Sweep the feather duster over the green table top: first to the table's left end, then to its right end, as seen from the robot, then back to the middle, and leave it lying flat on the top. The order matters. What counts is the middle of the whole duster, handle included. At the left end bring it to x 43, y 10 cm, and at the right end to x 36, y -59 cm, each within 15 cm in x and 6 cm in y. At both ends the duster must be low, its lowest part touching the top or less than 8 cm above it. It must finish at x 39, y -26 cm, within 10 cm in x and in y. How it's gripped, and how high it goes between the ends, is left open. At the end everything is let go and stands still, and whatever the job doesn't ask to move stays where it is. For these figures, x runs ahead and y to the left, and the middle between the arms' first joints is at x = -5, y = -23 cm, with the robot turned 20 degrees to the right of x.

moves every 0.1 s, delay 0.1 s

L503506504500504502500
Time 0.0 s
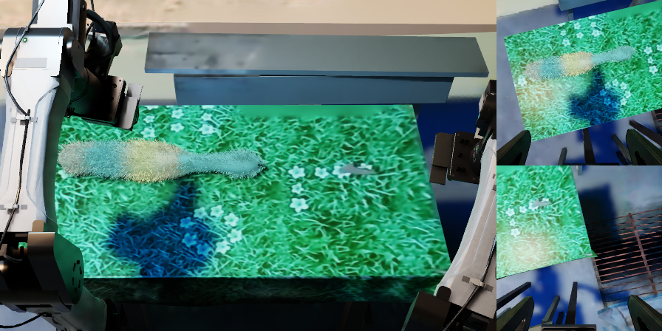C550 R581677390510589544597500477092 L447673420511587549597500478092

L507512508499509503500
L512519515499516505500
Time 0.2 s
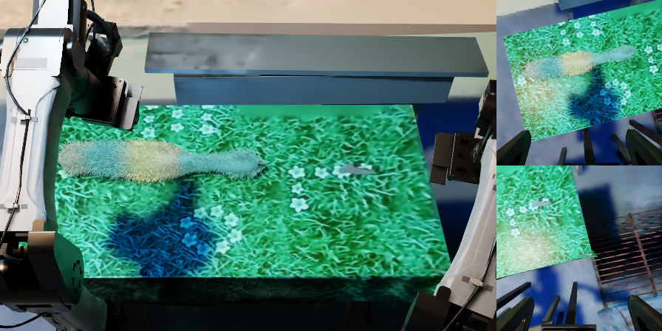C550 R581677390510589544597500477092 L447674421511587548597500477092

L517524519499522507500
L520527520499525508500
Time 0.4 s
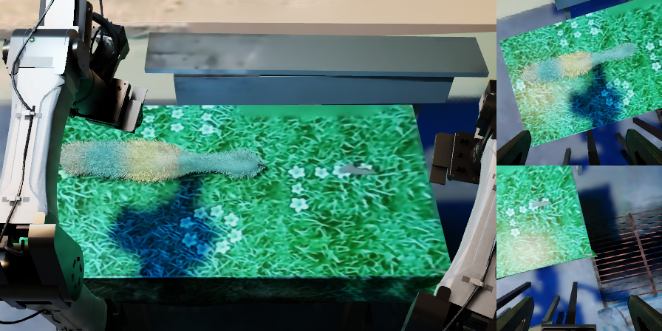C550 R581677390510589544597500477092 L449678424512588547596503471092

L522527520499527509500
L522526520499527508500
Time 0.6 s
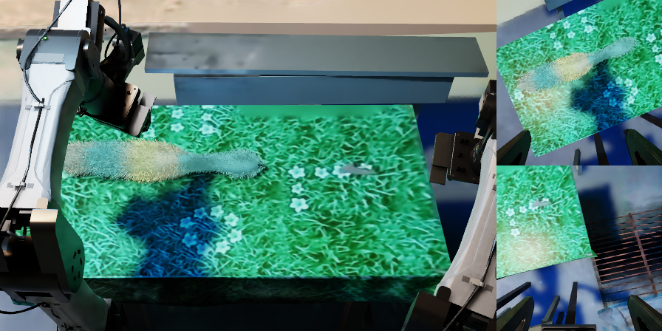C550 R581677390510589544597500477092 L451683427513589544591506460092

L522526521499528508500
L522526521499528508500
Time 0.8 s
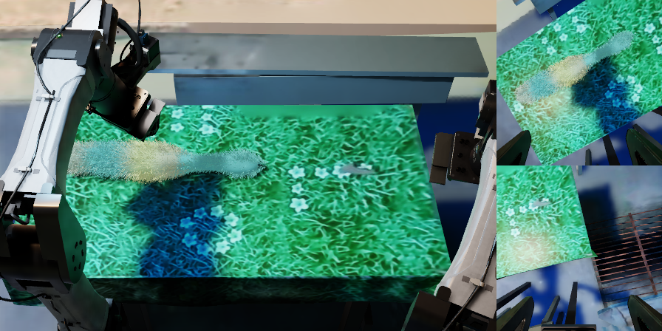C550 R581677390510589544597500477092 L454687431515590542585510449092

L523526521499528508500
L523526520499528508500
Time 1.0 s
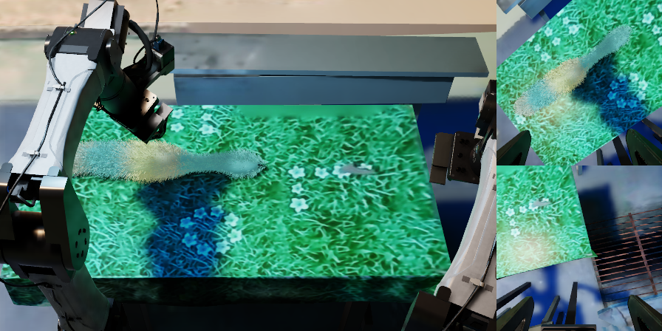C550 R581677390510589544597500477092 L457692435516591539578512438092

L523526520499528508500
L523526520500529508500
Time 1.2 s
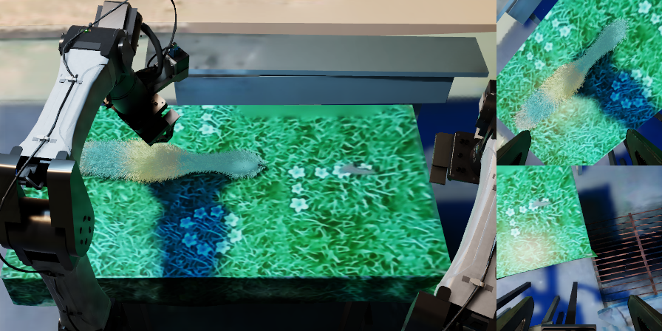C550 R581677390510589544597500477092 L460697438517592534568514428092

L522524522501529507500
L521523522501529507500
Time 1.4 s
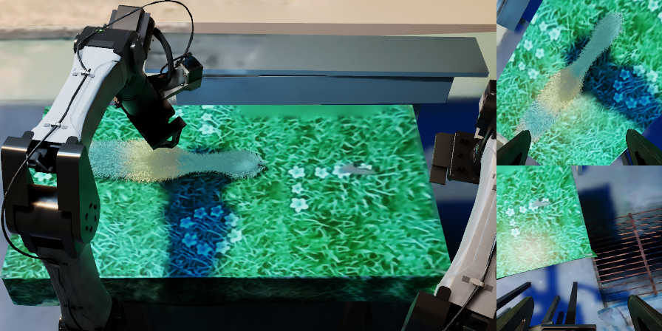C550 R581677390510589544597500477092 L463702441517594530558515420092

L521522523502529507500
L522520524503529507500
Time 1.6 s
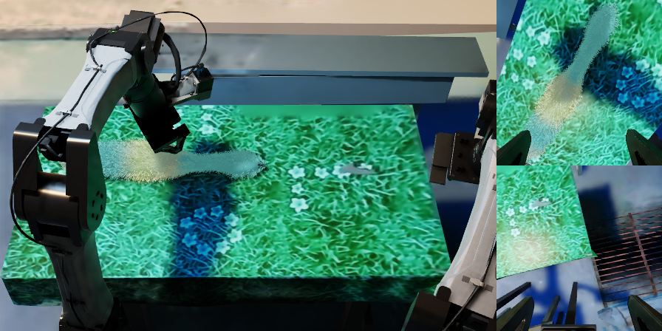C550 R581677390510589544597500477092 L465708443517595525546515413092

L521519522503527506500
L515511517504521504500
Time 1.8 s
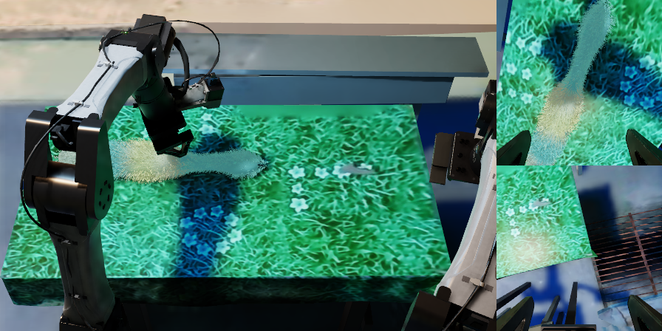C550 R581677390510589544597500477092 L468713446517596522533516407092

L512509515504518504500
L511506514504517504500
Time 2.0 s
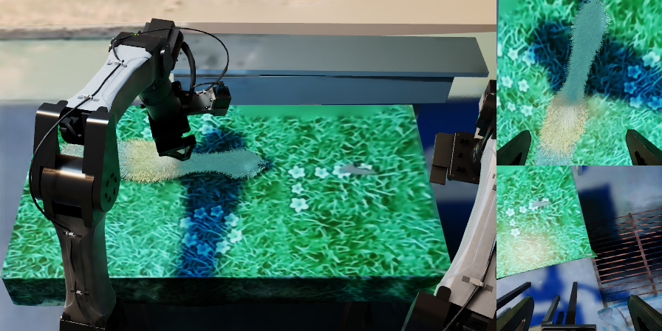C550 R581677390510589544597500477092 L470717448517597520524516404092

L512508514503516504500
L510508514503514503500
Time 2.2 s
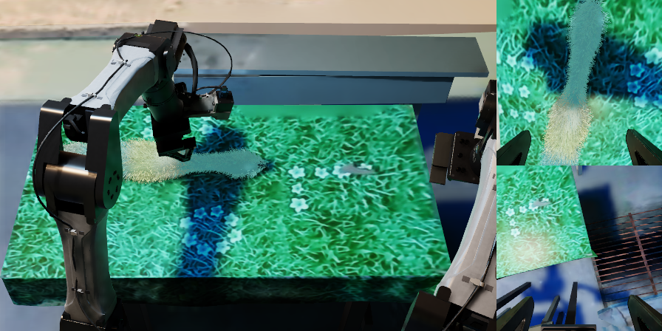C550 R581677390510589544597500477092 L471719449516597519517516403092

L508503512504511502500
L508501511504509502500
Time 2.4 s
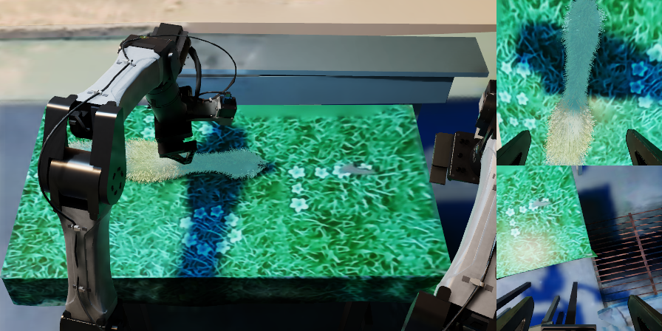C550 R581677390510589544597500477092 L472722450516597517511516402092

L508500511504509502500
L508502511503509502500
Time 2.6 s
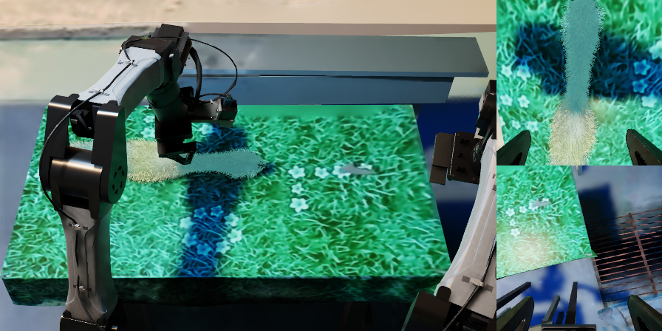C550 R581677390510589544597500477092 L472722450516597517507516402092

L508503511503509501500
L508502511503508501500
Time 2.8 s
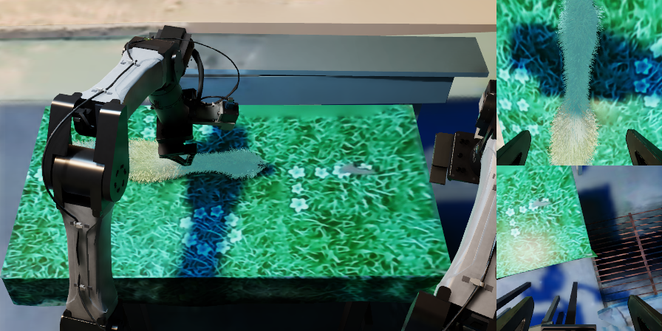C550 R581677390510589544597500477092 L472724450515597516504516401092

L508500510503507501500
L507498509503505501500
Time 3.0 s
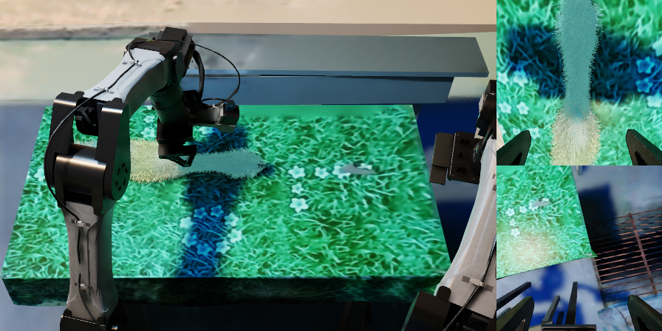C550 R581677390510589544597500477092 L473725451515598516501516401092

L507495509504504500500
L506494509504503500500
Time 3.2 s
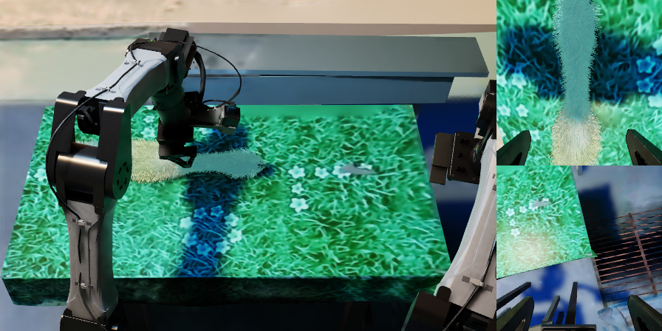C550 R581677390510589544597500477092 L473726451514598515500516401092

L506494508503503500500
L506494508503503500500
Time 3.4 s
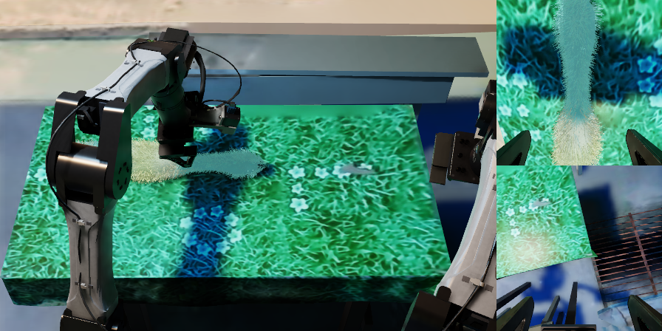C550 R581677390510589544597500477092 L473726451514598516499516401092

L505496505502502499500
L503499502
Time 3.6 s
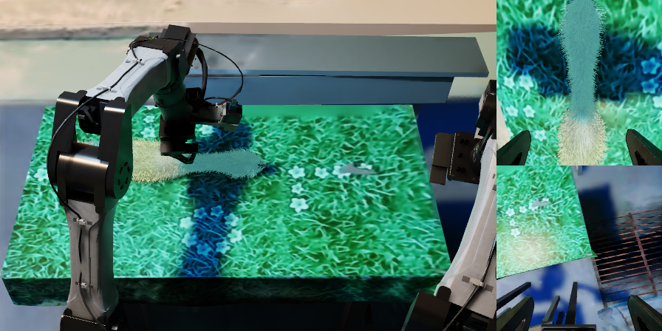C550 R581677390510589544597500477092 L474725453515597518498518402092

L501500502
L501500501
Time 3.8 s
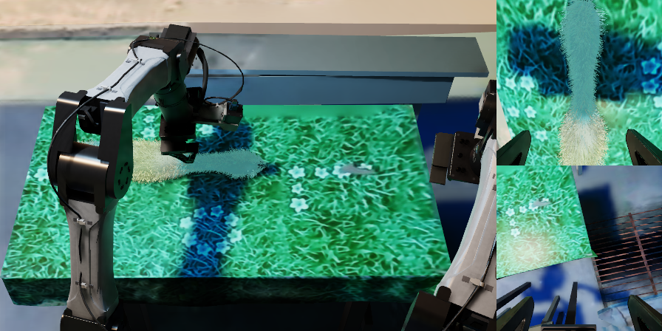C550 R581677390510589544597500477092 L474724453515597518497518402092

L501499501
hold
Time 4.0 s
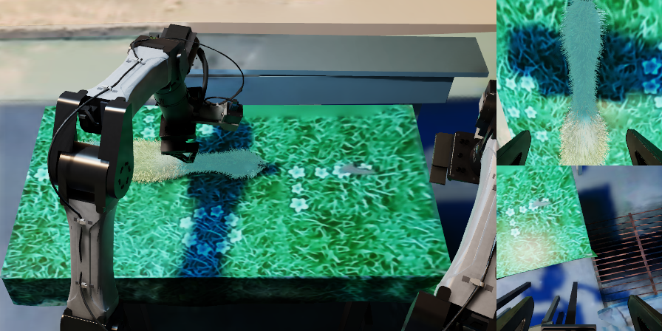C550 R581677390510589544597500477092 L474724453515597518497518402092

hold
hold
hold
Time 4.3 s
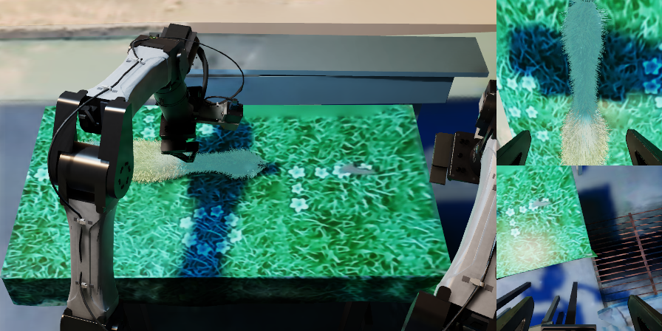C550 R581677390510589544597500477092 L474724453515597518497519402092

L502515502
L504528503
L502532498
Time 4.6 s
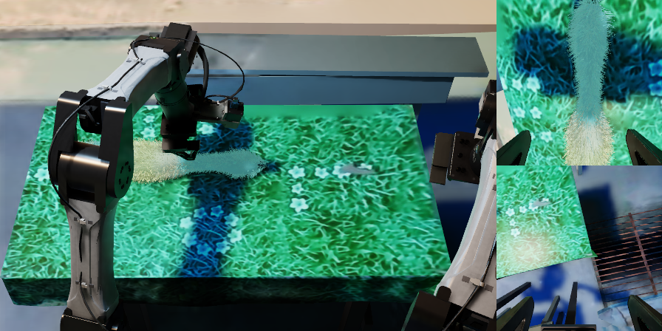C550 R581677390510589544597500477092 L475725456516596522497522403092

L501537490494499501500
L502532492495499501500
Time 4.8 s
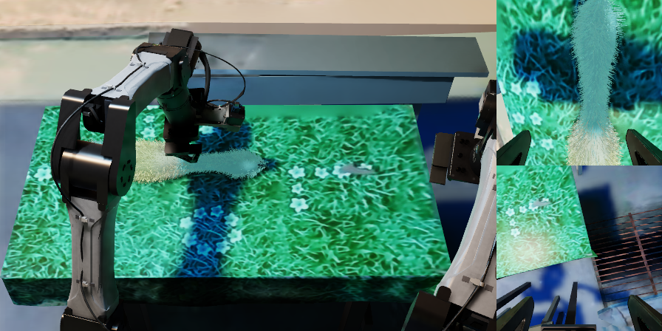C550 R581677390510589544597500477092 L475729457516596522497522403092

L502529492496499501500
L501528491496498501500
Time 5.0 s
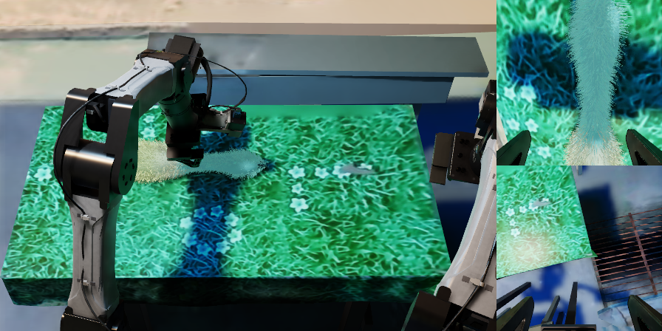C550 R581677390510589544597500477092 L476733457516596522497522403092

L500525490496498501500
L499522490495498501500
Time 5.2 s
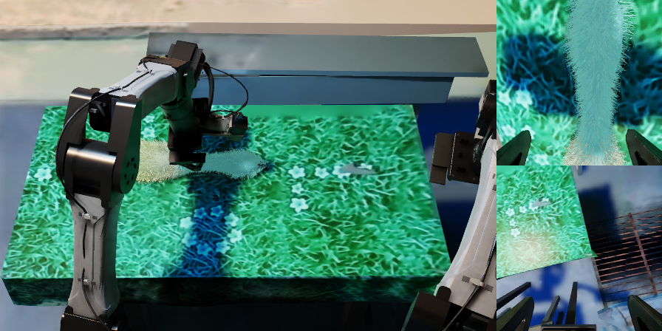C550 R581677390510589544597500477092 L477736458516596522497523403092

L499520490496498501500
L499519491496498501500
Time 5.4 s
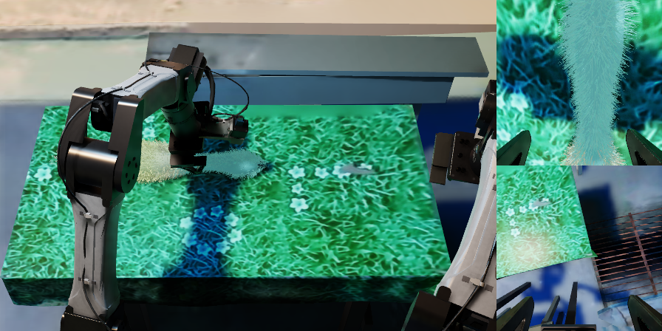C550 R581677390510589544597500477092 L477738458516596521497522403092

L499519490496498501500
L499519491496498501500
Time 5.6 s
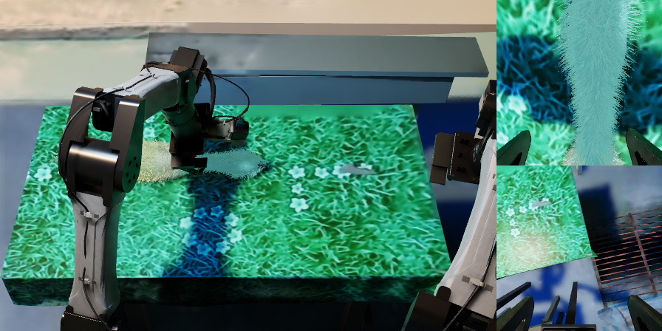C550 R581677390510589544597500477092 L477739458517596522497522403092

L498517490496498501500
L498514490496498501500
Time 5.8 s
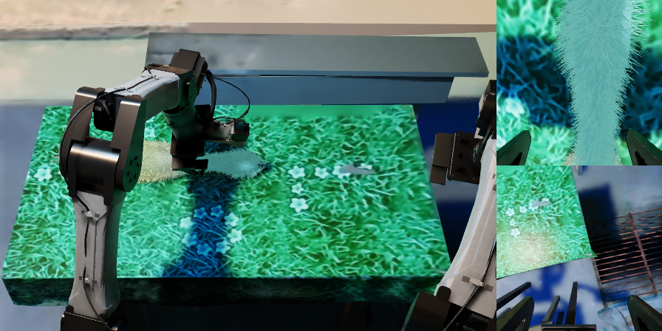C550 R581677390510589544597500477092 L477741458517596522497522403092

L498512489496498501500
L497511490496498501500
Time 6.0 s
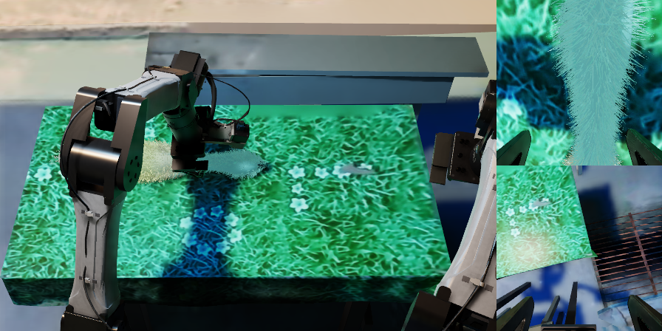C550 R581677390510589544597500477092 L477741458517596522497522403092

L497511490496498501500
L497510490496498501500
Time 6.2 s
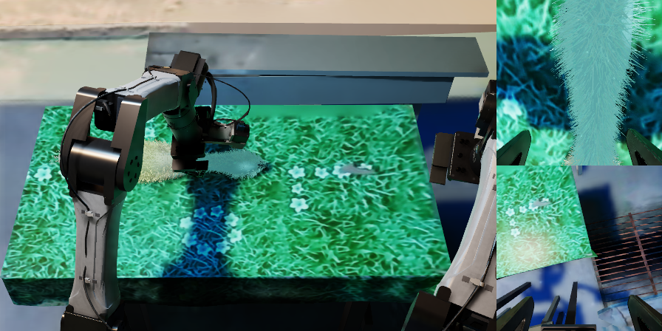C550 R581677390510589544597500477092 L477742458517596521497522402092

L498508492497498501500
L499505495
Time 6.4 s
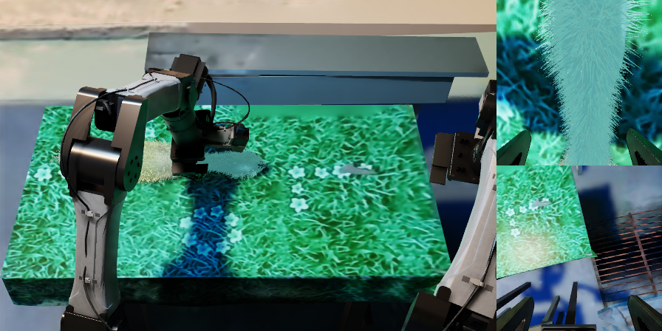C550 R581677390510589544597500477092 L477743456516597520498520402092

L499502498
hold
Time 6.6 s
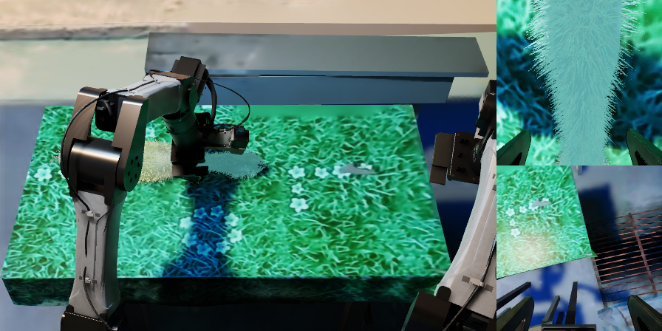C550 R581677390510589544597500477092 L477744455516597519499519402092

hold
hold
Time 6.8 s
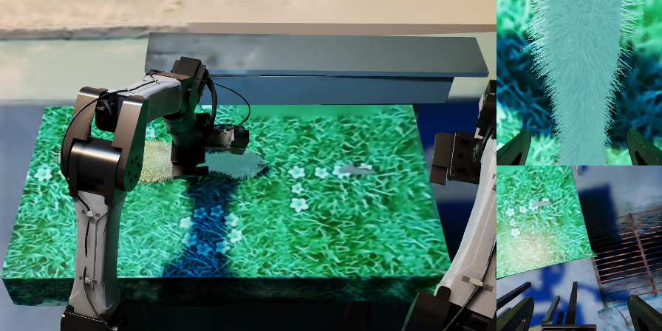C550 R581677390510589544597500477092 L477744455516597519499519402092

L499500500500500501460
L499500500500500501460
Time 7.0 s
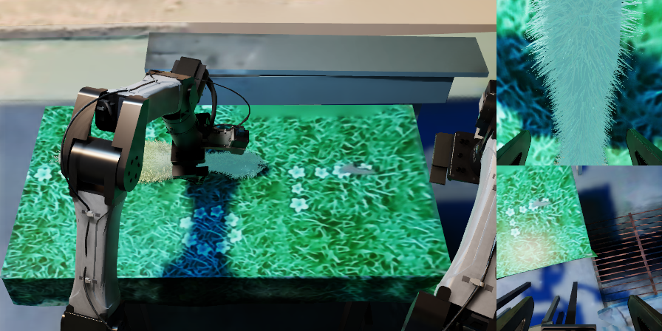C550 R581677390510589544597500477092 L477744455516597519499519402082

L499500500500501501460
L500500500500501500460
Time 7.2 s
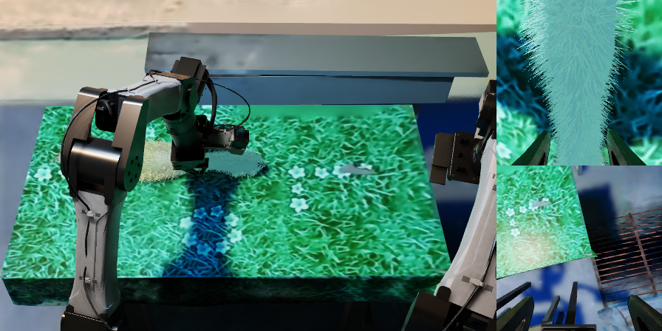C550 R581677390510589544597500477092 L477744455515597519499519402052

L500500500500501500460
L500500500500500500460
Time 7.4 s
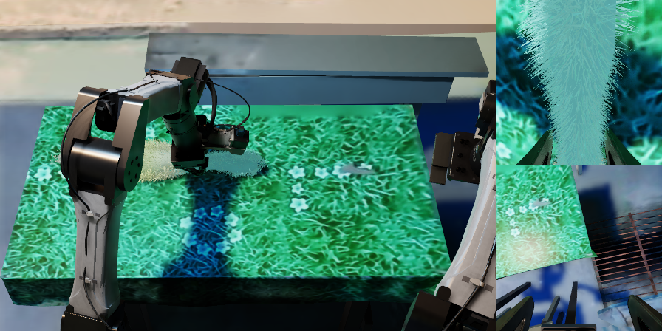C550 R581677390510589544597500477092 L477744455515597519499519402050

L500500500500500500460
L498492500
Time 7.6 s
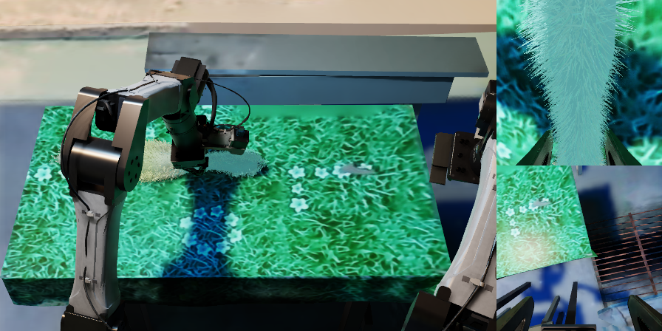C550 R581677390510589544597500477092 L477744455515597519499519402050

L496485499
L485480499500501500490
L474476499
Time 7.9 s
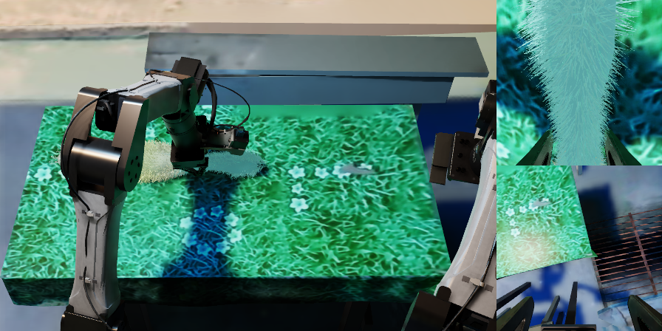C550 R581677390510589544597500477092 L477744454515597517499517401050

L463476500503502500490
L454477500504502499490
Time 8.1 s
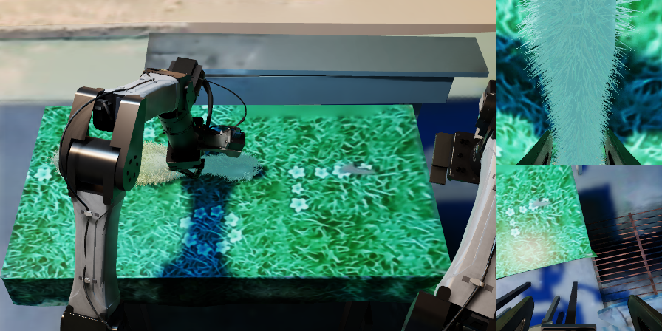C550 R581677390510589544597500477092 L473744453514598514498514401050

L453478497504503499490
L455479494504504499490
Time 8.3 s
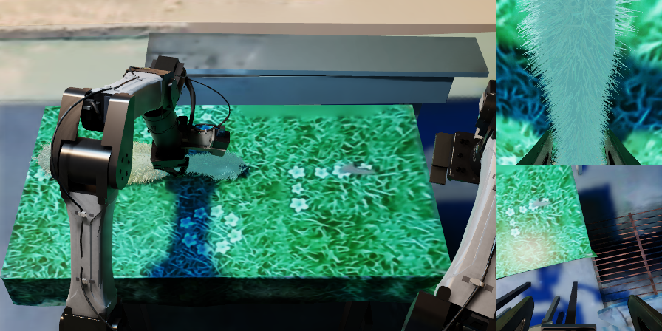C550 R581677390510589544597500477092 L465743453513598514499514401050

L458480494504505498490
L459480494504505498490
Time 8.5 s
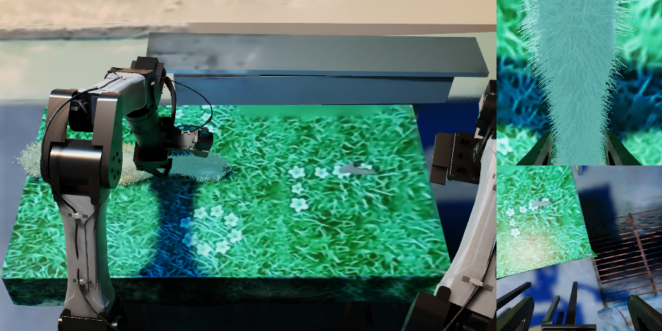C550 R581677390510589544597500477092 L458743452513598513498513401050

L458481494504505498490
L458481494505505498490
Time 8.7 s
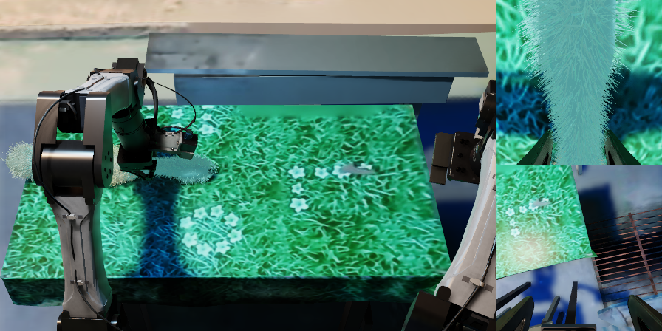C550 R581677390510589544597500477092 L450743451513598512497512401050

L458481493505505498490
L460481493505505498490
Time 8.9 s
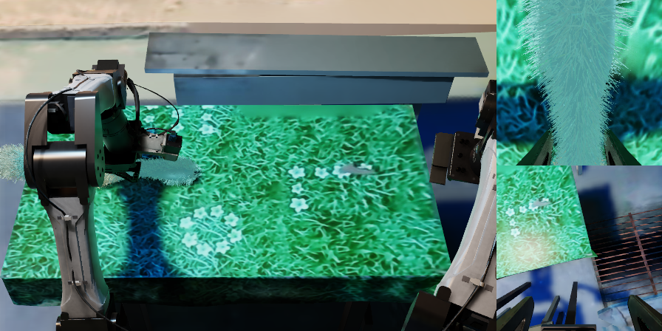C550 R581677390510589544597500477092 L443743449513598511497512401050

L464481494505504499490
L470482496505504499490
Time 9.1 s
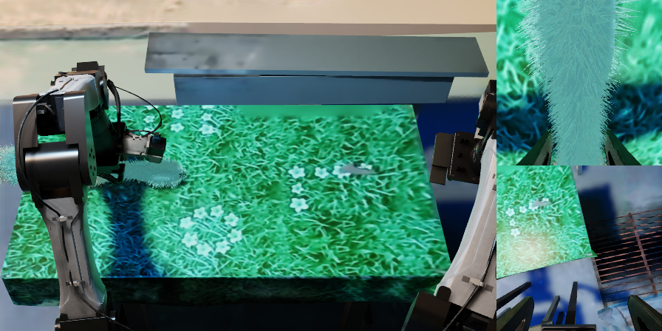C550 R581677390510589544597500477092 L436743448513598511496512401050

L476482497505504499490
L480481499505504499490
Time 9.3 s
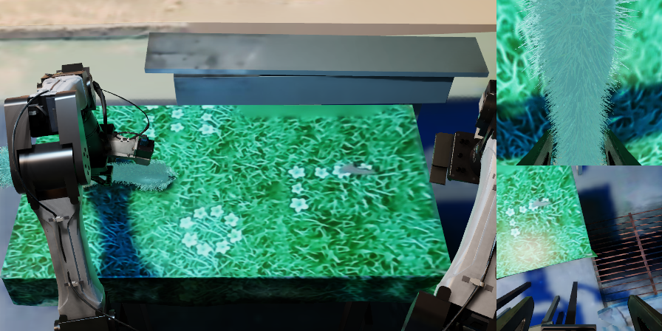C550 R581677390510589544597500477092 L431743447513599510495511401050

L483481501505503499490
L485481503506502499490
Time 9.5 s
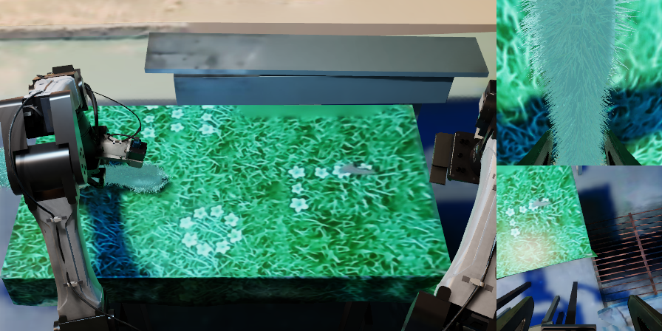C550 R581677390510589544597500477092 L429743445514599509494510401050

L487481505506502499490
L487481506506501499490
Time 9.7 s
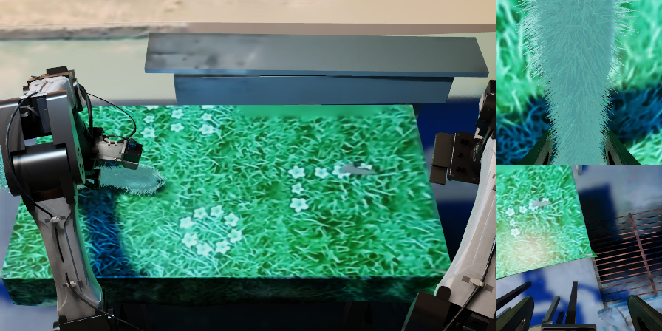C550 R581677390510589544597500477092 L427743445514599509493510401050

L488481506506501499490
L487481507506501499490
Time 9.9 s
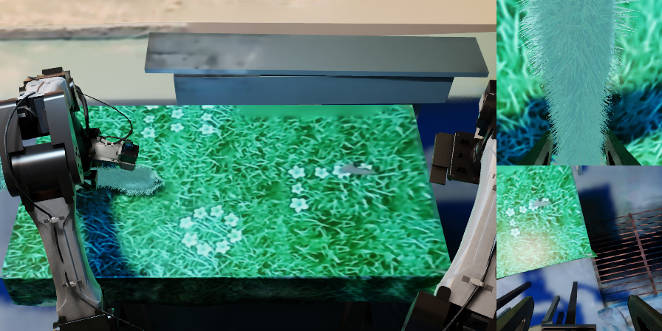C550 R581677390510589544597500477092 L425743444514599509492510401049

L488482507506501499490
L491483508506501499490
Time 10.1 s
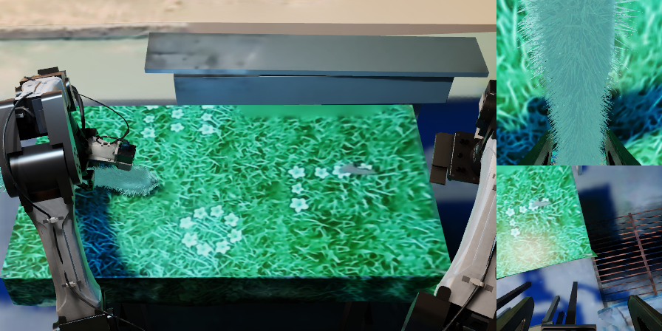C550 R581677390510589544597500477092 L424742444514599509492510401049

L493484508506500499490
L495484508505500499490
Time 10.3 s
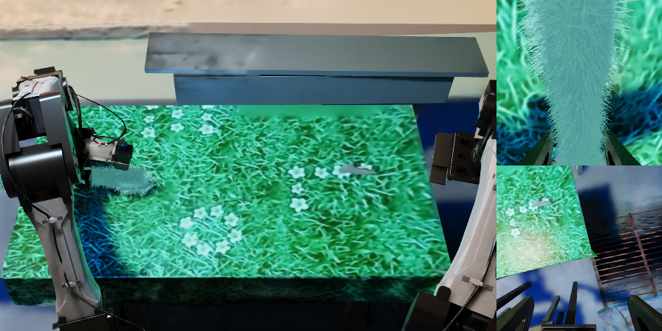C550 R581677390510589544597500477092 L423742444514599509492510401049

L495484508505500499490
L495484508505500499490
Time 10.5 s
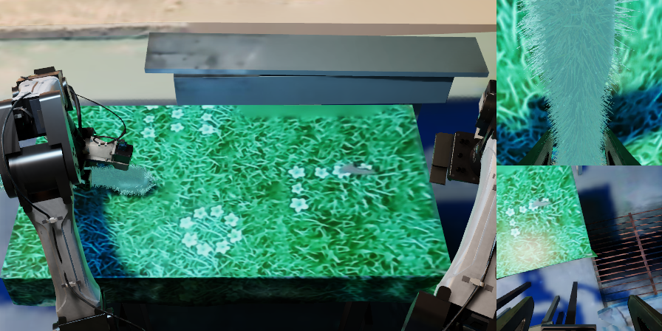C550 R581677390510589544597500477092 L423742444514599509492511401049

L495485507505500499490
L496487506505500500490
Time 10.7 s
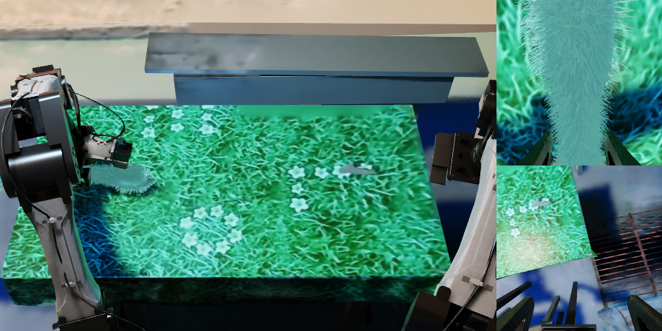C550 R581677390510589544597500477092 L423741445515598510492512401049

L498490503503500500490
L500491503
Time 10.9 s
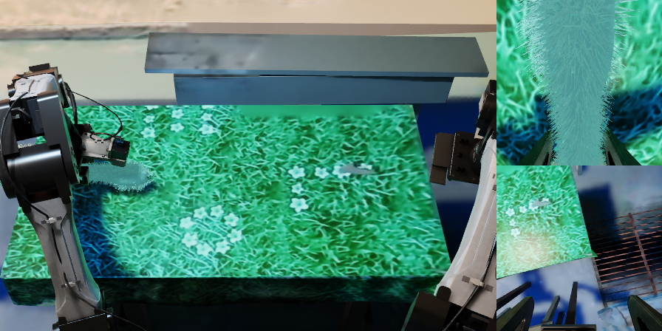C550 R581677390510589544597500477092 L422740445515598511492513401049

L500492503
L499493502
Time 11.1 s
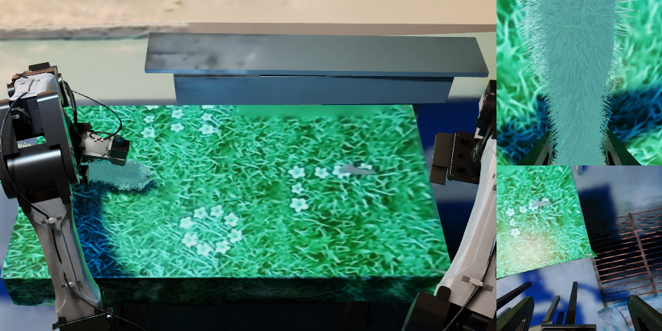C550 R581677390510589544597500477092 L422740445515598512492513401049

L499496501
hold
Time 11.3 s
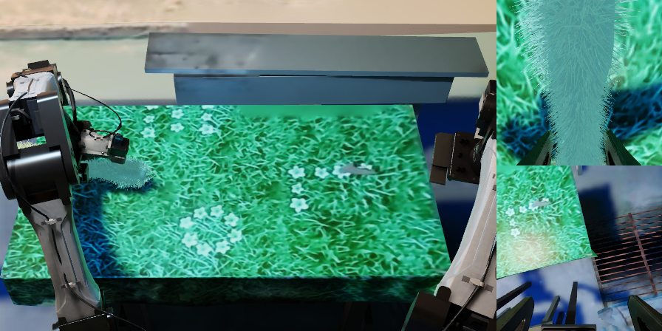C550 R581677390510589544597500477092 L422738446515598513492515401049

hold
hold
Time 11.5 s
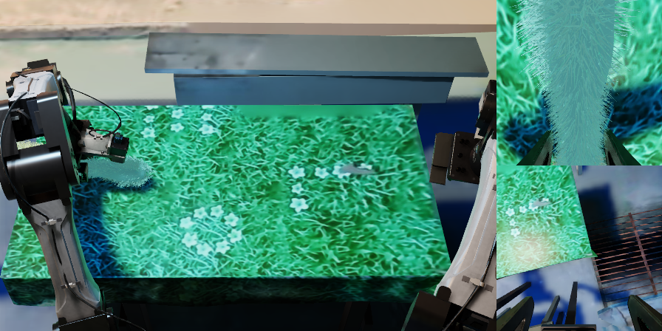C550 R581677390510589544597500477092 L422738446515598514492515401049

L511501497501502500506
L523501495502504500500
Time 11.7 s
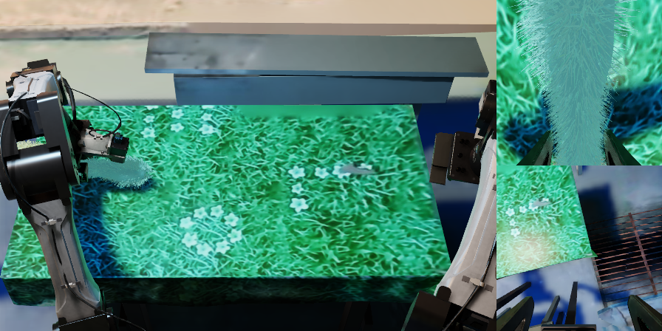C550 R581677390510589544597500477092 L422738446515598514492515402049

L536502490502507500500
L547506489502509499500
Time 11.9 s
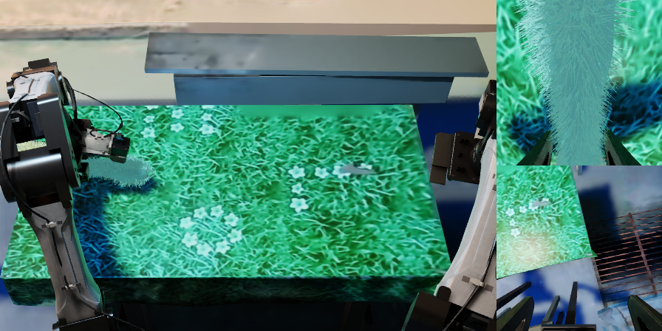C550 R581677390510589544597500477092 L424737445515598516490517402049

L551509488501509499500
L536510489499505499500
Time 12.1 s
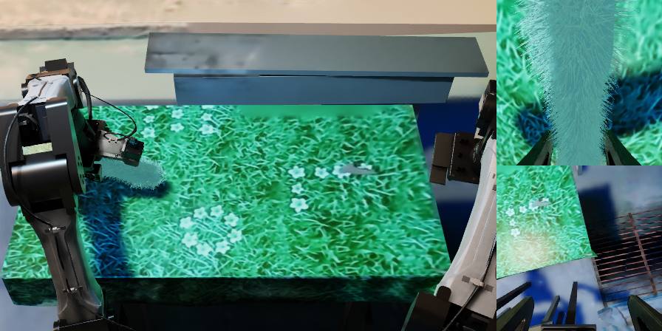C550 R581677390510589544597500477092 L431736445515597517483520403049

L536509489499505499500
L538509489501505499500
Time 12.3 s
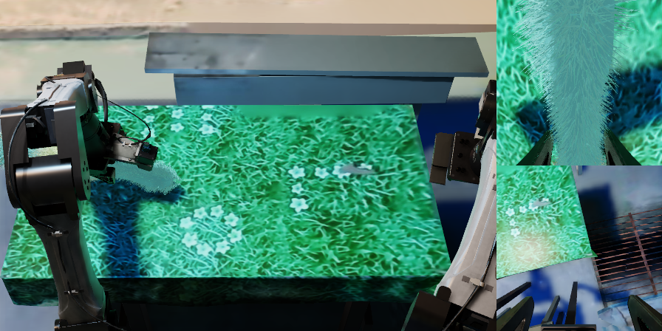C550 R581677390510589544597500477092 L437736443516597518479521404049

L547509487501507499500
L535509489500505499500
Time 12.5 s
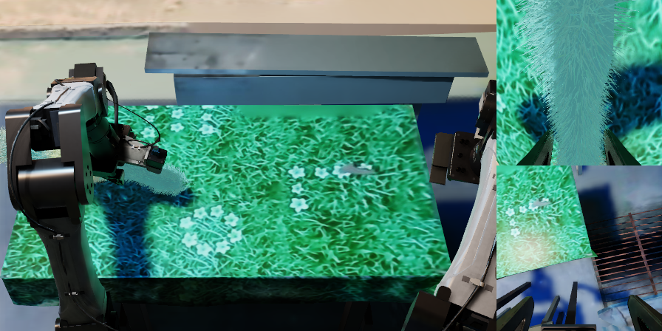C550 R581677390510589544597500477092 L443736443517597519475523406049

L534509489499505499500
L536510488500505499500
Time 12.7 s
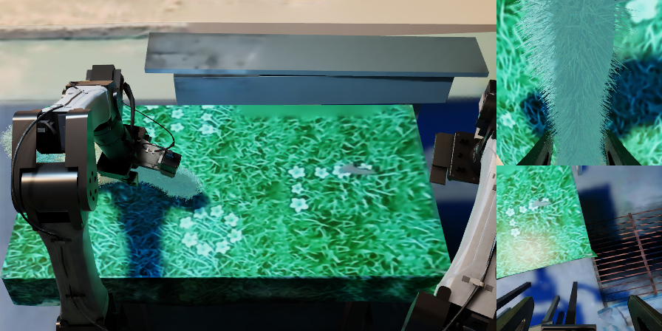C550 R581677390510589544597500477092 L449736442519596520472525407049

L546510486501508499500
L534509487500505500500
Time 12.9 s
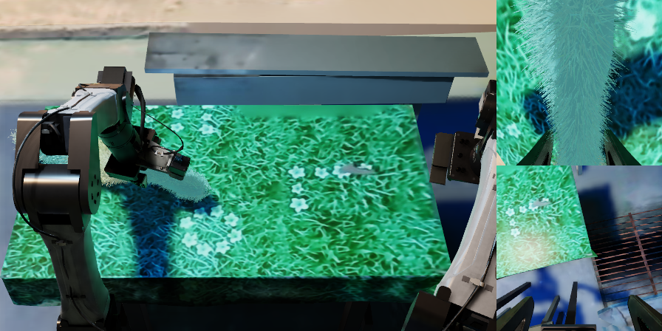C550 R581677390510589544597500477092 L455736441520596521468526409049

L532509487499504500500
L535510487500505500500
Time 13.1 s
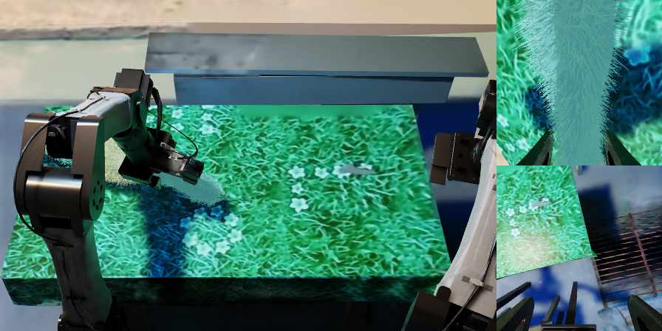C550 R581677390510589544597500477092 L461736440521595521464528411049

L543511486501507500500
L531511487499505501500
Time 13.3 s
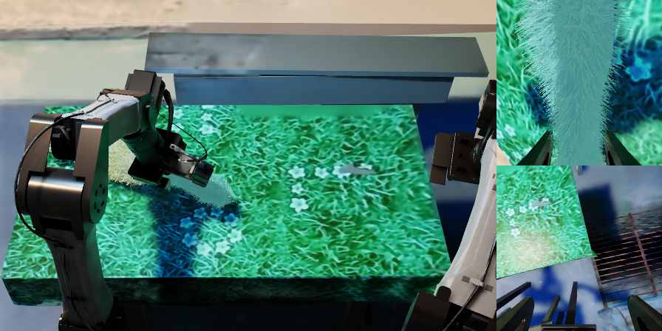C550 R581677390510589544597500477092 L467736439523595522460530413049

L529510487499504501500
L532510488500505501500
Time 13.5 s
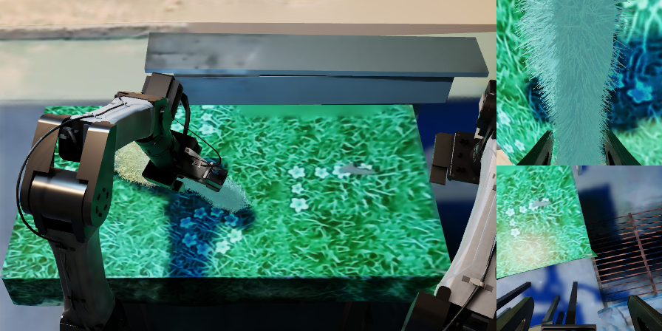C550 R581677390510589544597500477092 L473736438525594522457531415049

L541511487501507501500
L529512487500504501500
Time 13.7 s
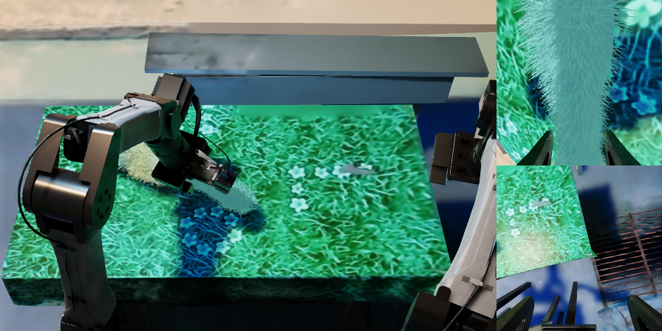C550 R581677390510589544597500477092 L479736437526594522453533418049

L527513488500504501500
L530514487500505501500
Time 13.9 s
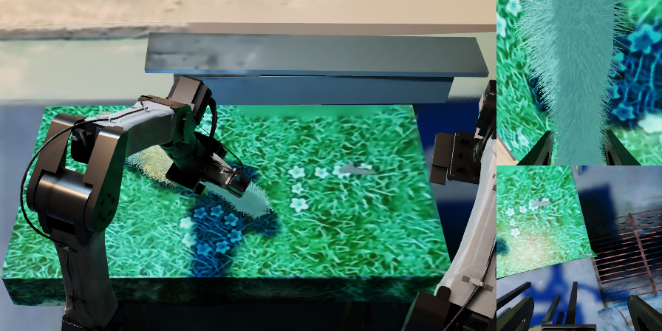C550 R581677390510589544597500477092 L484736436528593523450535420049

L540513486500507501500
L529515487499505502500
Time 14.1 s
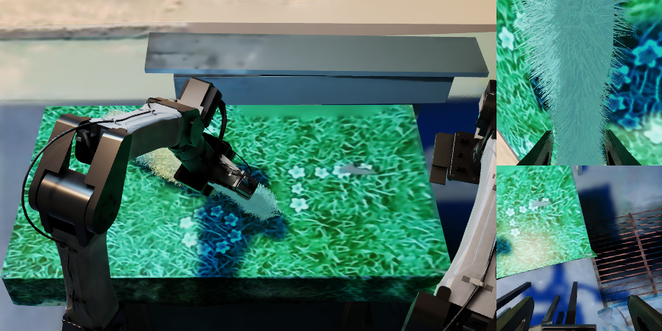C550 R581677390510589544597500477092 L490735435530592524447537423049

L528515490499504502500
L532516493500505502500
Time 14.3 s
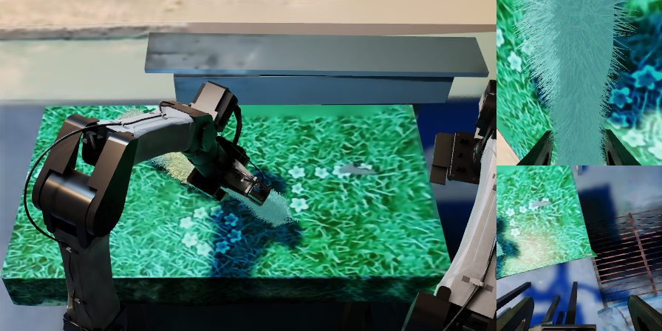C550 R581677390510589544597500477092 L495735433532592523444538426049

L542517492500507502500
L532516495500505502500
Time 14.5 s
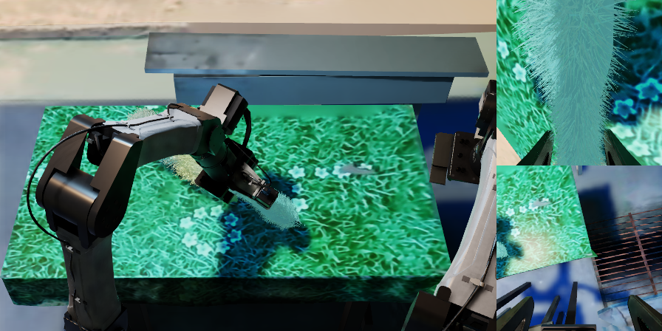C550 R581677390510589544597500477092 L500735431533592523441539429049

L531514496501504501500
L534514497501505501500
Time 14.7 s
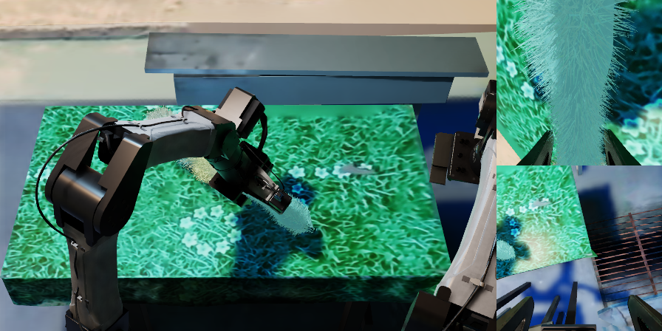C550 R581677390510589544597500477092 L506735430535591522439540432049

L544514495501507501500
L533516495500505502500
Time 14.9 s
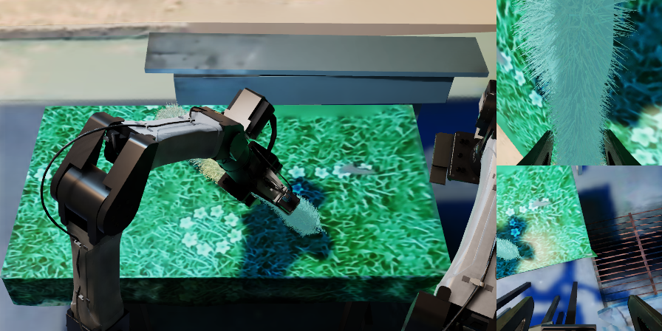C550 R581677390510589544597500477092 L512735430537590522437542435049

L532516495501505501500
L535515496501506501500
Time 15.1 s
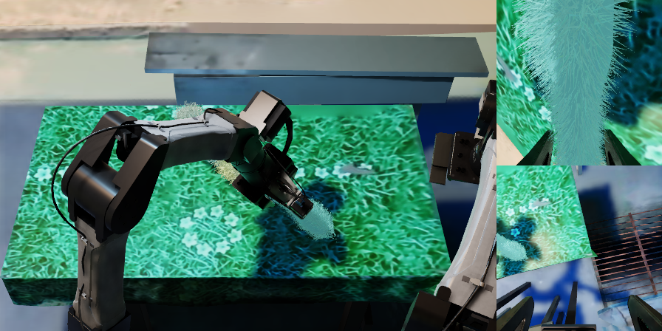C550 R581677390510589544597500477092 L517735429538590521434543438049

L544515494502508501500
L534516494501506501500
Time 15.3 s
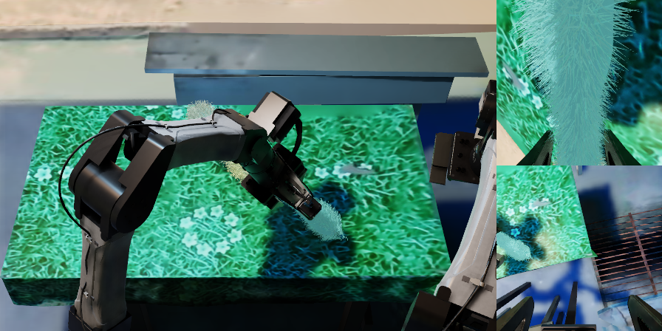C550 R581677390510589544597500477092 L523735428540589521432545442049

L533517494501506501500
L536517495501507501500
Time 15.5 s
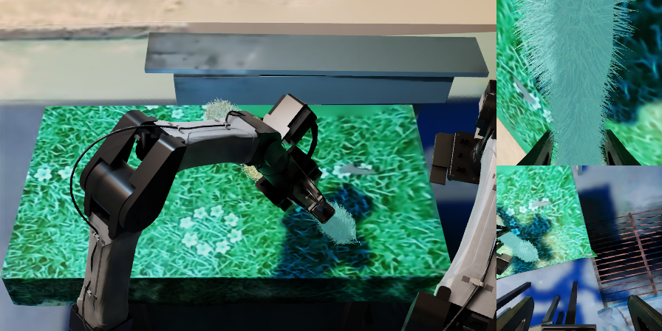C550 R581677390510589544597500477092 L529735427542588521430546445049

L545517494501509501500
L534517493501507501500
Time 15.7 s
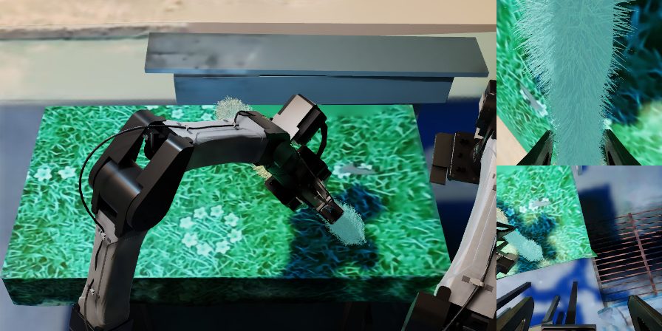C550 R581677390510589544597500477092 L534735427544588520429548448049

L533518492501507501500
L537518492501508501500
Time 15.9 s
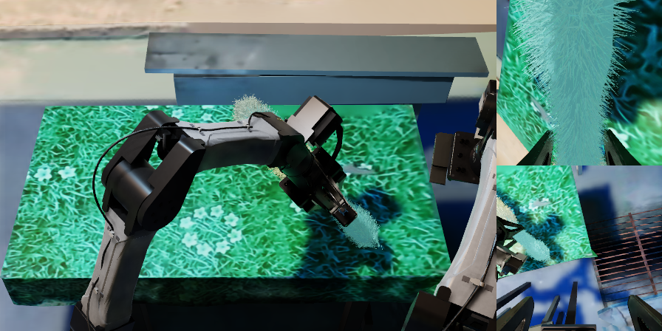C550 R581677390510589544597500477092 L540735426546587519428549451049

L546518492501511500500
L534520490500509501500
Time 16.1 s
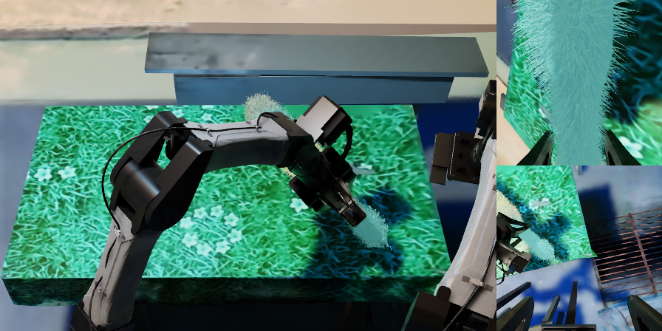C550 R581677390510589544597500477092 L546734427548586519427551455049

L533521489500509501500
L536521489500510501500
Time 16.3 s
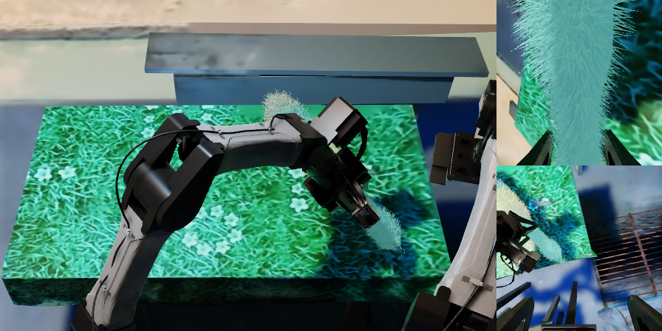C550 R581677390510589544597500477092 L551734426550585518426553459049

L545521487500512501500
L533523486499510502500
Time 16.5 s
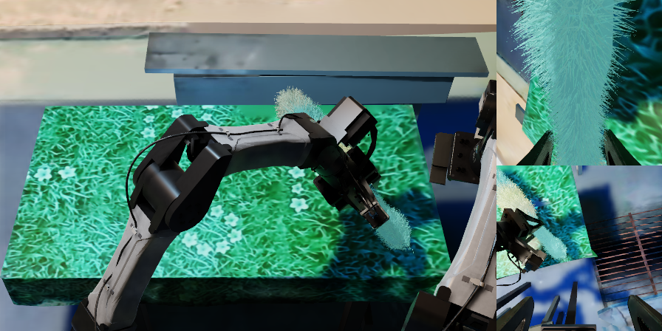C550 R581677390510589544597500477092 L557733426552584518425555463049

L534524486499510502500
L537523488499510501500
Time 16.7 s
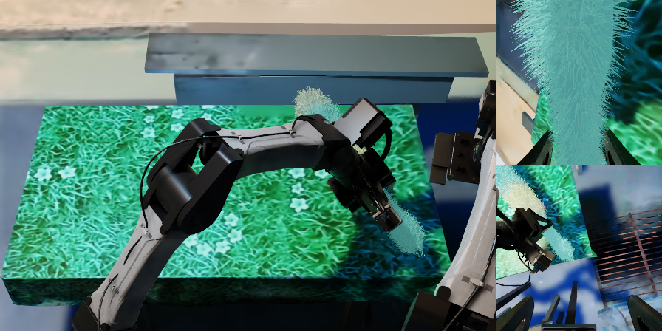C550 R581677390510589544597500477092 L563734425553583516423555467049

L545522488500512500500
L533524486499510501500
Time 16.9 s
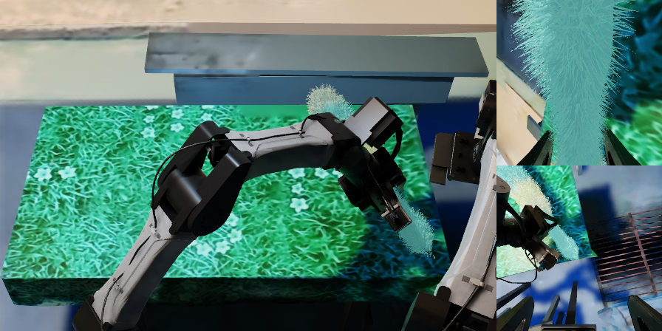C550 R581677390510589544597500477092 L569733425555582514423557471049

L530525486498509501500
L530524487498509502500
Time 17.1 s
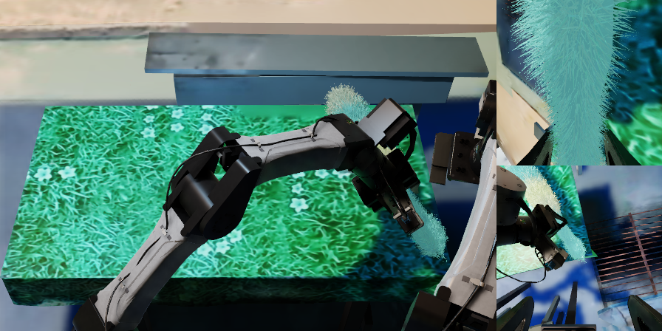C550 R581677390510589544597500477092 L574733424557581512422558475049

L514524491498505503500
L494526491497502506500
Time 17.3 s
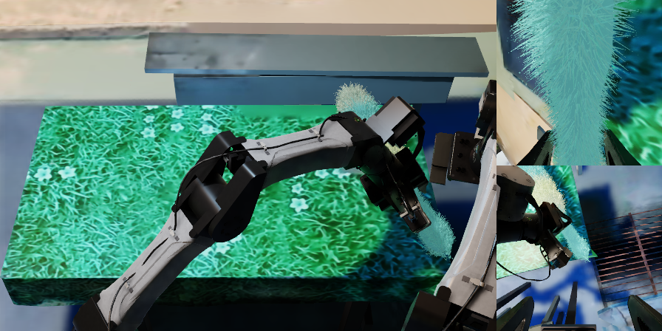C550 R581677390510589544597500477092 L578733424558581510422559477049

L473527493496498509500
L460524496496496510500
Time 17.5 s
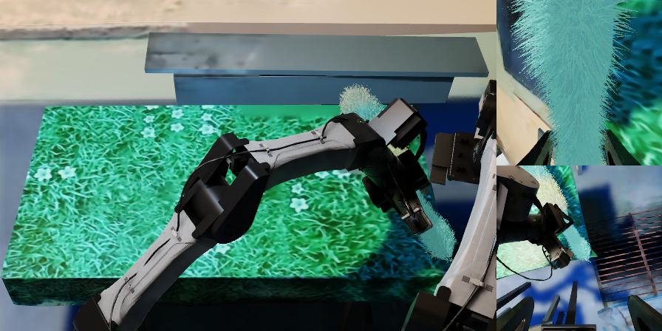C550 R581677390510589544597500477092 L577736423556582509421556477049

L456510501497494508500
L456497509500492506500
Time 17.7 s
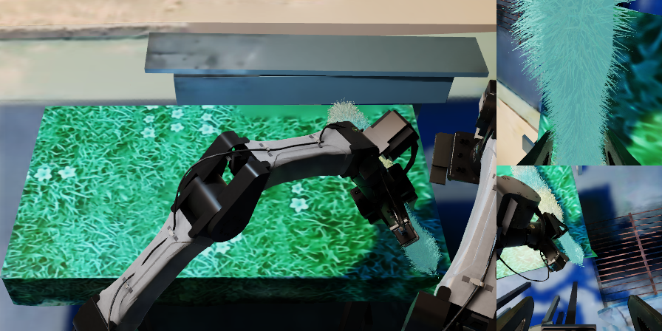C550 R581677390510589544597500477092 L570741421550586506417550474049

L456494511500491506500
L457499508500492507500
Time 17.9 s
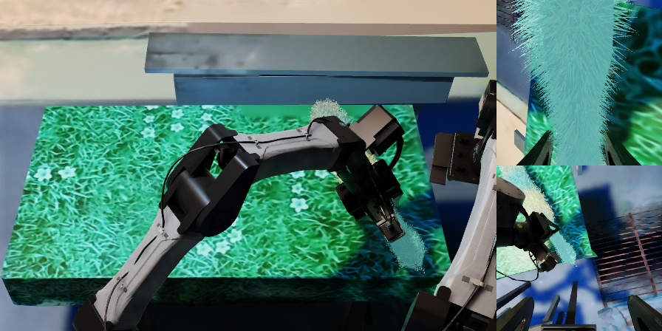C550 R581677390510589544597500477092 L564739423548587507417548471049

L454506506498492508500
L452509504497492509500
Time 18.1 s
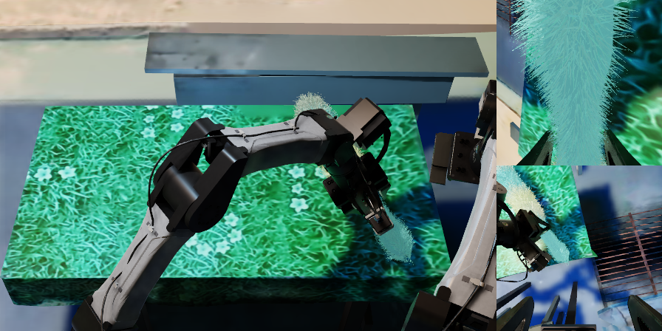C550 R581677390510589544597500477092 L557737424546588509417546467049

L452509505497491509500
L452507505497491509500
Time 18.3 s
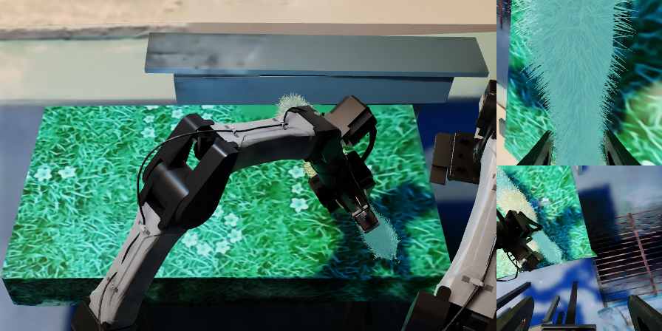C550 R581677390510589544597500477092 L550738425542590508417542463049

L452506505497492509500
L453506504497492509500
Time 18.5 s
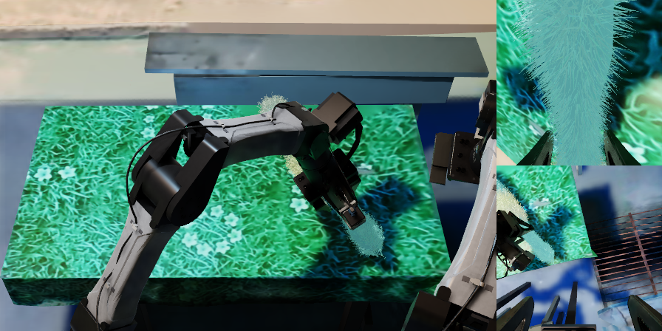C550 R581677390510589544597500477092 L543738426538592508417538459049

L453507505497492509500
L452508504497492509500
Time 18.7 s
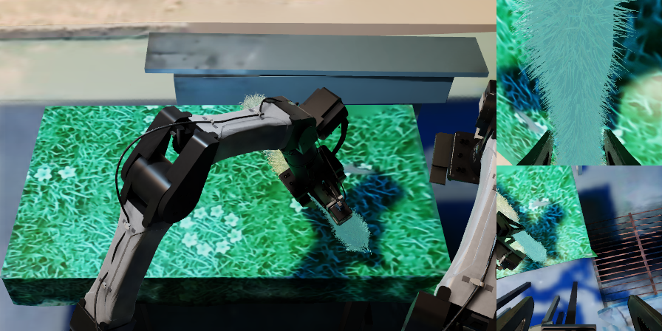C550 R581677390510589544597500477092 L536737428535593508418534454049

L452508504497493509500
L451508503497493509500
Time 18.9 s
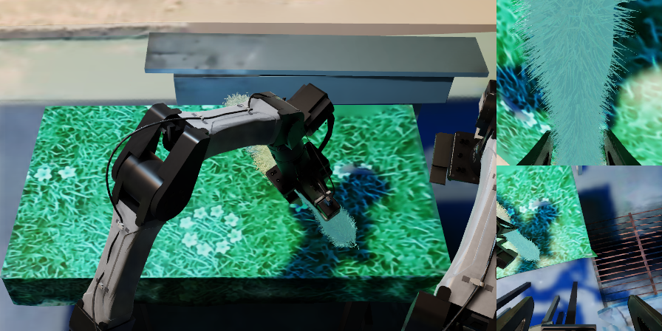C550 R581677390510589544597500477092 L529737429532595508419531450049

L453508503497494509500
L457508502497494508500
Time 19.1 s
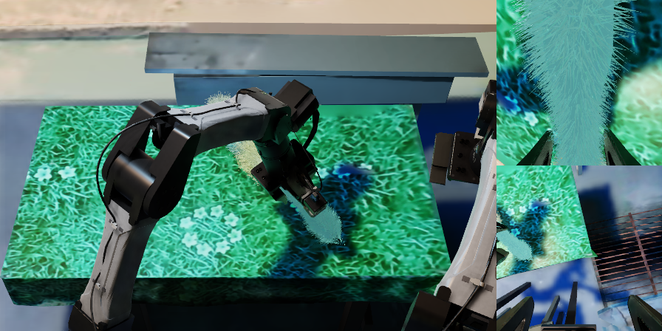C550 R581677390510589544597500477092 L522737431528596507421527446049

L467508500497496507500
L472511499497497506500
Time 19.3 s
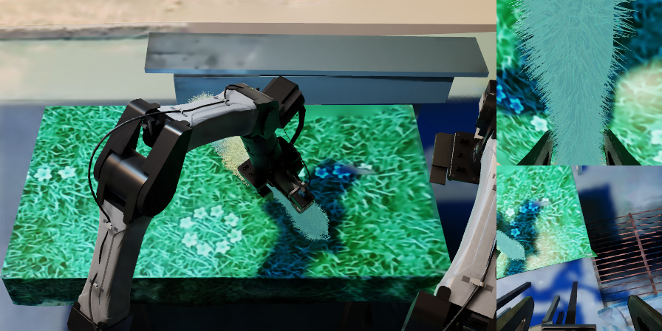C550 R581677390510589544597500477092 L516737432525596507422525442049

L476514497498498506500
L477516497498498506500
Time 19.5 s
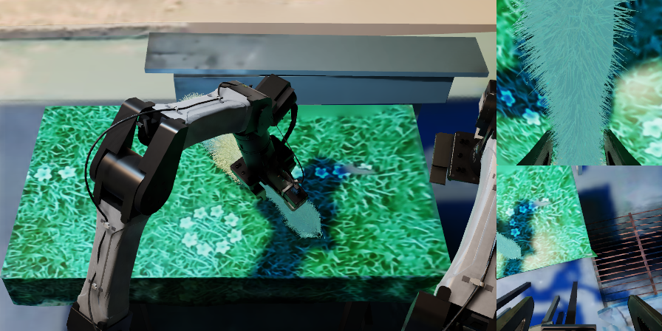C550 R581677390510589544597500477092 L512738433524597506423523441049

L480514497498498505500
L483513497498499505500
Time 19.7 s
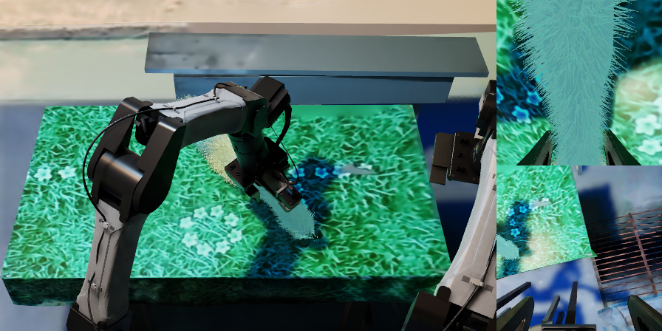C550 R581677390510589544597500477092 L510739433522597505423521440049

L486514496498499504500
L489515495499500504500
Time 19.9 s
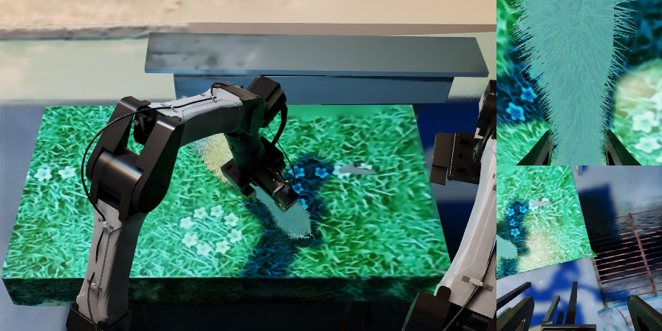C550 R581677390510589544597500477092 L508739433522597505423520439049

L490518494498500504500
L491518496499500504500
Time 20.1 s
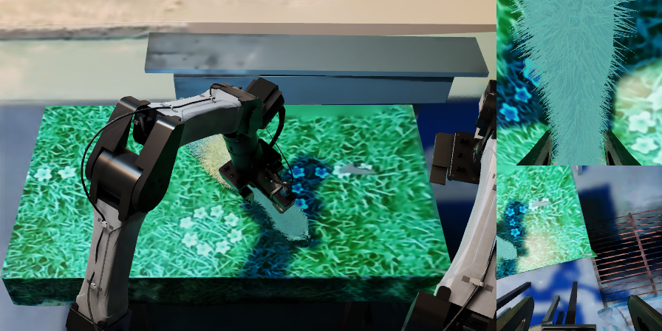C550 R581677390510589544597500477092 L507741433521598504423519439049

L492516497500499503500
L492515496499499504500
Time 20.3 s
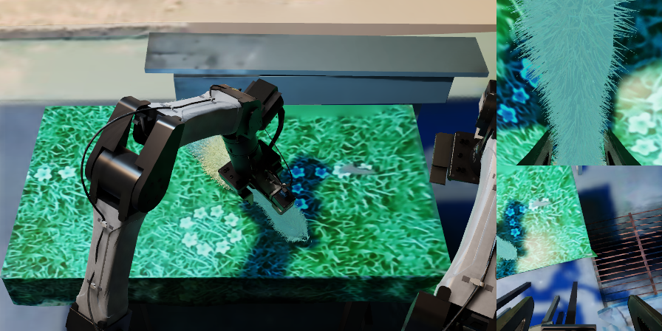C550 R581677390510589544597500477092 L507741433521598504423519439049

L492514496499500504500
L493512497499500503500
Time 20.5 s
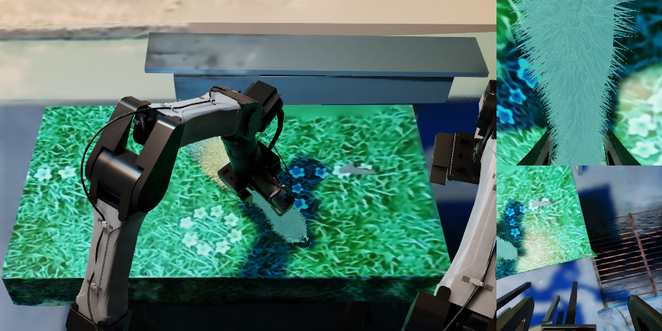C550 R581677390510589544597500477092 L507742433521598505423519439049

L493512497499500503500
L494512497499499503500
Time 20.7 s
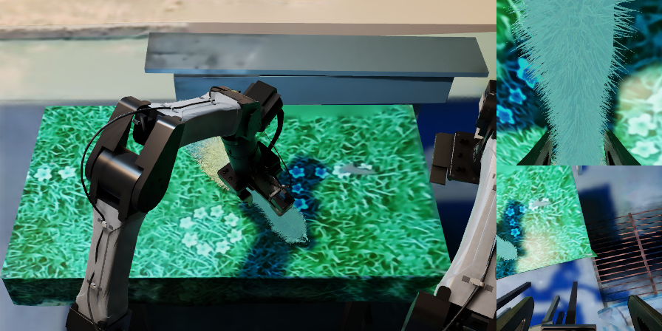C550 R581677390510589544597500477092 L506742433521598504423519439049

L495510497499499503500
L497507498
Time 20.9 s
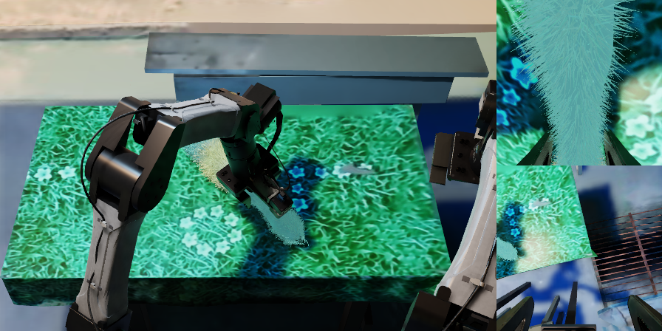C550 R581677390510589544597500477092 L505743432520598504423518439049

L498506499
L499505499
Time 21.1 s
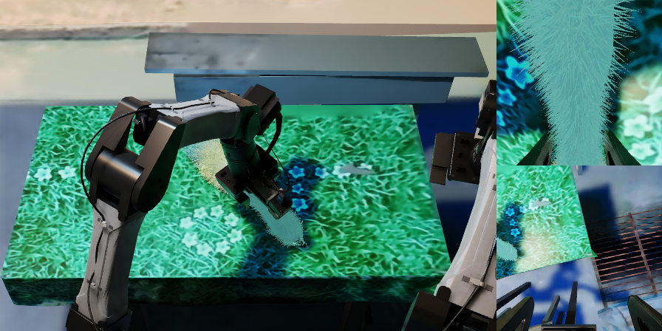C550 R581677390510589544597500477092 L505744432519598504423517439049

L500504499
L500504499
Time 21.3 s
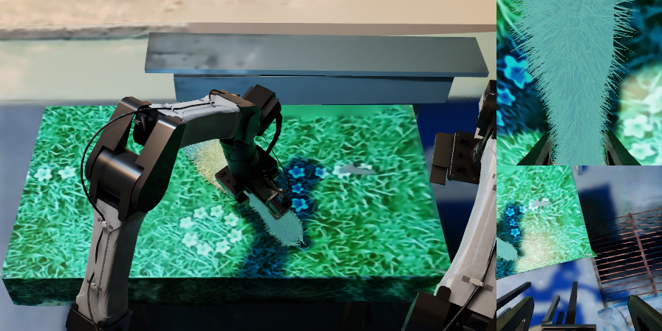C550 R581677390510589544597500477092 L505744432518598505423517438049

L500503499
L500503499
L501503499
L500503499
L500502499
hold
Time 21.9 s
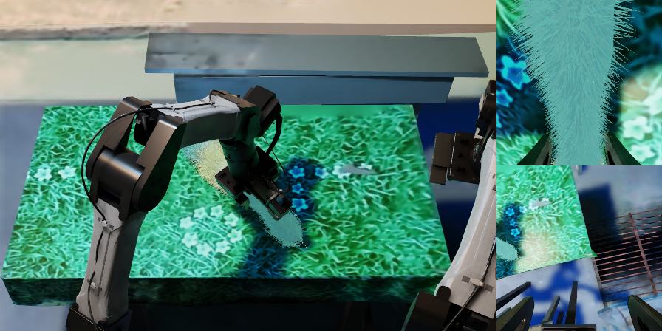C550 R581677390510589544597500477092 L505744432518598504423517438049

hold
hold
L501501499500501500540
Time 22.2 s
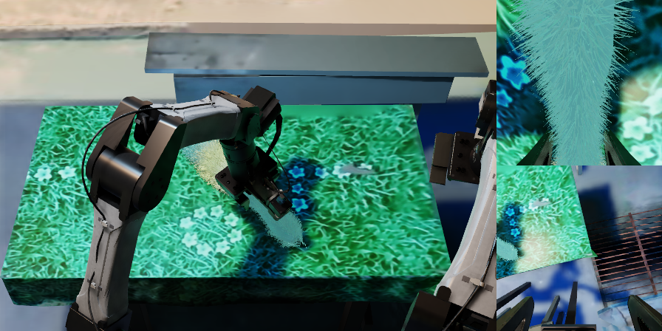C550 R581677390510589544597500477092 L505745432518598504423517438049

L501500499500501500540
L500500500500501500524
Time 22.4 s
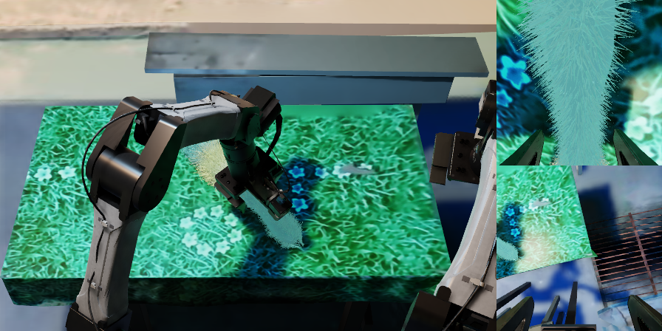C550 R581677390510589544597500477092 L505745432518598504423517438078

L500500500500500500505
hold
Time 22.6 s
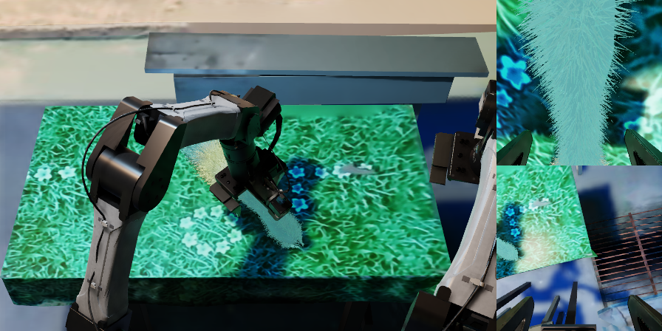C550 R581677390510589544597500477092 L505745432518598504423517438091

hold
hold
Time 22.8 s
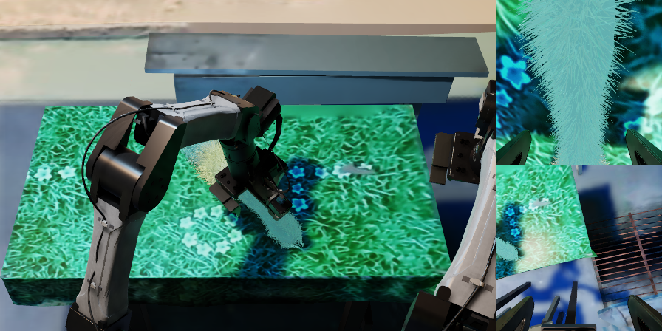C550 R581677390510589544597500477092 L505745432518598504423517438092

hold
L498486500
L497471500
L497451502
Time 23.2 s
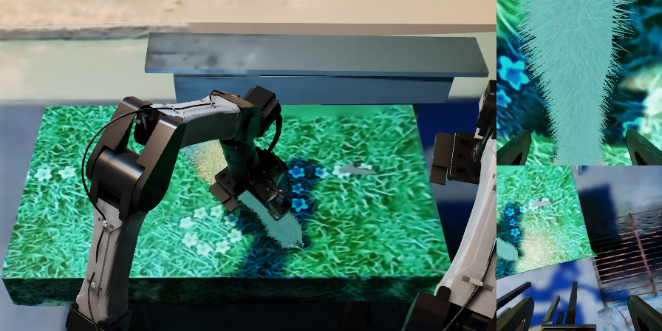C550 R581677390510589544597500477092 L504744431517599502423514438092

L499432509505500497500
L499427512507500495500
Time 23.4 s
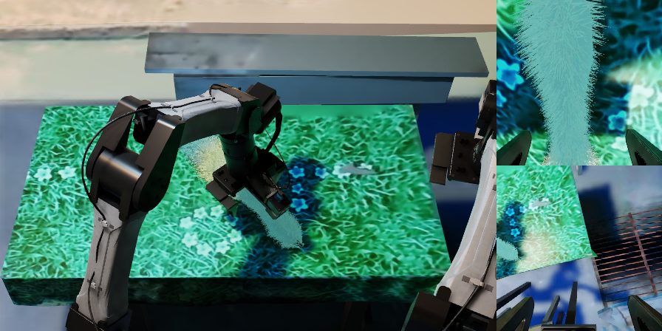C550 R581677390510589544597500477092 L503740429514599498423510437092

L499428513508501495500
L500448510507501495500
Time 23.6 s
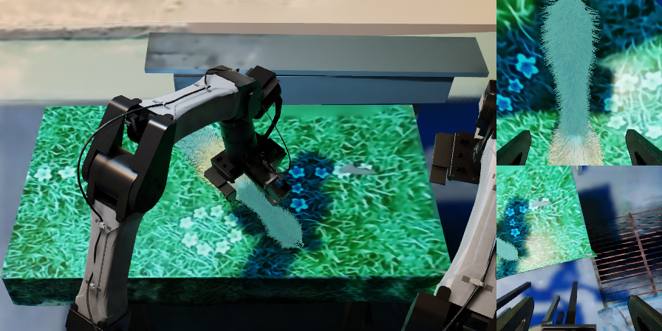C550 R581677390510589544597500477092 L502731430514599499423510437092

L500467507506501496500
L499478504505501497500
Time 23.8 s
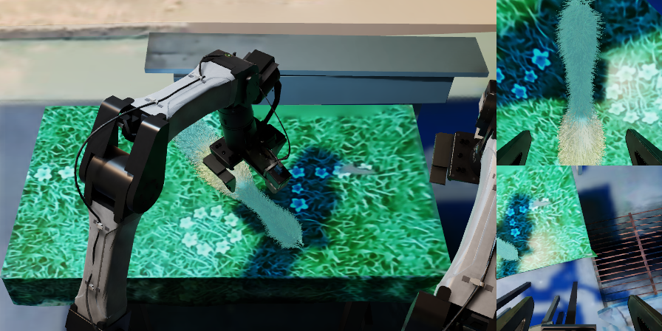C550 R581677390510589544597500477092 L503725432515599501423512437092

L499480503504501497500
L499480504504500497500
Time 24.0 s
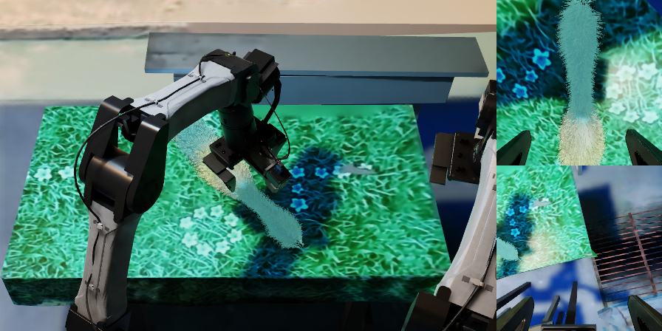C550 R581677390510589544597500477092 L503725432515599501423512438092

L499480504505500497500
L500481504505500497500
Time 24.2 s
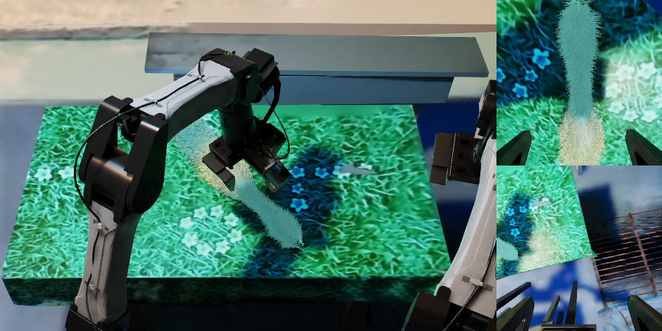C550 R581677390510589544597500477092 L502724432516599501423513438092

L501486502503501497500
L501493501
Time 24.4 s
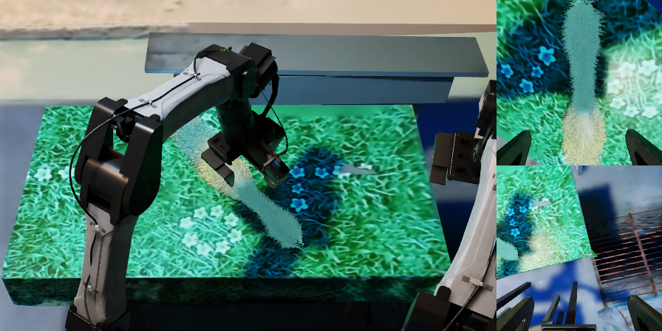C550 R581677390510589544597500477092 L502721432517598504423516438092

hold
L501502499
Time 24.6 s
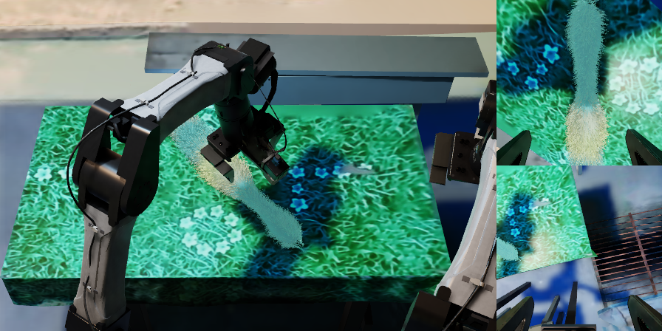C550 R581677390510589544597500477092 L502719433518598505423517439092

L501502499
L501502499
L501502499
L500502499
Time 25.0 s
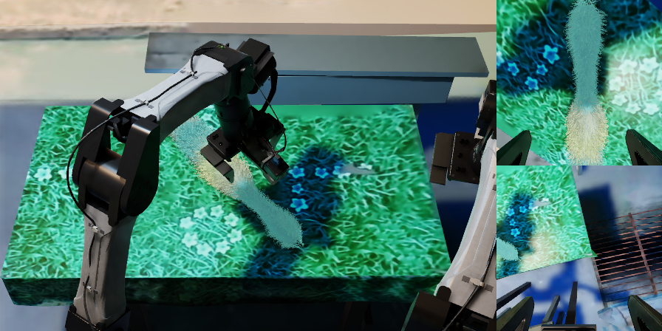C550 R581677390510589544597500477092 L502719433518598505423517439092

L500502499
hold
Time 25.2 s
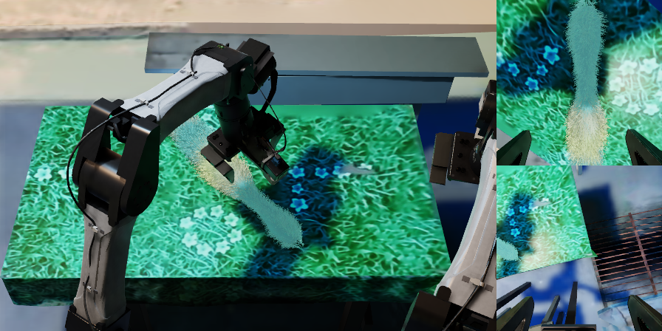C550 R581677390510589544597500477092 L502719433519598505423518439092

hold
hold
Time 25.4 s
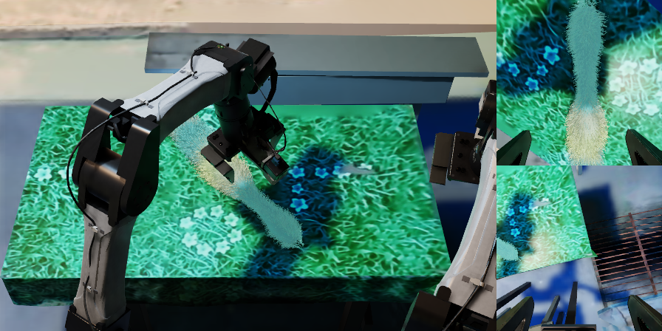C550 R581677390510589544597500477092 L502719433519598505423518439092

hold
hold
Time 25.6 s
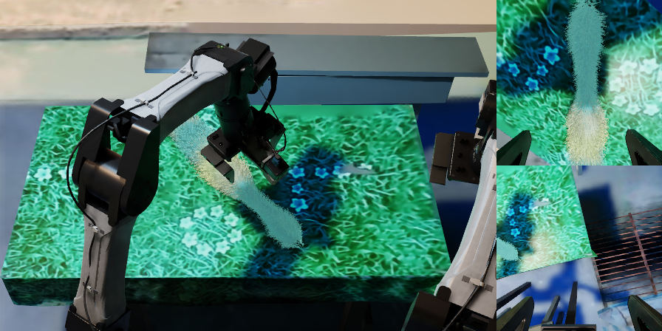C550 R581677390510589544597500477092 L502719433519598504423518439092

hold
hold
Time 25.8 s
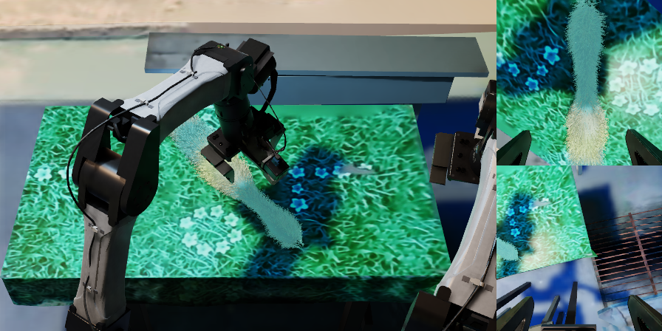C550 R581677390510589544597500477092 L502719433519598504423518439092

hold
hold
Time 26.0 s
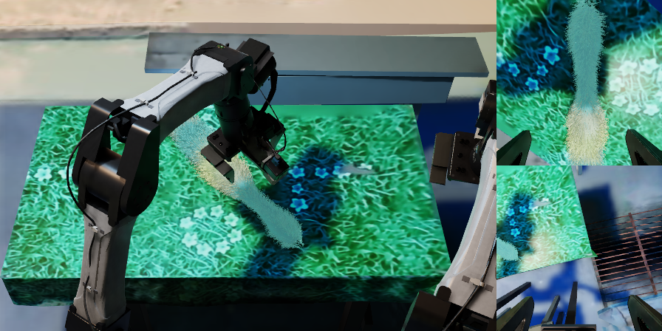C550 R581677390510589544597500477092 L502719433519598504423518439092

hold
hold
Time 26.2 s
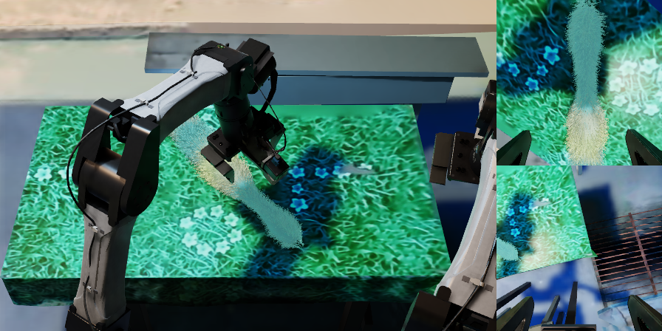C550 R581677390510589544597500477092 L502719433519598504423518439092

hold
hold
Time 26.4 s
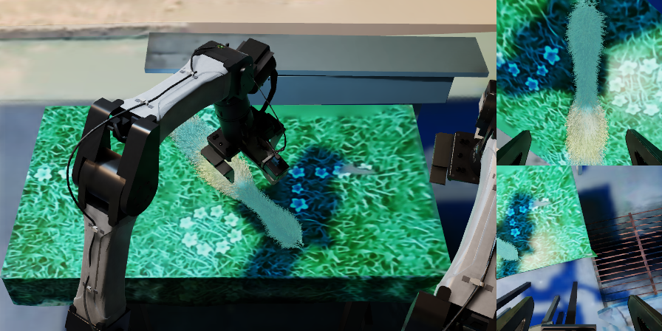C550 R581677390510589544597500477092 L502719433519598504423518439092

done
